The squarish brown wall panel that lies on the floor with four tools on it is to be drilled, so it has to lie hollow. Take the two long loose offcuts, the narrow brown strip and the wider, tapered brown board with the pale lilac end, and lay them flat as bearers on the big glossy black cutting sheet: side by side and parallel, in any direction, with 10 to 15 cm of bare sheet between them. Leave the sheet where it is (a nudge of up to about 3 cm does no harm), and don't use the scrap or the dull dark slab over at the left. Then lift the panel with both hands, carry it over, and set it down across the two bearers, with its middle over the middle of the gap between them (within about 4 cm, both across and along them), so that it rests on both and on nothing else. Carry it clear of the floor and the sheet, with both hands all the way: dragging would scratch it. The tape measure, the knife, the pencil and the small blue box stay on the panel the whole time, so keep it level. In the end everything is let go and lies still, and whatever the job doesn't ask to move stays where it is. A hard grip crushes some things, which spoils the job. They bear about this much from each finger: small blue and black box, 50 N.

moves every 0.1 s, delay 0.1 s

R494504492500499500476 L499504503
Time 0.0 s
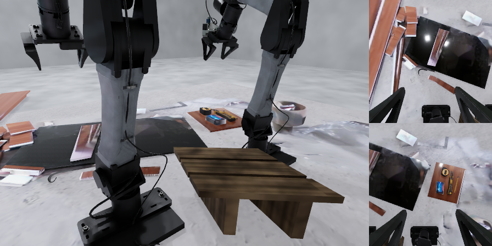C521 R528519475473589537581499559092 L419517394471587540581500559092

R488508485500498500476 L498507506
R481511476501496500488 L496511509500501500500
R479508470502495501500 L496513512500502500500
R480507468503495502500 L496514513499503499500
R481508469503495502500 L496517515499503499500
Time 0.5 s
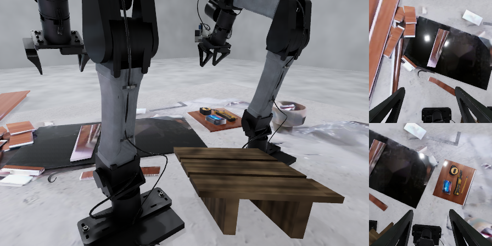C521 R521525467471590532574500567068 L418521396472587540582500558092

R480510470502494501500 L495518517499504500500
R479511470502494501500 L496520517499504500500
R488506481502498501500 L497514512499503499500
R488506480502498501500 L497514512499504499500
R485507478503496502500 L496515515500505500500
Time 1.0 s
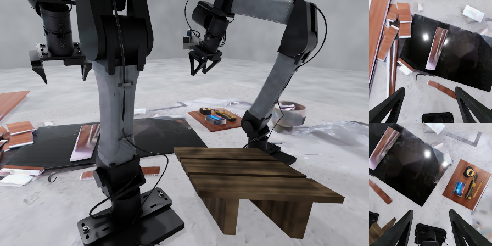C521 R511531455467590528565500576068 L416528402474588540584500555092

R480510471502494502500 L496519517499506500500
R488505481502497502500 L498515512499504500500
R487505482502498502500 L498515513499505500500
R484507479502496502500 L497515515500505500500
R480511472502494502500 L496520518499506499500
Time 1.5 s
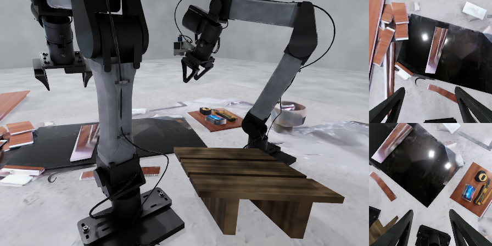C521 R503536444464590524555500584068 L413534407475588540586501551092

R487506482501497502500 L498516513499505499500
R487506482501498502500 L499515514499505499500
R483508479502496502500 L498515517500505499500
R478513472501494501500 L497519520500506499500
R485510483 L500516514499505498500
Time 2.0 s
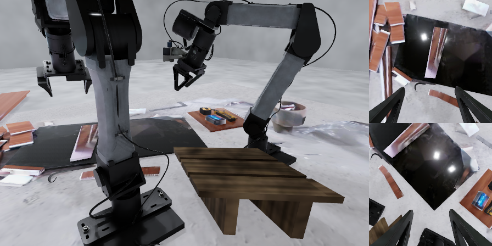C521 R495540433459589520544500590068 L411540413477589540588502547092

R485512483501497500500 L500516514500505499500
R481513480501496500500 L499515517501506499500
R477516473501493500500 L499520519500507498500
R484512482501496499500 L501517514499506498500
R485512482501496500500 L501516514500506498500
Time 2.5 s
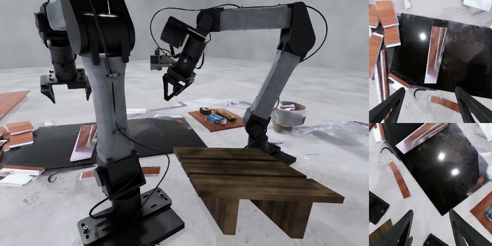C521 R487546422458590514533500594068 L409547418480590539590502543092

R481512479501495501500 L500516517501506499500
R477516473501493500500 L499520520500507498500
R485513482501496499500 L502517514500506498500
R484512482501496499500 L501517514500506498500
R480512478501495501500 L500516515501506499500
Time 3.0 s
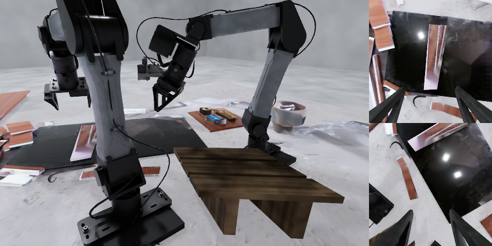C521 R480551413457590510523500597068 L407554423482590539592502538092

R475515472501492501500 L500522518500506498500
R483510481501495500500 L502518513500505498500
R483509481501495500500 L503519512500506498500
R478508477501493502500 L502520512501506498500
R472510470501491502500 L502525514500507498500
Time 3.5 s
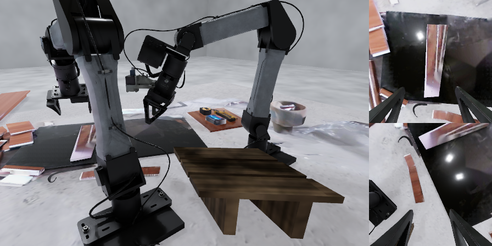C521 R473558403458590506513500599068 L405560427483591539594502534092

R478504479501493502500 L504520510499506497500
R477504480500492504500 L505520509500506497500
R473507478500491505500 L503520510501505498500
R471515472500488503500 L504525511501505498500
R480511479500491501500 L505520507500504498500
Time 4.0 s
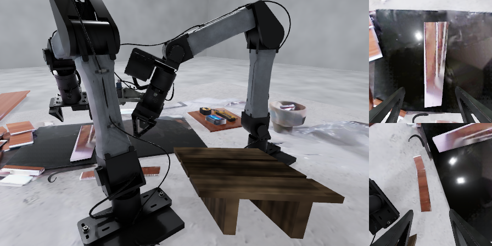C521 R465566395457590502503499600068 L404568430486591539595502530092

R484511485499493502500 L506517506500504498500
R483509488498494505500 L505513506501503498500
R486516489499495503500 L504514506501503498500
R494522491500495499500 L505514505501502498500
R498523492500495498500 L505512505501502498500
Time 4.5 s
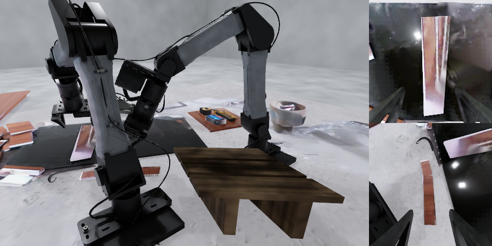C521 R458572390454589499496499600068 L404574431486591539596502528092

R499515493500496499500 L506509504501502498500
R500512495500497499500 L505508505501502498500
R500511495 L505508505501502498500
R499513496 L505508505501502498500
R500514496 L505508504501502498500
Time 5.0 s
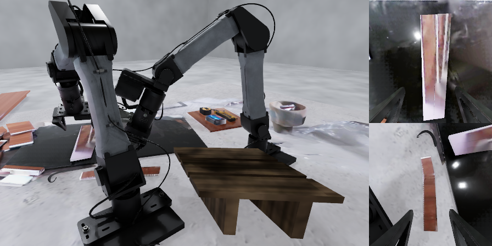C521 R458577389454589498494499600068 L404577432486591539596502528092

R500513496 L505508504501502498500
R500512496 L505508504501502498500
R500510496 L505507504500502498500
R501507496 L505505504500502498500
R501505496 L505504504501502498500
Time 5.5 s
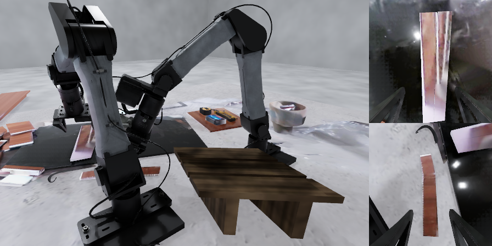C521 R457580389455589498494499600068 L404578432487591539596502528092

R501504496 L504502504
R501504496 L504502504
R501504496 L504502504
R501503496 L504502504
R501503496 L504502504
R501503497 L504503504
R500503498 L503502503
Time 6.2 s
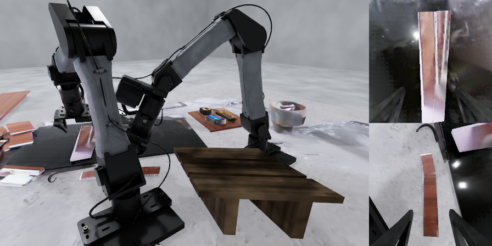C521 R457581389455589498493499600068 L405579432488591539596501527092

R500503498 L502501502
R500503498
R500502498
R500502498
R500501498
R500501498
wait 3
R497510499 L501510501
R495520499500498500500 L502520502
R496528499 L504529500498501499500
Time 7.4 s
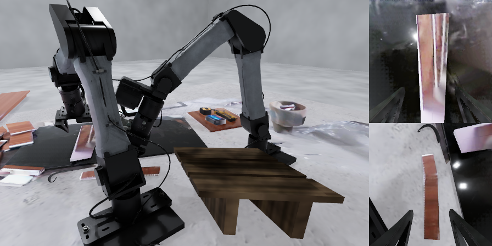C521 R456583388454589497492500600068 L405580434488590541596501526092

R498531500 L504531498
R499523501 L503523498
R500516502 L502516498
R501512502 L501512498
R502511502 L501511497
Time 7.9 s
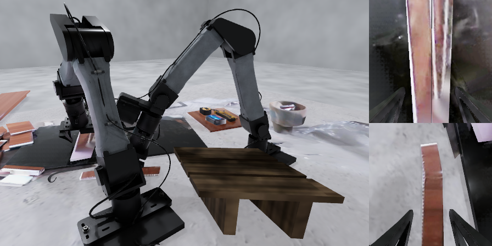C521 R455593387455589496490499600068 L406590434489591540597500525092

R504512503501500498500 L502512496498500499500
R505512503 L502513495
R506514504501500497500 L503514494497500498500
R509518504501500495500 L504518493497500497500
R510518505501500495500 L504518493497500497500
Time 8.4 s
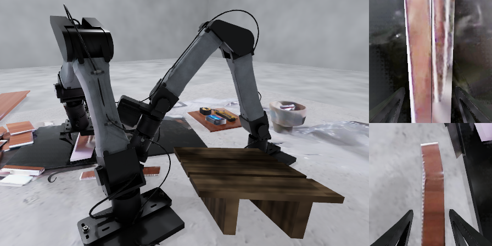C521 R455594387454589495490500599068 L406592434489591540597501525092

R506511504501501496500 L502511495498500498500
R503504503501501498500 L500504498499500499500
R503504503 L500504498
R503504503 L500504498
R504504503 L500504498
R503504503 L500504499
R503504503 L500504498
R504504503 L500504498
R503504503 L500504499
R503504503 L500504498
R503504503 L500504499
R503504503 L500504498
R503504503 L500504498
R503504503 L500504498
R502503502 L500504498
R502503502 L500504498
R502503502 L500504498
R502503502 L500504498
R502503502 L500504498
R502503501 L500504498
R502503501 L500504498
R502503501 L500504498
R502503501 L500504498
R502503501 L500504498
R502503501 L500504498
R502503501500500499460 L500504498499500499461
R501503501500500499460 L500504498499500499461
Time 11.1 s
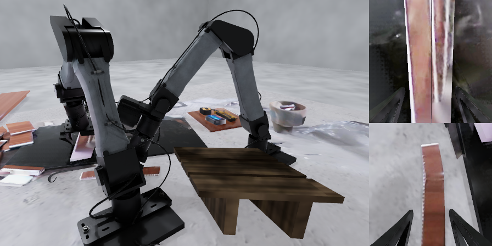C521 R454594387453588495489500599058 L406592434489591540597501525083

R501502501500500499474 L500504498499499499481
R501502500500500499481 L500504498499499499483
R501502500500500499481 L500504498499499499483
R501502500500500500481 L500504498499499499483
R501492500 L500503498
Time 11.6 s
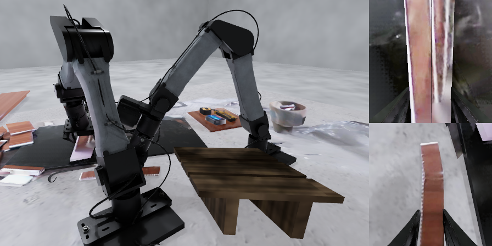C521 R455594387454589495489500599042 L406592434489591541597501525072

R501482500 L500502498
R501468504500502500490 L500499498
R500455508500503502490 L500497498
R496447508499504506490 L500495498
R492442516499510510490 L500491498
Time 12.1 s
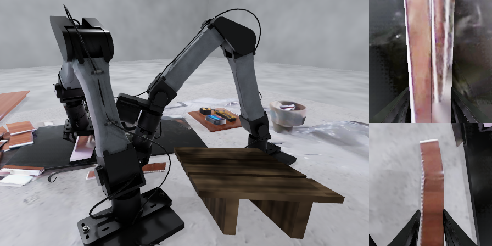C521 R460592388464593498489498599042 L406592434489591541597501525072

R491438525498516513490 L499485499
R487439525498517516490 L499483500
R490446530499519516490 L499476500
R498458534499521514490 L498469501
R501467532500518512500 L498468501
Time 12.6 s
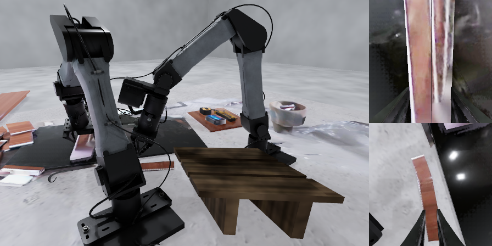C521 R463582397464593504505498600022 L407590433491592538597499525072

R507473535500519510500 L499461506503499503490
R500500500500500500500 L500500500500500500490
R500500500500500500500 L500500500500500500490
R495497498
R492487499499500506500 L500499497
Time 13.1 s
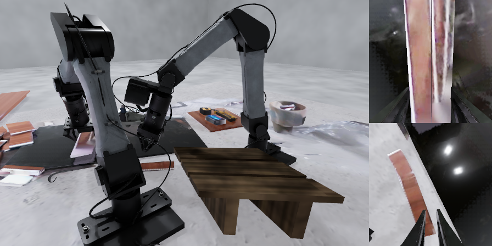C521 R468584404468594510517495598022 L408589433493593536597498524072

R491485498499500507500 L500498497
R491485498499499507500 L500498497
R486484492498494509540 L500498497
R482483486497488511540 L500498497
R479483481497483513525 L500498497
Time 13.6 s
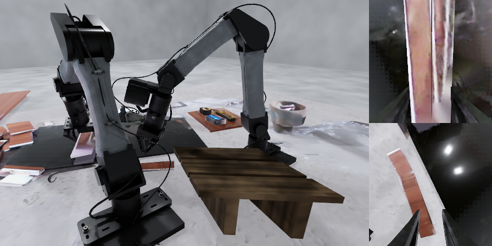C521 R467584404467594509515496599051 L408589432493593536597498524072

R482484480497482512507 L500498498
R486485480497483511500 L500498498
R488484484497486510500 L500498499
R489484485497488509500 L501498499
R489483486497489509500 L501498499
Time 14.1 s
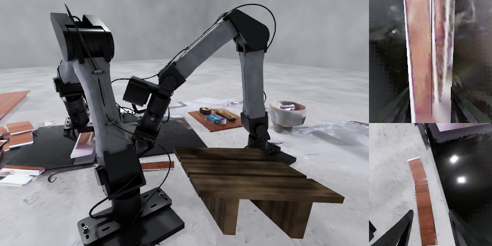C521 R463583399459591500499499600067 L408589432493593536597498524072

R488483486498489510500 L500498499
R488483485498489510500 L500498499
R489483486498490509500 L500498499
R490484488498492508500 L500498499
R491484491498495507500 L500498499
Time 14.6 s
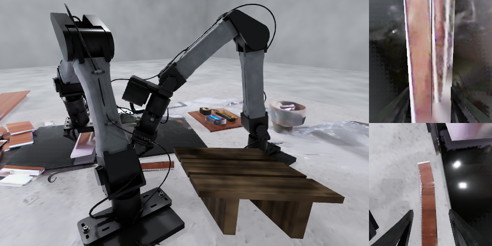C521 R461583396456590495489500599067 L408589432493593536597498524072

R492484492498496507500 L500498499
R492484493498497507500 L500498500
R492484493498497507500 L500498500
R492484494498497507500 L500498500
R492485494498498507500 L500498500
R492485494498498507500 L500498500
R492485494498498507500 L500498500
R492485494498498507500 L500498500
R492485494498498507500 L500498500
R492485494498498507500 L500498500
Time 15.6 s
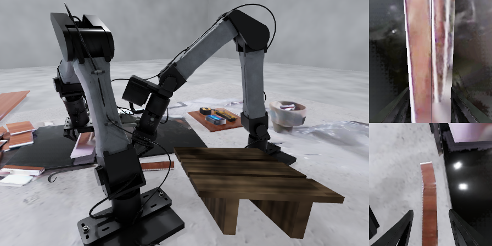C521 R461583396455589494487501599067 L408589432493593535597497524072

R495486495498498505500 L500498500
R496487497499499504500 L500498500
R496488498499499504500 L500498500
R496488498499499504500 L500498500
R496488498499499504500
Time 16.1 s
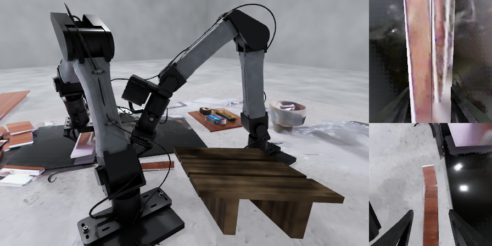C521 R460582395454589492486501599067 L408589432494593535597497524072

R496488498499499504500
R496488498499499504500
R496487499499499504500
R496488499500500504500
R496489499500500504500
R497490500500500504500
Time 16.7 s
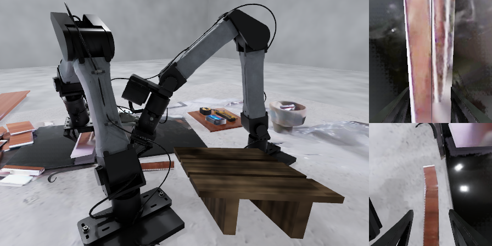C521 R460582394454588491485502599067 L409589432494593535597497524072

R497490500500500504500
R498490500500500503500
R498491500
R498492500
R498492500
R498492500
R498492500
R498492500
R498493500
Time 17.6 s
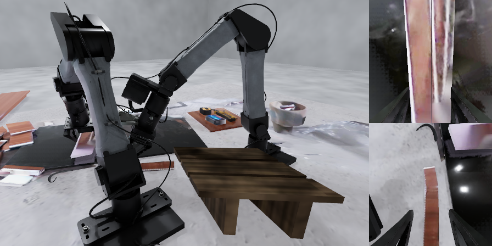C521 R459581394453588491485502599067 L409589432494593535597497524072

R499494500
R499497500
R499498501
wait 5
R500504501
R500511501501501499500
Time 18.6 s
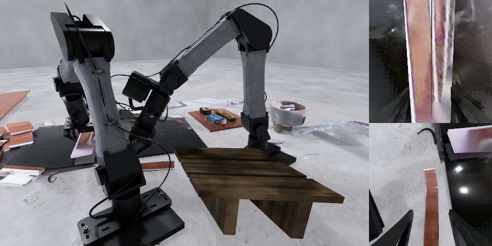C521 R459579394451587491484502599067 L409589432494593535597497524072

R502521501502501497500
R506532501503501494500
R507537501503501493500
R508540503503501493500
R508536504502501494500
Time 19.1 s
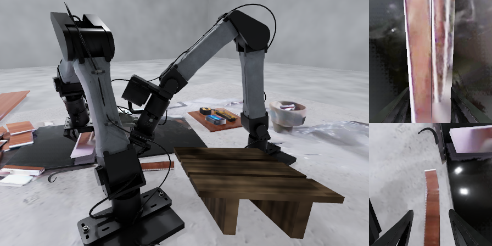C521 R458583393450586491484501599067 L409589432494593535597497524072

R507532504502501495500
R508530503502502494500
R509531504502502494500
R510530504502502494500
R511530504502501493500
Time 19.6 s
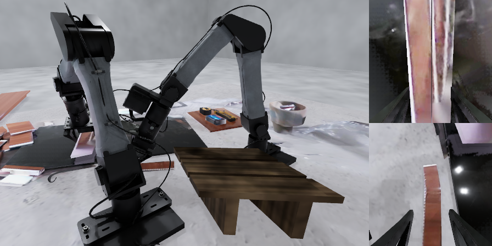C521 R459588393451586491484501599067 L409589432494593535597497524072

R511530504502501492500
R511529504502501493500
R510526504502501494500
R505516503502502496500
R500507502501502498500
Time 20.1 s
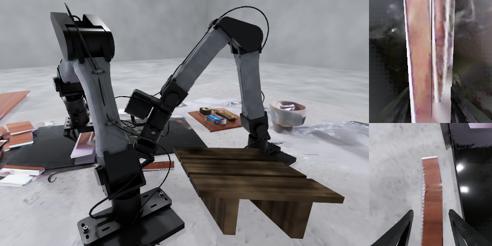C521 R460592394453588491484501599067 L409589432494593535597497524072

R499506502
R499507502
R499507502
R499507502
R499507502
R499506502
R499506502
R499506501
R499506501
R499506501
R499505501
R499505501
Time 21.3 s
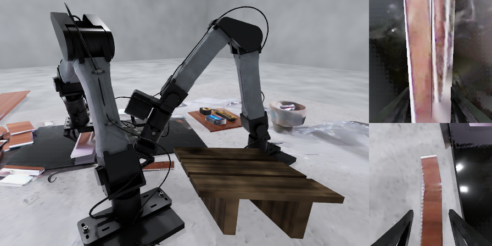C521 R460593394453588492484500599067 L409589432494593535597497524072

R499503500
R498502500
R498502500
R498502500
R498502500
R498502500
hold
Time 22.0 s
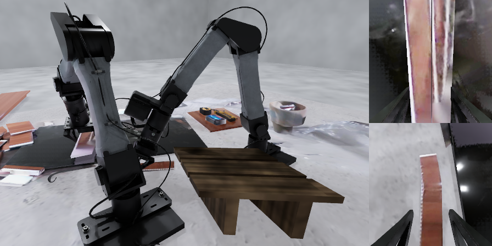C521 R460593394454588493485500599067 L409589432494593535597497524072

hold
hold
hold
R500500500500499500460
R500500500500499500460
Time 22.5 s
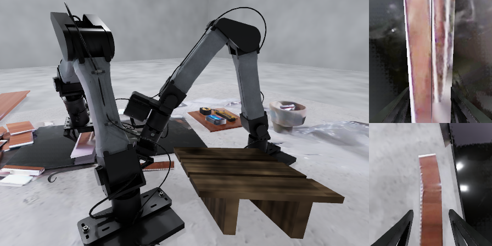C521 R460594394454589493486500599057 L409589432494593535597497524072

R501500500500499500475
R500500500500499500481
R501500500500499500481
R500500500500499500481
R500490500 L500499500
R500480500
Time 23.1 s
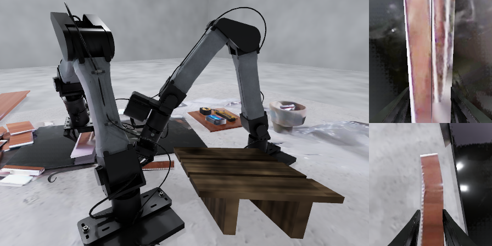C521 R460594394455589493486500599041 L409589432494593535597497524072

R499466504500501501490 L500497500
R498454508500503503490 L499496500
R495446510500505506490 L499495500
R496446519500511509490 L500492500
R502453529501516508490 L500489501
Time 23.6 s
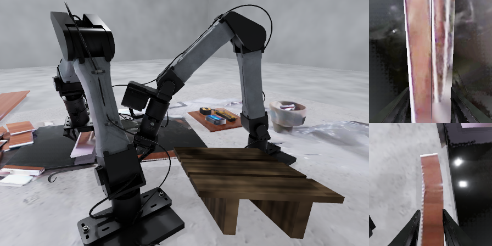C521 R462585395460591495487500599042 L409588432494593535597497524072

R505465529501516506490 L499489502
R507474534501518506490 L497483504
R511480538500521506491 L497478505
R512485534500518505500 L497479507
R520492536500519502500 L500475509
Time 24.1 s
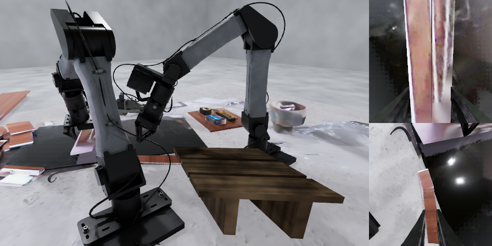C521 R464574406455589505508498600022 L410585431495594534597496524072

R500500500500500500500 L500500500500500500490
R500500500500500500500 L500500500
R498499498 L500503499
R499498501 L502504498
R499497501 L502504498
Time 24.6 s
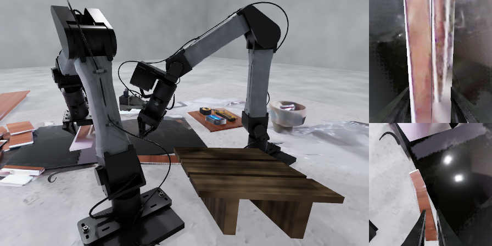C521 R465574410455589509516498599022 L409582431494593535597497524072

R508501498500496497534 L502504498
R517504494500493493534 L502504498
R527508489500489488517 L502504497
R529509485499486487500 L501503498
R520505487499487491500 L501504498
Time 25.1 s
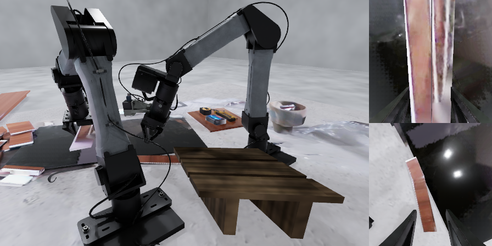C521 R472577409466594509512495599055 L409582431494593535597497524072

R514508489498488493500 L501504498
R512512491498488492500 L501503498
R512516491498488491500 L501503498
R511516491499489491500 L502503498
R507513493498491494500 L502503498
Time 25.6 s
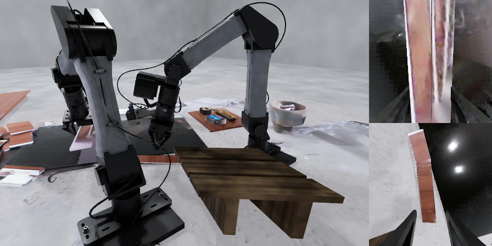C521 R478581407477597505500494600055 L409582431494593535597497524072

R504510494498493496500 L502503498
R502509495498494498500 L501503498
R501510496498495498500 L501503498
R501510496498495498500 L501503499
R502511496498495498500 L501503499
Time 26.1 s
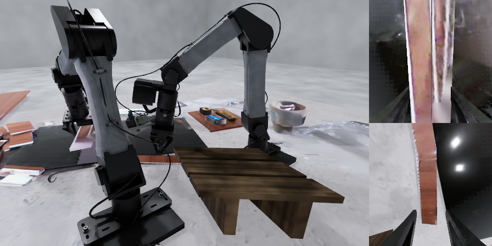C521 R479585406482598505495494600055 L409582431494594535597497524072

R502508497498496499500 L501503499
R503505497498496499500 L501503498
R504505497498497499500 L501503498
R504505497498497499500 L501503499
R504505497498497499500 L501503499
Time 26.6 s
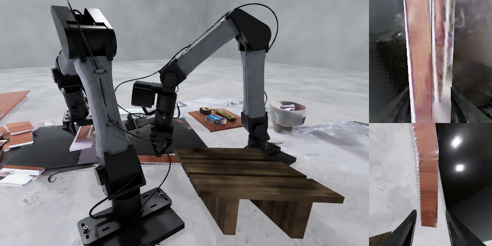C521 R478586406483598505494494600055 L409582431494594535597497524072

R504505497498497499500 L501503499
R504505497498497499500 L501503499
R504505497498497499500 L501503499
R505505498498498498500 L500503499
R506505499 L500503499
R505504500 L500503499
R505503500 L500503499
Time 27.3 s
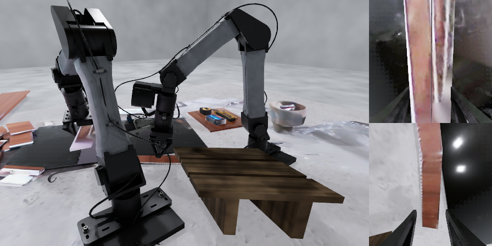C521 R478587405482598502491496600055 L409582431494594535597497524072

R505503500 L500503499
R505503501 L501503499
R504503501 L501502500
R504503501 L501502499
R504503501 L500502499
R504503501 L500502499
R504503501 L500502500
R504502501 L500502500
R503501501 L500502500
L500502500
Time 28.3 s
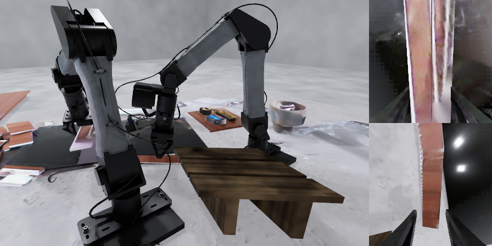C521 R479587405483599502491496600055 L410582431494594535597497524072

L500502500
R501506499 L500502500
R501512499 L500502500
R501516500 L500502500
R501516500 L500502500
R501509500 L500502500
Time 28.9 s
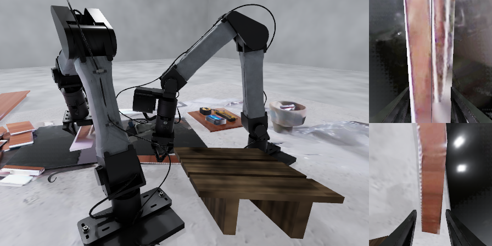C521 R479591405484599502491496600055 L410582431494594534597497524072

R501507500
R500507500
R500506500
R502507500
R502507501500500499500
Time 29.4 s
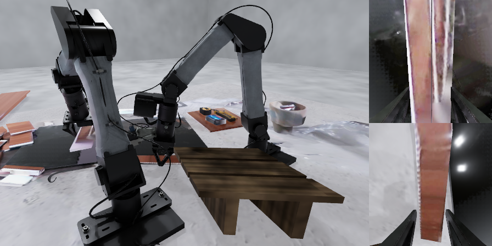C521 R480594405484599502491496600055 L410583431495594534597497524072

R502507501
R502505500
R500503500500500500500
R500503500
R500503500
R501503500
R501503501
R501503501
R501503500
R501503500
R501503500
R501503501
R501503501
R501503501
R502503501
R502503500
R502503500500500499477
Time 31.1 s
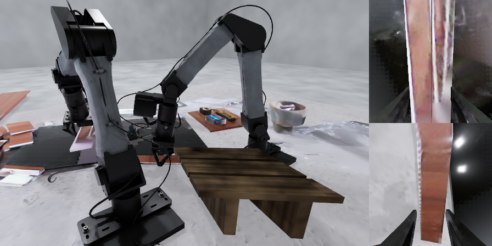C521 R479594405483598502491497599055 L410583431495594534597497524072

R502503501500501499477
R502503502501501499489
R502502502502501499491
R502502503502500499491
R502502503502501499491
R502502503
R502502503
R502502503
R502502503
R502502503
R502502503
R502502503
R502502503
R502502503
R502502503
R502502503
R502502503
R502502503
R502494503
R502486503
R501472506
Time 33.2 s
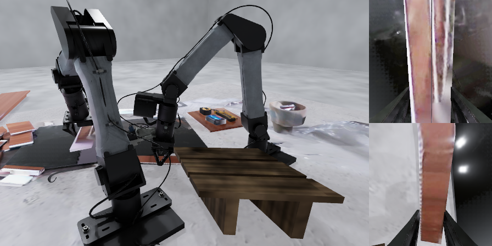C521 R479594404483599500490498600042 L410583431495594534597497524072

R499457508
R491458507501500505490
R486455514501507509490
R488454523501514510490
R494459531502521510490
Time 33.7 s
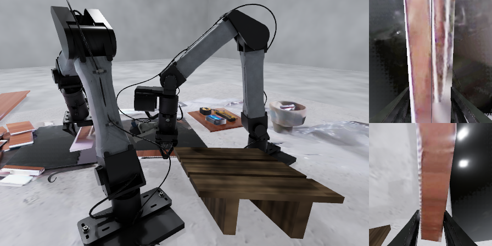C521 R484588406492600501492498600042 L410583431495594534597497524072

R494464534502525511490
R497471536502526510490
R502477536502527508490
R506481536502527506490
R510484535502527505490
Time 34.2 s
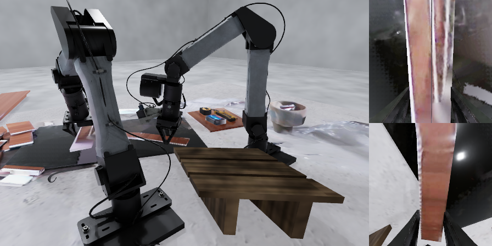C521 R485582419488599505521497598042 L410583431495594534597497524072

R511485535502527505490 L506494503
R511484535502527505490 L512489506
R511484535503527505490 L522482511501499502490
R512484535503527505490 L529474516503499503490
R508485525503519504490 L521474512503498503490
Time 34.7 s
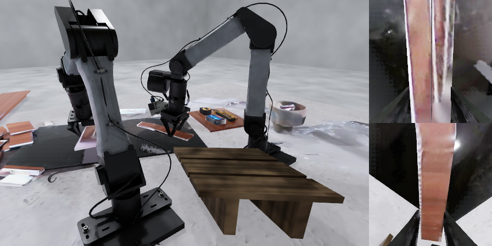C521 R490582432490599509552497585042 L415583433496595532597496523072

R507485523503518504490 L522475512504497503490
R507485524503518504490 L526479514504496504490
R507485525503518504490 L528481514504496504490
R507485526503519504490 L533483515505497503490
R506484527503519504490 L533487514505496503490
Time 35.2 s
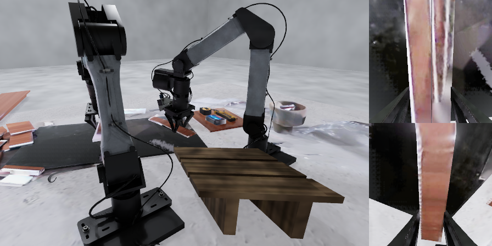C521 R494582440493599511569497572042 L427578439495594534598498522072

R506484526504519504490 L531491510503495503490
R504484528504519505490 L533494508502495502490
R504484529504520505490 L534495509503495502490
R503484529504518504490 L530495509503495503490
R502488529505519504490 L530503508503495503490
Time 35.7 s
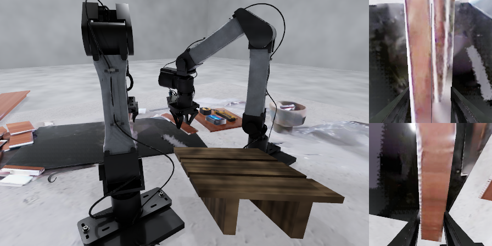C521 R498582448496599512584497555042 L442576447493593537598499522072

R501492531505520504490 L529512508503495503490
R501494528504518503490 L522515504501495502490
R499503525504515503490 L513526497498495501490
R497509522505512504490 L504535494498495501490
R498507517504509503490 L500532491497496501490
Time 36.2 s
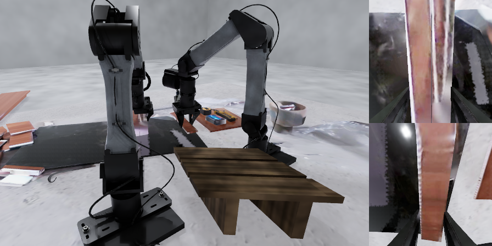C521 R500585456496599513593498538042 L453578453491590543597499523072

R504509509503507500490 L501529489496497501490
R503509507503505500490 L501523492497498501490
R503509506503504500490 L500522493498499501490
R503508505502503499490 L500523491497499501490
R503505505502503499490 L500522490496499501490
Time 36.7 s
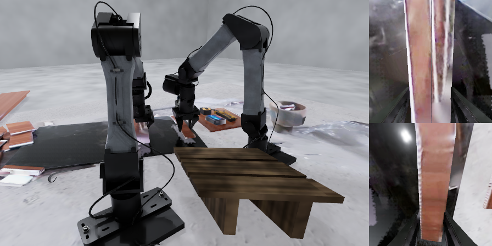C521 R499591457496599514594499534042 L453586453490590542597499525072

R502504506502503500490 L500520490496499501490
R502501506503503500490 L500516490497499501490
R503501506503503500490 L500515490497499501490
R504504505502503499490 L500515489497499501490
R504504505502503499490 L500515490497499501490
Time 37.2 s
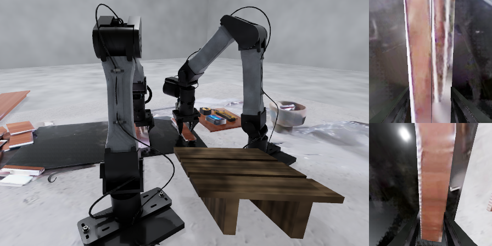C521 R500593457496599514594499534042 L453590452490591541597499525072

R501502504502502500490 L499511491497499501490
R499501502502501501490 L498507493
R500501503 L498505493
R500501503 L498505494
R500501503 L498505494
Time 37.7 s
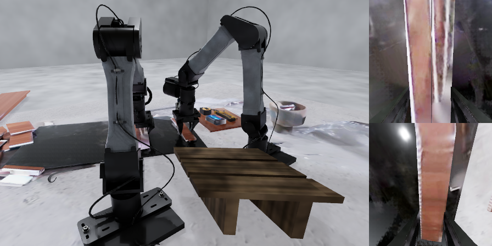C521 R500593457496599514594499534042 L453591452490591540597500525072

R500501503 L498505494
R500501503 L498505494
R500501503 L498505494
R500501503 L498505494
R500501503 L499505494
R500501503 L499505494
R500501503 L500503496
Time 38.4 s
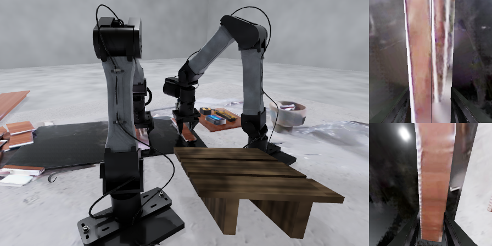C521 R500593457496599514594499534042 L453592451489591540597500525072

R500501503 L500503496
R500501503 L500503496
R500501503 L500504496
R500501503 L500503496
R500501503 L500503496
R500501503 L500503496
R500501503 L500503496
R500501503 L500503496
R500501503 L500503496
R497496504502501501517 L499497499501500500514
R495491506503501502517 L499491502503500500514
R496486504502501502511 L500490499501500500511
R495481503501501502500 L498490497499499500500
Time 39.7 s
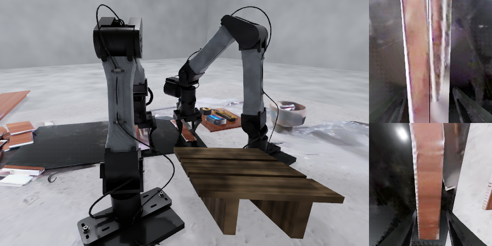C521 R501593458498599515594497533057 L454592451490591540597500524084

R494459503501501504500 L498476498
R491437505502501506500 L498461501
R489420515506500514500 L500445511505500497500
R491413521508500519500 L502430523511500495500
R505430527507499518500 L507430533514500493500
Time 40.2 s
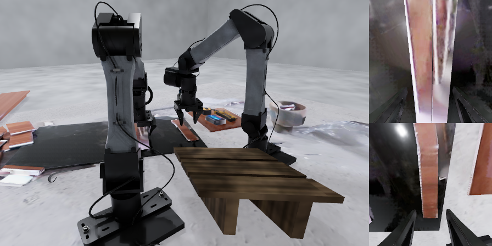C521 R503579457499599512595497533057 L454588445490595529597502526084

R515449530506498516500 L513439535514500490500
R522463530504496514500 L518450534511500489500
R513470519504495511500 L515462526509500491500
R514475518504494511500 L518471529509500491500
R518479521505494511500 L524481529506500489500
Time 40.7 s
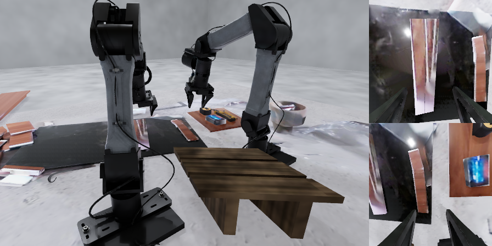C521 R511567467486598514595509530057 L456572453496593537596493528084

R526481528505495512500 L530483534506501488500
R517483519505495510500 L524485528506501490500
R517486516505493510500 L524485528506501490500
R520487519505494511500 L525485530506501489500
R527488525505495511500 L530486534506501488500
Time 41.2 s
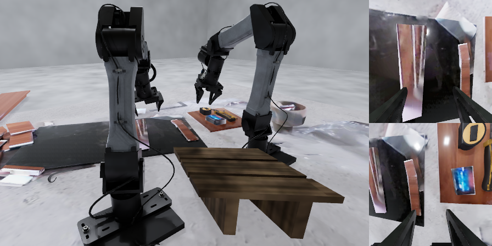C521 R521566477476596515593519530057 L463571460504592539594484528084

R517488518505494509500 L526487527505501490500
R515490519504493509500 L526487526505501490500
R518490523504493510500 L527486529506501489500
R525488531505495511500 L530485533506501488500
R515483526507494509500 L525486527505501490500
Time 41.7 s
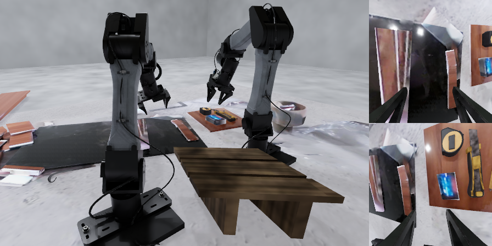C521 R533567485467593514591528530057 L471571469512590541592474529084

R514481527508494509500 L526486527505501489500
R518482529507494510500 L527485528505501489500
R526484534507495511500 L531486532506501488500
R517484526507495509500 L526487524505501490500
R516483526508495509500 L526487524505501489500
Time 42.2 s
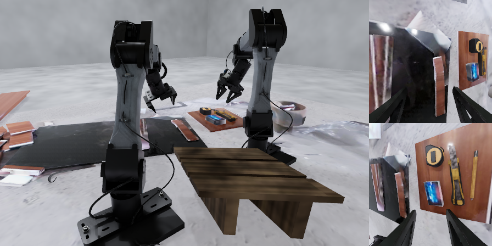C521 R543568495458590514588536531057 L478571477520588543589465529084

R520481529508495509500 L527485529506501488500
R528482536508496510500 L531484533506501487500
R519484528508496508500 L527486525505502490500
R518483528508496508500 L528487523505502489500
R521482529508496509500 L529487525505502489500
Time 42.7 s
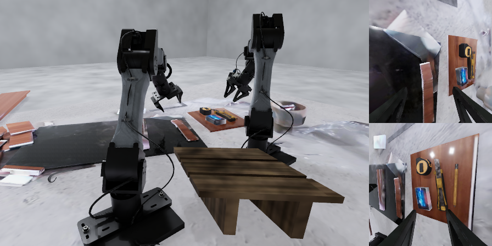C521 R553568504450585515584544533057 L486572485528585545585456529084

R529483536509497510500 L532488529505501488500
R522485528508497508500 L528489522505502490500
R520485527509497508500 L529491519504502489500
R522484530509496508500 L531490522505501488500
R529485536509497509500 L534490526506501487500
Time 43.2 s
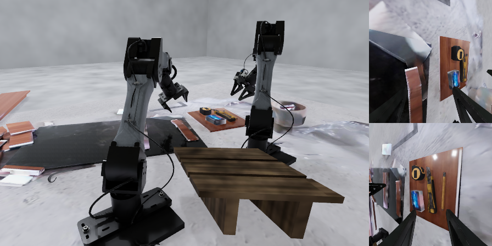C521 R562568513442580514579551535057 L494573491535581546581449529084

R523487528508498507500 L529490519505502489500
R516497524509498507500 L529492517505502489500
R510502522509498508500 L529491517506502489500
R509507522508498509500 L529492517506502490500
R508503516506499507500 L524492512504502492500
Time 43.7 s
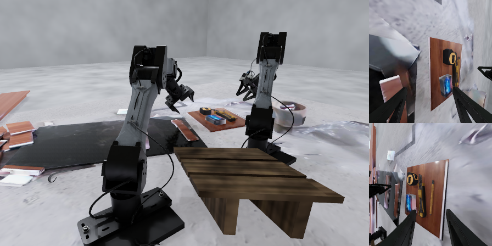C521 R570573522435574516573557537057 L502576497542576549575440529084

R502498510506499506500 L521495510503502492500
R497493507507499505500 L518495511504502493500
R495493506507500504500 L516496510504502493500
R494497503505500504500 L516497509503503494500
R494495501504500504500 L514494507503503495500
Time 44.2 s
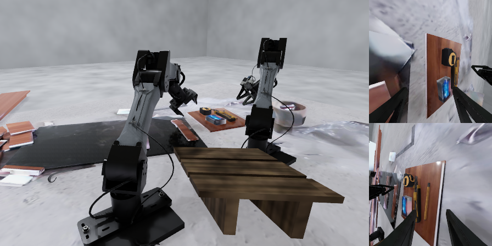C521 R571578524431570516570560539057 L506580499545575549571437530084

R496489502504500503500 L513489507504503496500
R497487503504500503500 L511481507505503496500
R497486503504500503500 L511477508506503496500
R498486503504500502500 L510474508507503496500
R498487503504500502500 L510473508507503496500
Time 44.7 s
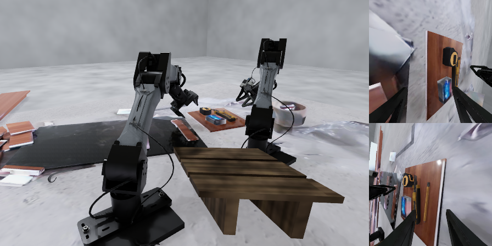C521 R570580523430569516569561538057 L507582499546575548571437531084

R498487503504500502500 L510474507507503496500
R498487503504500502500 L510474508507503496500
R498487503504500502500 L510475507506503496500
R498487503504500502500 L510475507506503496500
R498487503504500502500 L510475507506503496500
R499489502503500501500 L510475507506503496500
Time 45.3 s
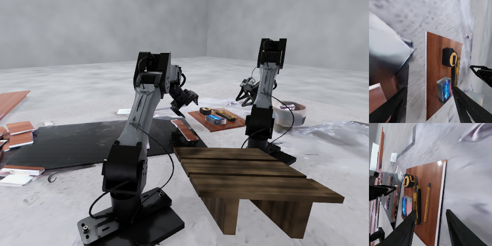C521 R570579524429568517568562539057 L507581499546574549571436531084

R500490502 L510475507506503496500
R500491502 L510475507506503496500
R500491502503500499500 L510475507506504496500
R501491502503500499500 L509480505505503497500
R501491501 L506488502503502498500
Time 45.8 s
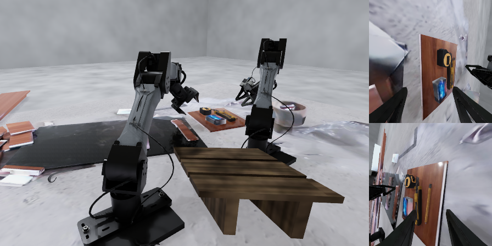C521 R569579524428567517568562539057 L509577501548572550570434528084

R501491501 L504493500
R500491501 L503493501
R500491501 L502494501
R500491501 L502493501
R501490502 L502494501
R501490502 L502494501
R501490502 L502494501
R501490502 L502494501
R501490502 L502493501
R500490502 L502494501
R500491502 L502494501
R500497501503500499473 L505502500500501498460
R500504500503500498473 L508511500499502497460
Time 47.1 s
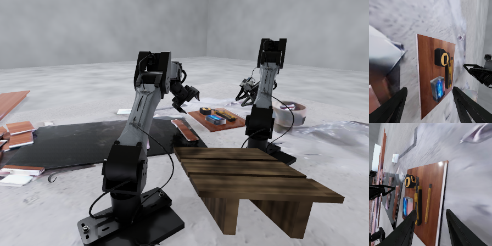C521 R569579524428567517568562539050 L509577501549571550569433527074

R498509498502499499486 L510518500497502496467
R498511498 L511527498495502496485
R499512499 L509532499495501497493
R499515499 L507529500497501498500
R499519498 L504527500
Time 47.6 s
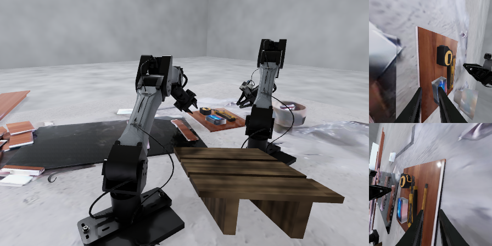C521 R569584524429567519568560541030 L512582501552570548567431528031

R499522497 L502529498
R498522495497500500500 L501535494495500500500
R497521494495500501500 L501539491493500501500
R496520493495500501500 L502536492493500501500
R495520493495500501500 L504531493494500501500
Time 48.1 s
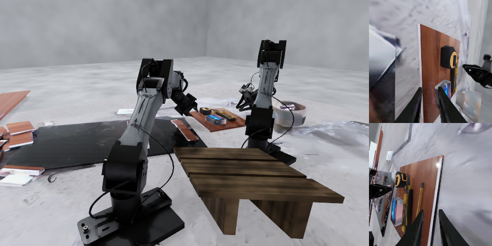C521 R569588523429567520568559542030 L513587502553570548567430527031

R492518493495500501500 L505524495496500501500
R491513494496500501500 L506517498
R490510495495500501500 L507511499499501500500
R490506495495500502500 L508507501
R491502496495501502500 L509502502501501499500
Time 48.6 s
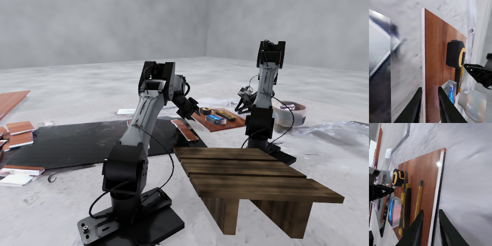C521 R567591522428567519568560542030 L515591500553571546567431529031

R490502495495501503500 L511499503502502498500
R489498495495501504500 L514493503504503497500
R488495496496500505500 L519486505506505496500
R485491496496500506500 L523478506508506494500
R483488495496500507500 L528470507510507493500
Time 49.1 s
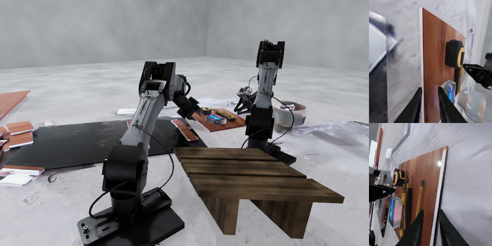C521 R566591521428567518567561542030 L516591501553571546567431528031

R481486495496500508500 L531464507511508492500
R479483496496500509500 L535459505511509491500
R478482497497500509500 L537456504511510490500
R478481499498500509500 L539453504512511490500
R477479500499500509500 L540450503512512490500
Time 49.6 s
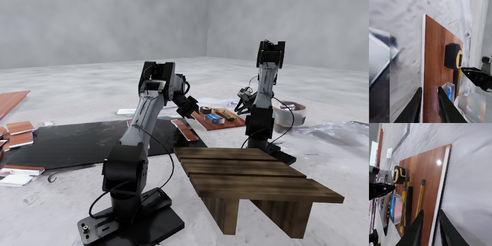C521 R566591520428567517567563540030 L514589503552569550567430526031

R477477500499500510500 L541450501512512490500
R477477500499499510500 L542453499511512490500
R477475501500499509500 L542454496509512490500
R477474503501499509500 L543453494508513490500
R476472503501499509500 L543450493508513490500
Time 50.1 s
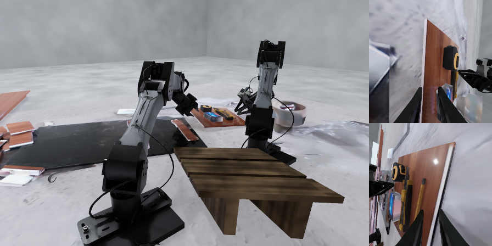C521 R566591519427567516567564538030 L513587505552567553566429525031

R476470503502499509500 L543448493508513490500
R476470504502499508500 L543449492508513490500
R476470505502499508500 L543450492508513490500
R476473504502499509500 L543451491508513490500
R476474505502499509500 L543451492508513490500
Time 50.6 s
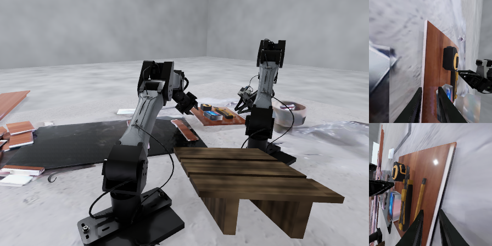C521 R566589519427567515567564538030 L513585506552567553566429525031

R476475505502499509500 L543451492508513490500
R476475505502499509500 L543451492509513490500
R476475505502499509500 L544451492509513490500
R476475505502499509500 L543452492508513490500
R476475505502499509500 L544452492508513490500
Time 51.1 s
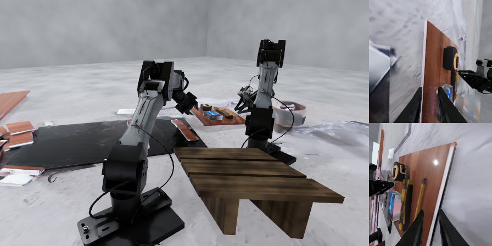C521 R566589519427567515567564538030 L513585506552567553566429525031

R477476506502499508500 L544452492509513490500
R478478506502499508500 L545452492509513490500
R478479506502499509500 L545452491508513490500
R478480505502499508500 L545452491508514490500
R479480505502499508500 L545452491509514490500
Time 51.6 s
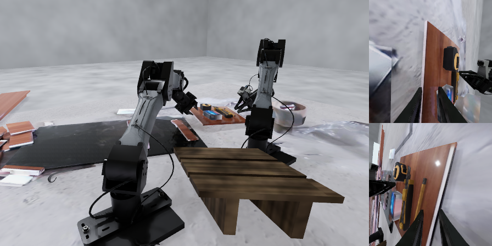C521 R566588519427567515567564538030 L513585506552567553566429525031

R479480505502499508500 L546452492509514490500
R479480505502499508500 L545452491508513490500
R479480505502499508500 L546452492509513490500
R479480505502499508500 L545452492509513490500
R479480505502499508500 L545452491509514490500
R479480505502499508500 L546452491509514490500
R479480505502499508500 L546452491509513490500
R479480505502499508500 L546452492509513490500
R500500500500500500500 L500500500500500500500
L500500500
L503497500
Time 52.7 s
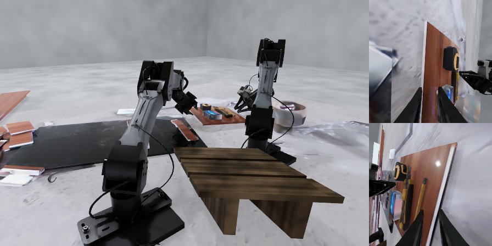C521 R565587519427566515566565538030 L512585506551567554566429525031

L503497500
R504501500 L503497500
R505501499 L502497500
R505501499 L502497500
R505501499 L502497500
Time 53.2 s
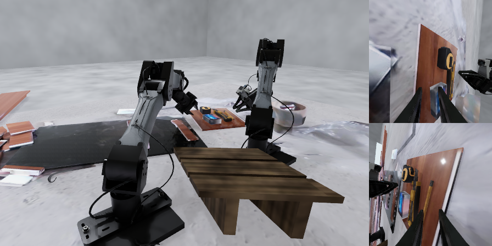C521 R564587519426565514565566538030 L513585506552567553566429525031

R510501501499503498500 L497497500503503502500
R515500502498505497500 L493497499505505504500
R517500504497507496500 L488499498507507506500
R521499506496508495500 L486500497507508507500
R520499505497507495500 L488495497506507505500
R517503506498507495500 L489491501508507505500
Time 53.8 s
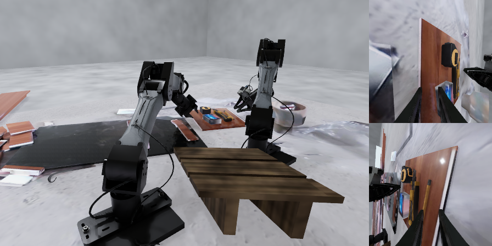C521 R566587519426566515567567533030 L513588504552568552571432519031

R514506505498507495500 L491492502509506505500
R512507504498507495500 L492493501508506505500
R507507499497506496500 L496494500506505505500
R504507497497505496500 L498491502506504504500
R502506497497504496500 L501492503505503503500
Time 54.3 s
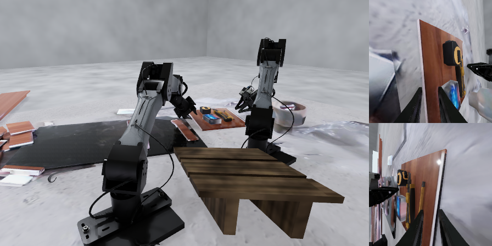C521 R567589520429568519570566528030 L512590504552568552575435510031

R501505497497503496500 L502493503505502502500
R503504498498502497500 L500493504504501502500
R504503499499501497500 L498494503503501502500
R504503499499501497500 L498495502503501502500
R504503500499501497500 L498495502503500502500
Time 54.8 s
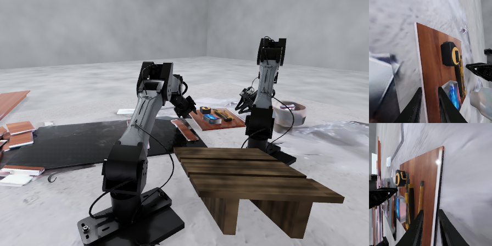C521 R567589520430568520571566525030 L512589505552567553576435507031

R504503499499501497500 L498495502
R504503500499501497500 L498496502
R504503500499501497500 L498496501
R504503500500501497500 L498496501
R504503500500500497500 L498496501
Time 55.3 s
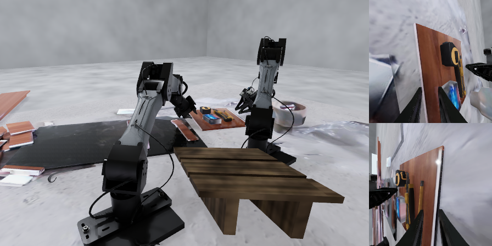C521 R567589520430568520571566525030 L512589505552566553576435507031

R504503499499500497500 L498496501
R504502499499500497500 L498496501
R504502500500500496500 L498497500
R504502501500501496500 L498497500
R504502500500501497500 L499495500
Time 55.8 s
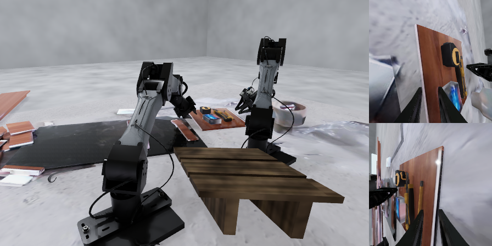C521 R567589520430568520571566525030 L511590505551567554576436506031

R504502499499500497500 L499493500
R504502499499500497500 L499493500
R504502500500500497500 L500494500
R504503501500500497500 L500492501
R504503501500500497500 L500492501
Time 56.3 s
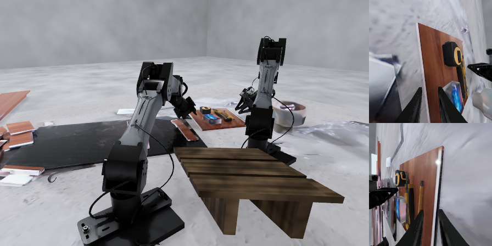C521 R567589520430568520571566525030 L511590505551567554577436507031

R503506500500500496500 L500494502
R502511500500499495500 L500497504
R500514499499499495500 L500499504
R499515498499500496500 L501501504
R498513497498500497500 L503501504
R498510496497501497500 L504502504
R497508497497500498500 L507501503
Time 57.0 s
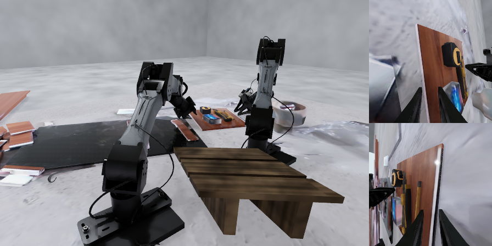C521 R566592520431569521572564526030 L511590505551567554577436506031

R495508496497500498500 L510500503501501499500
R494507496497499499500 L512499502501502499500
R493506495 L514497501501503498500
R491504496497499501500 L519493500501505496500
R488502495497499502500 L524489500502506495500
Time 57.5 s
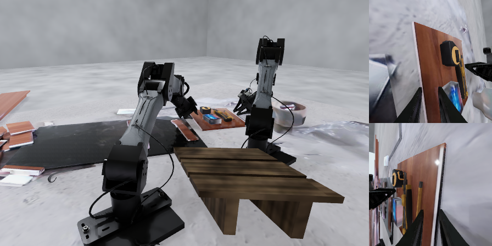C521 R565592520431569520572564526030 L513590505551567554577437506031

R486498497498499503500 L529482499503508494500
R483495497499498505500 L533477498504509493500
R481491498499498506500 L537471498505510492500
R480489499500498507500 L534471497505510492500
R484488500501499506500 L519473500504506494500
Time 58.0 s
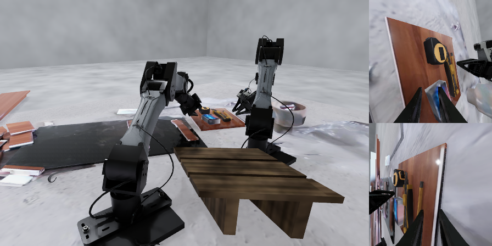C521 R563591519429568519571566527030 L521585504557564552575434499031

R488490501501499505500 L509472503504503495500
R489490501501500504500 L503472504504502496500
R493490501501500503500 L502471504504502496500
R497490500 L501469503503501496500
R499490500 L500467502503501497500
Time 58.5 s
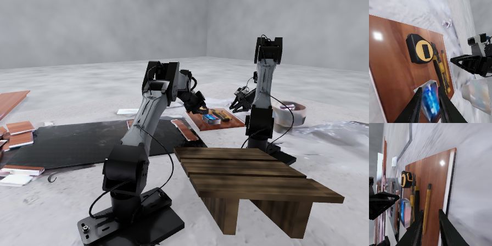C521 R559588520426564519567569528030 L525582504560561551573432495031

R498489498 L497466500503501497500
R496488497 L496462500504501497500
R493487495 L492460498504501497500
R490487493 L488464496503500497500
R485488489499500500500 L482472491
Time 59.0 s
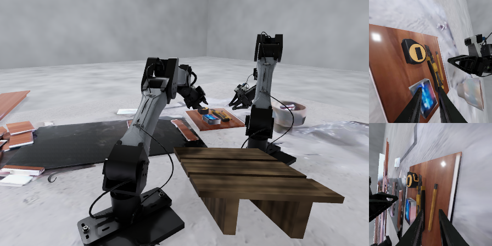C521 R558583519426564520567569529030 L525575503561559552572431493031

R482488487498499501500 L478478487
R478488484 L474481485
R476489483499499501500 L473480483
R473490481499499501500 L471481482502500498500
R472491482499499501500 L470483480502500498500
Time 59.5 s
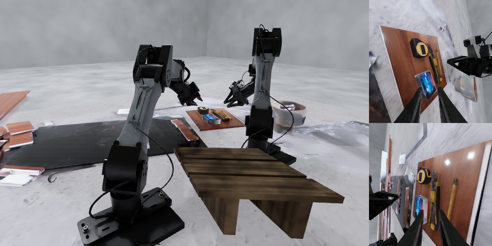C521 R549578512424563517565570530030 L516570497561560552572431495031

R472494481499499501500 L469487480
R472496480498499501500 L469491479501500498500
R473498479 L469493480
R473499479497500501500 L470494479
R473500478497500501500 L470493480502501498500
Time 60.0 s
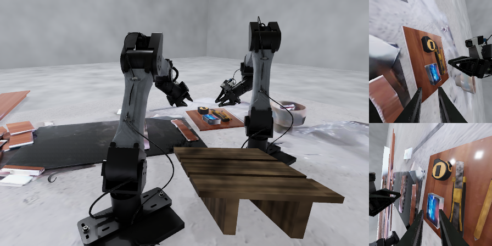C521 R537574503423562515563570534030 L504569489560560553572431497031

R473501478497500501500 L471492480502502498500
R473501478497501501500 L471492480502502497500
R474501478496501501500 L471492480503502497500
R474502478495502500500 L470493480503502498500
R475503478496502500500 L470494479502503498500
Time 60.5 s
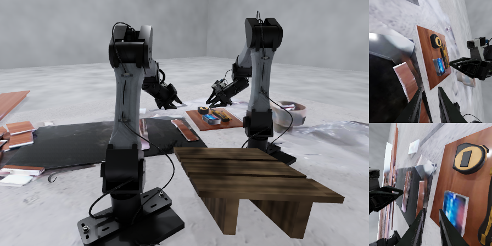C521 R525573494422561513561571536030 L492569481560559554571430497031

R476504478496502499500 L470493480502503498500
R477505478495502498500 L471494478502502498500
R477506480495503497500 L471495477502502498500
R478507481495503497500 L472496477502502498500
R479507481496504496500 L471495478502502497500
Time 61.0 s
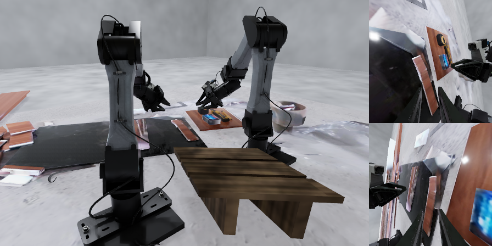C521 R513572484420559510558572538030 L480569474560558555571430497031

R479508481496504496500 L472496478501502497500
R479509482496504496500 L472498478501502497500
R479511483496505496500 L472500478502502498500
R482515486496505495500 L475503480503502498500
R485518489496506495500 L478506481503502498500
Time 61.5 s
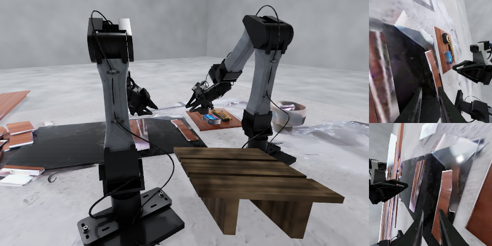C521 R501572474420559507557572539030 L467571466559558555571429498031

R491520494497506495500 L485507485502503497500
R494521496497506495500 L488508488502503497500
R497522499497506495500 L493509491502502497500
R499524501497505495500 L495515491500502497500
R502525502497505495500 L497515494499501497500
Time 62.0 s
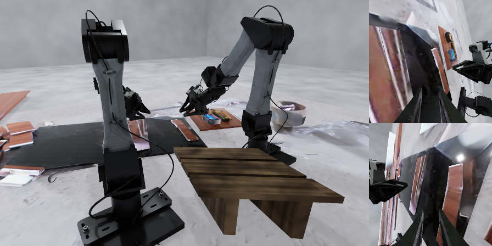C521 R496575470420560508558572539030 L461574462560557556571430496031

R504527502497505495500 L498515496499501497500
R506528501496505494500 L498522494497500497500
R507530501496504493500 L497530492494500497500
R508530501496505492500 L495534491492499498500
R510530502496505492500 L493534491492497499500
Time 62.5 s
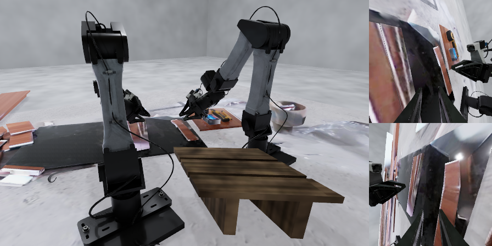C521 R496580470421561509559572536030 L460577461560557556571430495031

R512527506498507491500 L487528492493495501500
R514525509499508490500 L482524494494494503500
R517522513500509490500 L476520495494493504500
R519521514500510489500 L474519495494493504500
R523519514500509490500 L473517494495494503500
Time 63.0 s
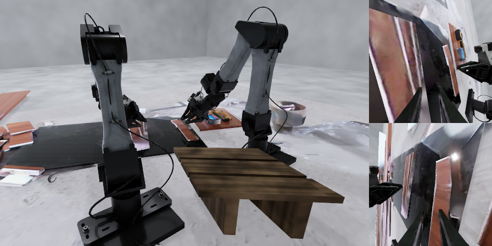C521 R498584471425565512565568534030 L456582460554562557575434502031

R526518514500508490500 L473515493495495503500
R528511514500506492500 L473509493496497501500
R528505513501504494500 L474503494497499500500
R525489515503502496500 L474488497
R521472516505500498500 L476476499
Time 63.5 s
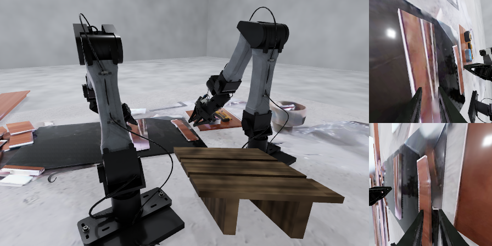C521 R507588472432572513573564524030 L447584456549567556576436510031

R516453513508499500500 L481462494
R515443508510499501500 L486449489504501500500
R515445495509499501500 L492441479506501501500
R516449486508499500500 L496436475509501502500
R512465490507499500500 L499453479508501501500
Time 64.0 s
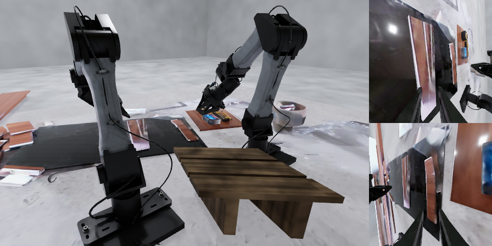C521 R515572468433573513573564524030 L442571448549570553576437513031

R507478499508499500500 L501474484505501499500
R505488504506500500500 L503493486501501497500
R505492503503500499500 L503500487499501496500
R505493502503501499500 L502496488500500496500
R505493502503501499500 L502492489502500497500
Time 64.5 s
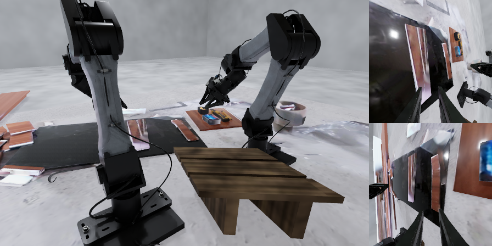C521 R517564463432571515572564527030 L442562443547568555578438509031

R505493502503501499500 L503491489502500497500
R505496504 L502493492501500497500
R504498506 L502495494501500496500
R503499507 L501497496501500496500
R503499507 L501497496501500496500
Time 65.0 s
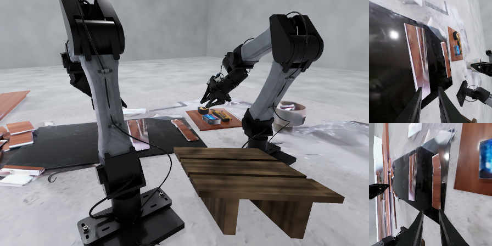C521 R518563461431571515572564528030 L442560441547568556578438509031

R503499507 L501497496500500497500
R503499507 L501497496500500497500
R503499507 L501497496500500497500
R503499507 L500497497501500497500
R502499506 L500497497501500497500
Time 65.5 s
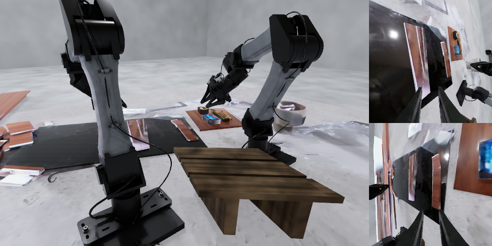C521 R518563461431571516572563528030 L443561441548568556578438509031

R502499506 L500497497501500497500
R501499505 L500497497501499497500
R501499505 L500497497501499497500
R501499505 L500497497501499497500
R501499505 L500497498501499497500
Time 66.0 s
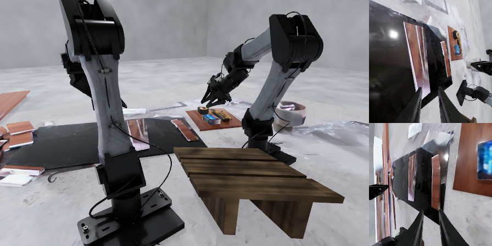C521 R519563462432571516572563528030 L443561441548568556578438508031

R501499505 L500496498501499497500
R501500504 L500496498501499497500
R501500504 L500496498501499497500
R501500504 L500496498501499497500
R501501503 L500496498501499497500
R501501503 L500497498501499497500
R501501503 L500498499
R501501503
R501501503
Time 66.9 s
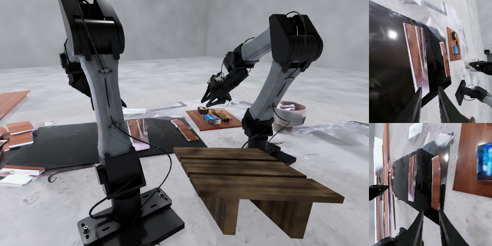C521 R519562462431571517572563529030 L443560440549567557577437508031

R501501503
R501501503
R501501502
hold
hold
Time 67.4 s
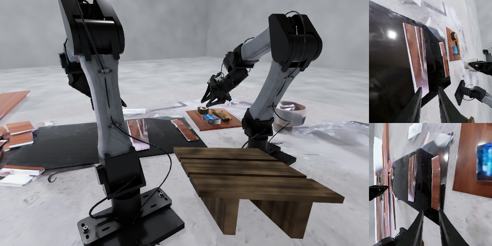C521 R519562463432571517572563528030 L443560440549566557576436508031

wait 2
R494508501
R487515500500498500500
R481528495498497500500
R478543487493497499500
R482543484491498498500
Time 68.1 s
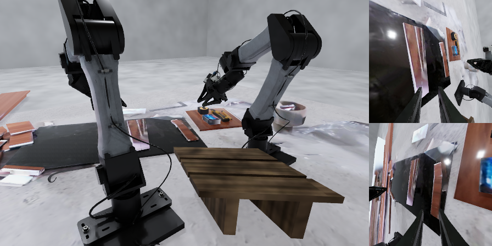C521 R514564466430569520570561536030 L443560440549566557576436508031

R487546484491499498500
R490548486492499498500
R493545484491499498500
R497541483491499498500
R499536485494500498500
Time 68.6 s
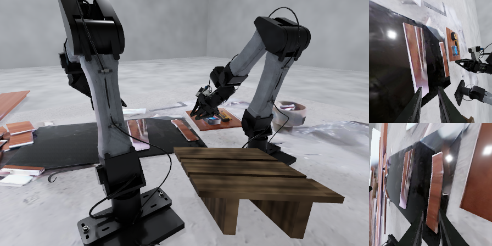C521 R508579465430570515569562537030 L443560440549566557576436508031

R499533485494500498500
R499531484493500498500
R501527485493501498500
R502526483493501498500
R502521482493501497500
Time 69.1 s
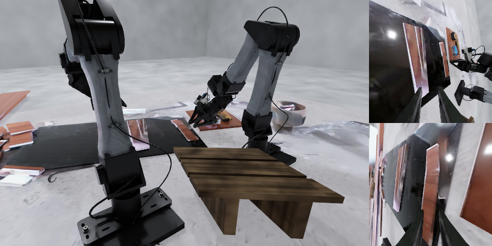C521 R506587465430570514569562537030 L443560440549566557576436508031

R500517481493500497500
R498513483494500498500
R496512483495501498500
R496511484495501498500
R497511484494501498500
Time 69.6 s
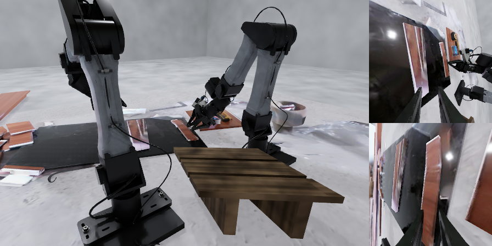C521 R504589463430570513569562537030 L443560440549566557576436508031

R499511486495502498500
R500510487495502499500
R502511487495502498500
R504511486494501498500
R511500490496501498500
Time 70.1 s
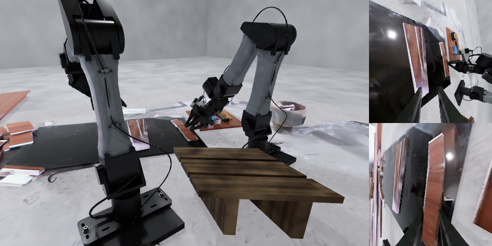C521 R502589463430570513569562536030 L443560440549566557576436508031

R517488493496500499500
R519472499 L505501505
R516460506503499503500 L509502510
R512452510506498505500 L512503514
R515456513506497505500 L520506521
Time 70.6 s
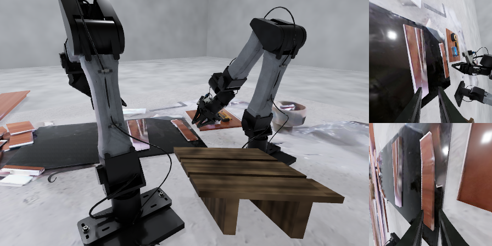C521 R510583461434575510574561528030 L443559442549565558576436508031

R519461516505497505500 L525509527498501500500
R520464518505497504500 L529513530496500500500
R511474511506496504500 L518513521495499500500
R512484515506495504500 L516510524496498500500
R519493517502496503500 L517506530498498501500
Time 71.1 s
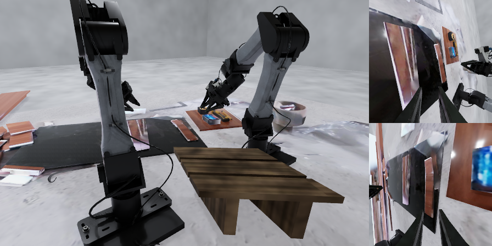C521 R519570469433573514573561529030 L453562450551565556576435507031

R525495525501497503500 L522506537499498502500
R516495518503496503500 L518505529
R515496518504496504500 L517505529499498502500
R518497519503496504500 L518505533499497502500
R524498526502498503500 L522506538500498502500
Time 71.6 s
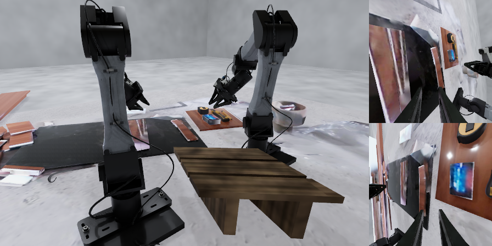C521 R529569478433573514574562528030 L461564460551566555576435507031

R515498518502497503500 L519506529
R515498519503497503500 L517506529499498502500
R519498521502498504500 L519505533500497502500
R525499527502499503500 L523506539500498503500
R516499519502498503500 L520506529
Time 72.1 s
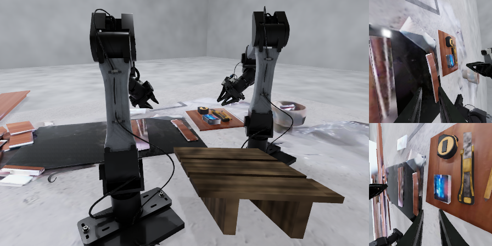C521 R540569489433573515574562528030 L470565471551566554576435508031

R516499519502498503500 L519507530
R519499521501498503500 L520506533500498502500
R525500528501499503500 L524508538500498502500
R516501520502499503500 L520508528
R516501520502499503500 L520508527
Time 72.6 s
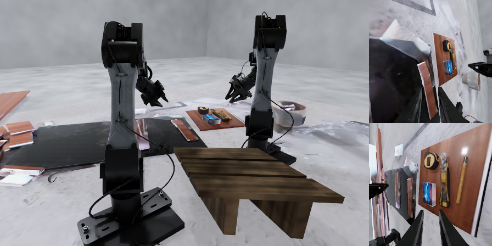C521 R551569500434573516574561528030 L479567482552567554576435508031

R519500522501499504500 L521508531500498502500
R525500528501500504500 L525509536500498502500
R517502520501500503500 L522510526
R516502520501500503500 L523513524499498502500
R518502523500500503500 L524513527499498503500
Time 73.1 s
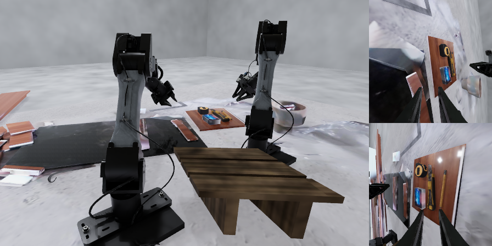C521 R561569509434573517574561527030 L488569492552567553576435508031

R525505529501500503500 L529515532500498503500
R518506520500500503500 L524515523
R507515513500500503500 L523518518
R498521509500500503500 L520518516
R496525508499500503500 L520518516500498502500
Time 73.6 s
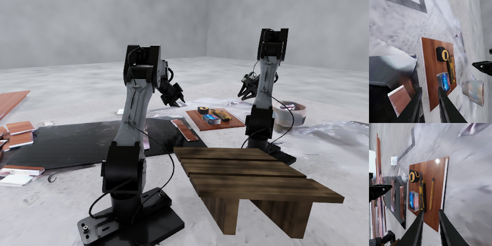C521 R569571518434572519574561527030 L497573500552568553576436508031

R494525505498501504500 L520519513
R493522503497501504500 L518516511
R490519499497501505500 L515514509
R488518495495501505500 L511512508
R487518492495501505500 L510511507
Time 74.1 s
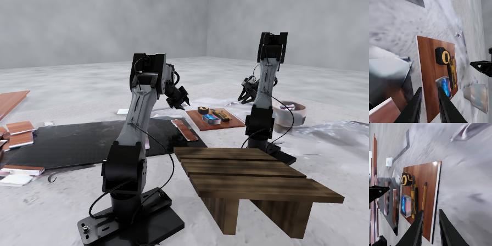C521 R571577522435573522575559529030 L503578503551568552576436508031

R486518491494501506500 L510511507
R485518491494501506500 L510511507
R484517492494501505500 L511511508
R484516492494501506500 L510509508
R485513492494501506500 L508507508
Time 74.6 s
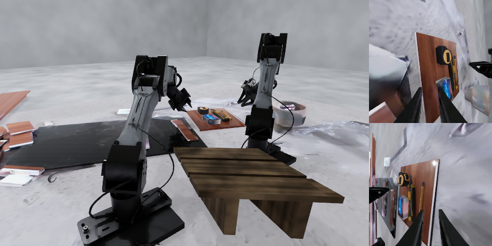C521 R570581522435573522576559529030 L505581503551569551576436510031

R486511492495501505500 L506505507
R487510492495501505500 L505504507
R486509492495501506500 L504505507
R487507493495500505500 L504505507
R487507493495500505500 L504505507
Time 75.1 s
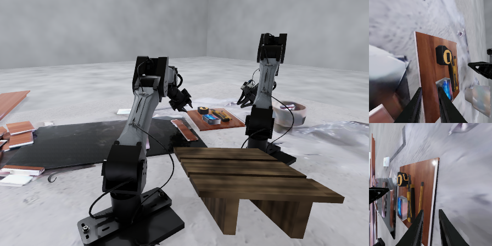C521 R570582522435573522576559528030 L506581504551569551576436510031

R487506493495500505500 L504505506
R487507494496500505500 L504505506
R487507494496500505500 L504505504
R487506493495500505500 L504504504
R487506493495500505500 L504504504
R487507493496500505500 L504504504
R488507494496500505500 L504503503
R487507493495500505500 L504503503
R487506493495500505500 L504504503
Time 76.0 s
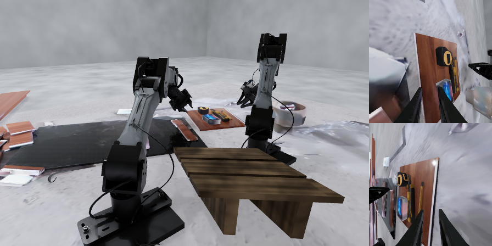C521 R570582522435573522576559528030 L506581505550569552577437509031

R487506493496500505500 L504504503
R487507494496500505500 L504504503
R487507493495500505500 L504504503
R487507493495500505500 L503504503
R487507493495500505500 L503504503
R487507494496500505500 L504503503
R487507494496500505500 L504504503
R487506493495500505500 L504504503
R487506493495500505500 L504504503
R487507493495500505500 L504503503
R488507494496500505500 L503504503
R488506494496500505500 L503503503
R487507494496500505500 L503504503
R487506494496500505500 L504504503
R487507493495500505500 L504504503
R487507493495500505500 L504504503
R487506493495500505500 L504504503
R488507493496500505500 L503504503
R488507494496500505500 L503504503
R487507493495500505500 L503503502
R487506493495500505500 L502502503
R487506494496500505500 L502501503
R488507494496500505500 L502501502
R487507493496500505500 L502502502
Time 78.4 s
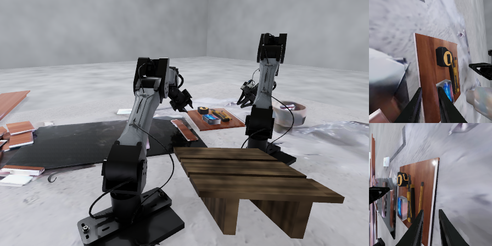C521 R570582522435573522576559528030 L506582505550569553577437509031

R487506493495500505500 L502502502
R488511492495501506500 L503506502499500501500
R490515491495502507500 L503510503
R486521488494503508500 L504517502498499502500
R483524486492503509500 L504522501497499502500
R481524485492503509500 L504521501497498502500
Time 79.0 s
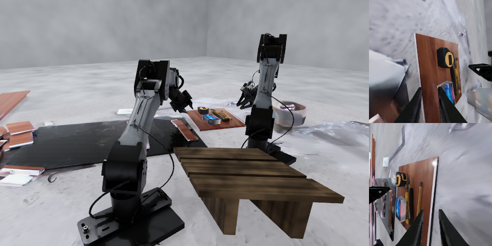C521 R569585521434572522575560528030 L507584506550569552577437510031

R482522486492503509500 L503519501498499502500
R482521486492502509500 L503515502
R482519487493502509500 L502514502499499502500
R481517488493501508500 L505511501
R481515488493500507500 L508510500499500501500
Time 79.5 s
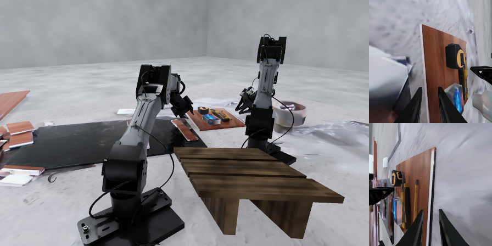C521 R567590519432570522574563524030 L507591505548572550578439513031

R478512489493499507500 L511507499
R476511490494498507500 L513506498499502500500
R475510490494498507500 L513505498499502499500
R475509489494498507500 L512504497500503499500
R476508489494498507500 L516503496500504498500
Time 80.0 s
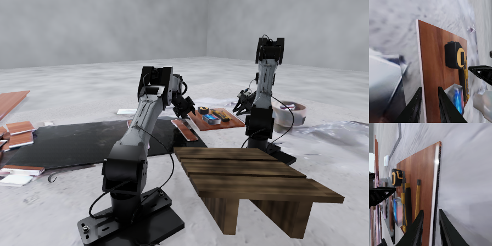C521 R564591519431569519572565525030 L510591505548572550578439512031

R477507489494499508500 L519502495500504497500
R477504489495499509500 L523500494500505497500
R475502489495499509500 L526497493500506496500
R472496490496498511500 L529492493501508495500
R469490491497498512500 L532487492502509494500
R467486493499498513500 L533479493503509493500
R466482494500497513500 L535471493504510492500
R465480494500497514500 L535465494506511491500
R465478495501497514500 L536460494507511490500
R465476495501497514500 L537456494508512490500
R464475494501497515500 L537453494508512490500
R464472493500498515500 L537450492509512490500
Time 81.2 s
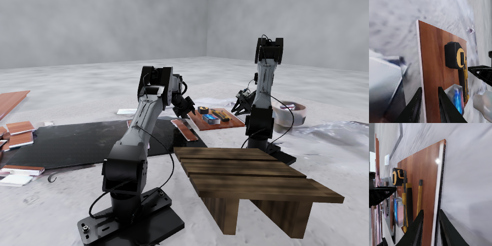C521 R562591518430569519571565525030 L509591506548571551578439512031

R463469492500498515500 L536447491510512490500
R461465490499498515500 L534442488510513489500
R460462488499498515500 L533438487511513490500
R457460487500498515500 L531434485512514489500
R459465488500498515500 L534435487511514490500
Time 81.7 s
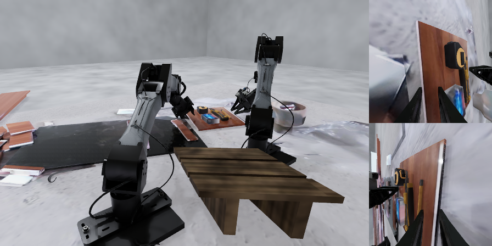C521 R561589517430569518571566525030 L508590505549570552577438511031

R462470490500498514500 L536438489510514490500
R461471489499498514500 L536438487511515490500
R457469484500497514500 L532436482510515490500
R458470486500497514500 L532436483510514490500
R461471490501497514500 L536436488511514489500
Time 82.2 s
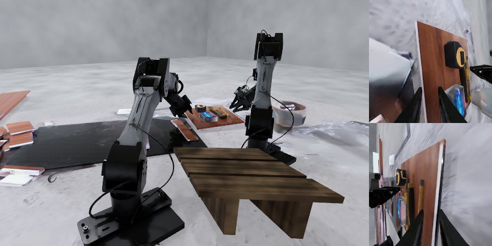C521 R558585515429568518570567525030 L505588502549569552577437510031

R465475492501498514500 L540440490511514489500
R461474488500498514500 L536440485511515489500
R454470481500497514500 L529439479510515490500
R455469482500497514500 L530438481510515490500
R459471486500497514500 L533438487511515490500
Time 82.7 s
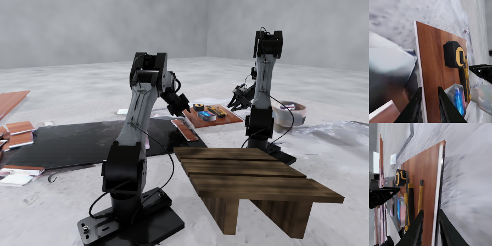C521 R555583513429568518570566525030 L502585500550569553577437510031

R457472483500497514500 L532439484511515490500
R450474475499496514500 L525442476510515490500
R443472468498496514500 L516441472510514489500
R438472464498495514500 L511440471510514489500
R438475462497495514500 L510442470510514489500
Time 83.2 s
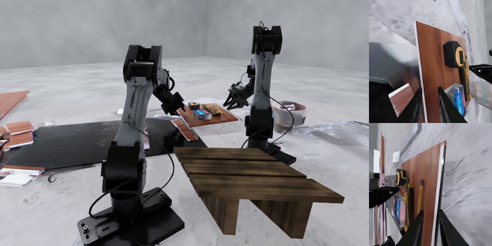C521 R548580509429568519570566528030 L496583495550569553577437510031

R440479459496495513500 L510445469510515490500
R442482458495496512500 L510449468511515490500
R443484457495496512500 L510451469511515489500
R443485456494495512500 L510453469511515489500
R444485456493495513500 L510454469511515489500
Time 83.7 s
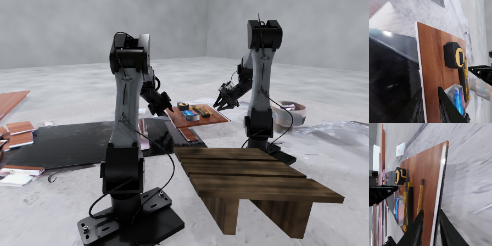C521 R535579498429569517570565530030 L482580485549569553576437512031

R445485455493495513500 L509455470511515489500
R445485454493495513500 L509456470510515489500
R446485453493494512500 L509458470510514489500
R447486452492494512500 L509460469509514489500
R448487452492494512500 L510463468509514488500
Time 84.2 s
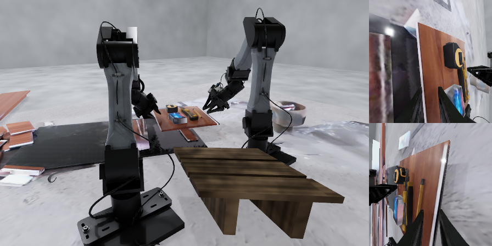C521 R521579488430569516570564532030 L468579474548569554576436514031

R449488452492494512500 L509464470510514488500
R450489451492493511500 L509465471510514488500
R454491453492494511500 L512467474510515488500
R458493455492494511500 L514469477511515488500
R464498459491494510500 L520474483512514488500
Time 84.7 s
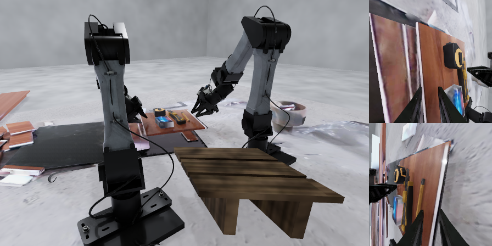C521 R508580478429569515570564533030 L455580464548569554575436516031

R469501462491494509500 L524478486512514488500
R474504466491494509500 L528482490511514488500
R477506468490493509500 L530484493510514488500
R479507470490493509500 L533487496510513487500
R481508471491492508500 L535491496508513487500
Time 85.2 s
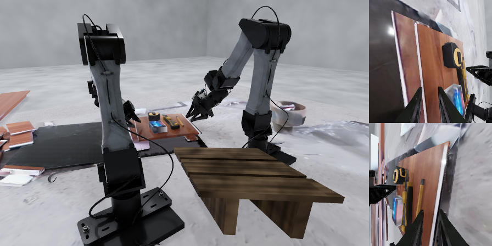C521 R503584474430570515570564531030 L450583460548568555576436513031

R483507471491492508500 L536494495506512486500
R483505472492492509500 L536496494505512486500
R484504473492492508500 L535497493503511487500
R486504472491492507500 L534498492502510487500
R487504472491493507500 L532499491501509488500
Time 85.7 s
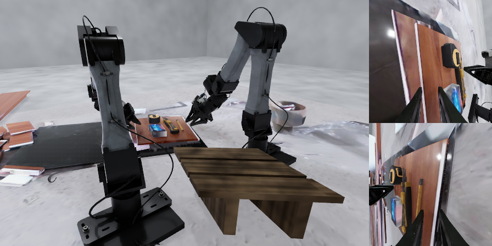C521 R503588474431570515571564529030 L450585460548567556576436511031

R489506473491493506500 L531503490500509489500
R491507474491495504500 L526504490499507490500
R494508476492496502500 L522505490499506492500
R497508479493497501500 L517505490499505494500
R499509482494498500500 L512505491498503495500
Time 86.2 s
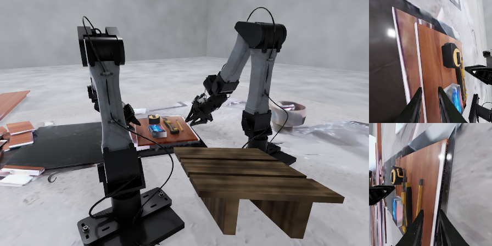C521 R503588474430570515571564529030 L450586460548568556576436511031

R503506487495500499500 L505503491498502497500
R506503491496501498500 L499500491498500499500
R509493496498500500500 L492491493499501500500
R510482503501499503500 L488482496502501500500
R512470508504499505500 L481469499505501502500
R511463509506497506500 L477459500507501502500
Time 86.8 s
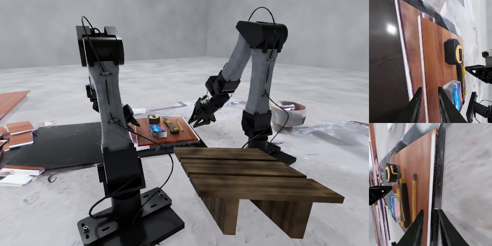C521 R507588472433573512573564524030 L449586457549569552575436514031

R510460505505497505500 L480452500507502502500
R508459503505496505500 L483446501509502503500
R503471502505497504500 L490458503509503503500
R499483501504497503500 L496472502507502502500
R498494498 L501486500504502501500
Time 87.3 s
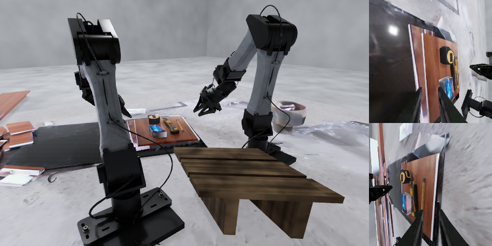C521 R512577476431571514572565526030 L442576456548569553576437514031

R498498497500499501500 L502492498
R498498498 L503494498501501501500
R498499498 L503494498
R498499498 L502493498
R498499498 L501493498
R499499498 L501493498
R498499498 L501493498
R498498498 L501493498
R498499498 L501493497
R498499498 L501493497
R498499498 L501493498
R499499498 L501493498
R498499498 L501493498
R498499498 L501494498
R499499498 L501493498
R500492496500500501540 L501486496502501501540
R501485494500500501540 L501479493502501501540
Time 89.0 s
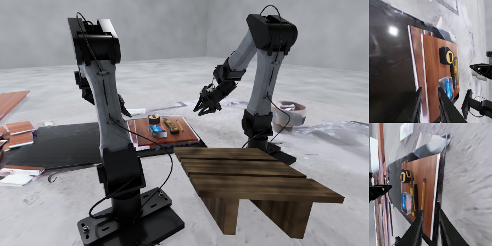C521 R512576475431571514572564527040 L442576456548570553576436514041

R505472489500500501540 L501467488503501501540
R508459488503500502523 L501457484504501502523
R510462488505500502512 L499461482505501502511
R509471489505499503500 L497469483505500502500
R507482488503498502500 L498480483504501501500
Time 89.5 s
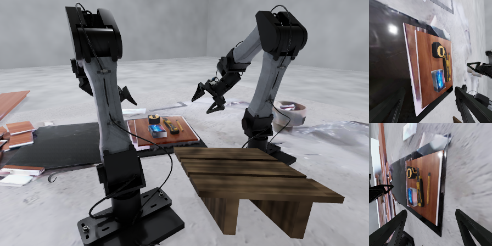C521 R515567470432572513573564524091 L443565450548570553576437514092

R505486489502498502500 L501489483
R504486491503498502500 L502493484
R502488494503498502500 L503495488
R502490494503498502500 L503495489
R502491493502499502500 L503495489
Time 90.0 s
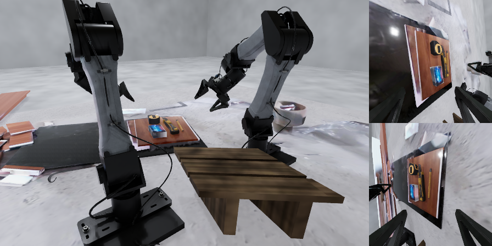C521 R518564467432572513573564525091 L443561446547570553578438513092

R503491492502499502500 L503494487
R503491491502499502500 L503494487
R502493492502499502500 L503494488
R501495494501499502500 L503495491
R500497495 L503497493
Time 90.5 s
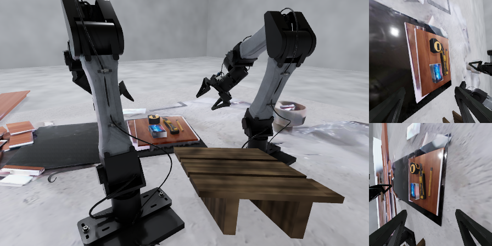C521 R519562465432572514572564526091 L443560443547570553578438512092

R500498495 L503498495
R499498495 L503498495
R499498496 L502498495
R499498496 L502498495
R499498496 L503498495
R499498496 L503498495
R499498496 L503498495
R499498496 L503498495
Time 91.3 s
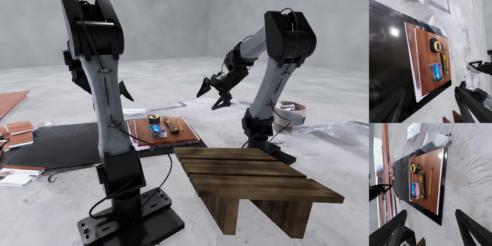C521 R520562465431571514572564526091 L443560443547570554578438512092

R499499497 L503498495
R500500498 L503498495
R500501498 L502497497
R500501498 L501497498
R500501498
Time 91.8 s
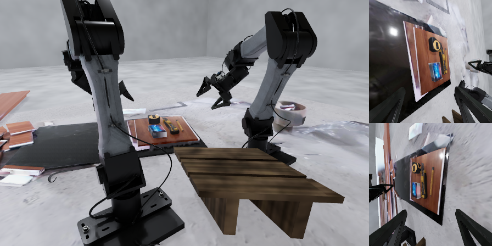C521 R519561464431571514571565527091 L443560442548569554577437511092

R500501498
R500501498
R500501498
R500501499
R500502499
R500502499
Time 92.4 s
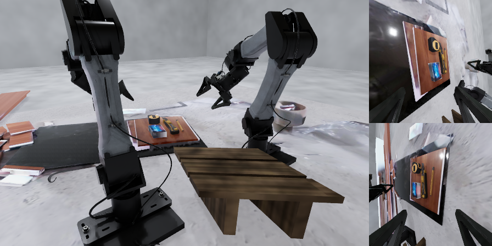C521 R519561464430570514571565527091 L443559442549569554577437511092

R500502499
R500502499
R500502499
R500502499
R500502499
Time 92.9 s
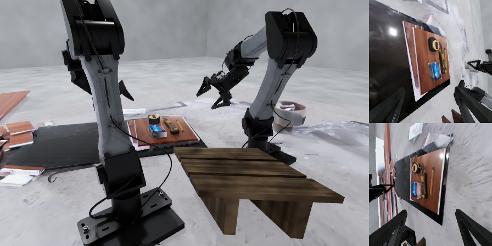C521 R519561464430570514571565527091 L443559442549569554577437511092

R500502499
R500502499
R500502499
R500502499
R500502499
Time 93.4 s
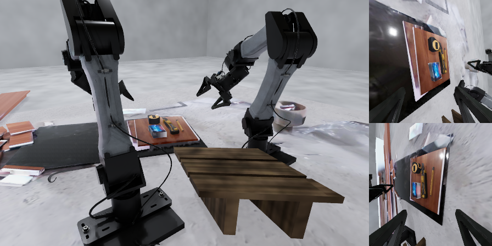C521 R519561464430570514571565527091 L443559442549569554577437511092

done
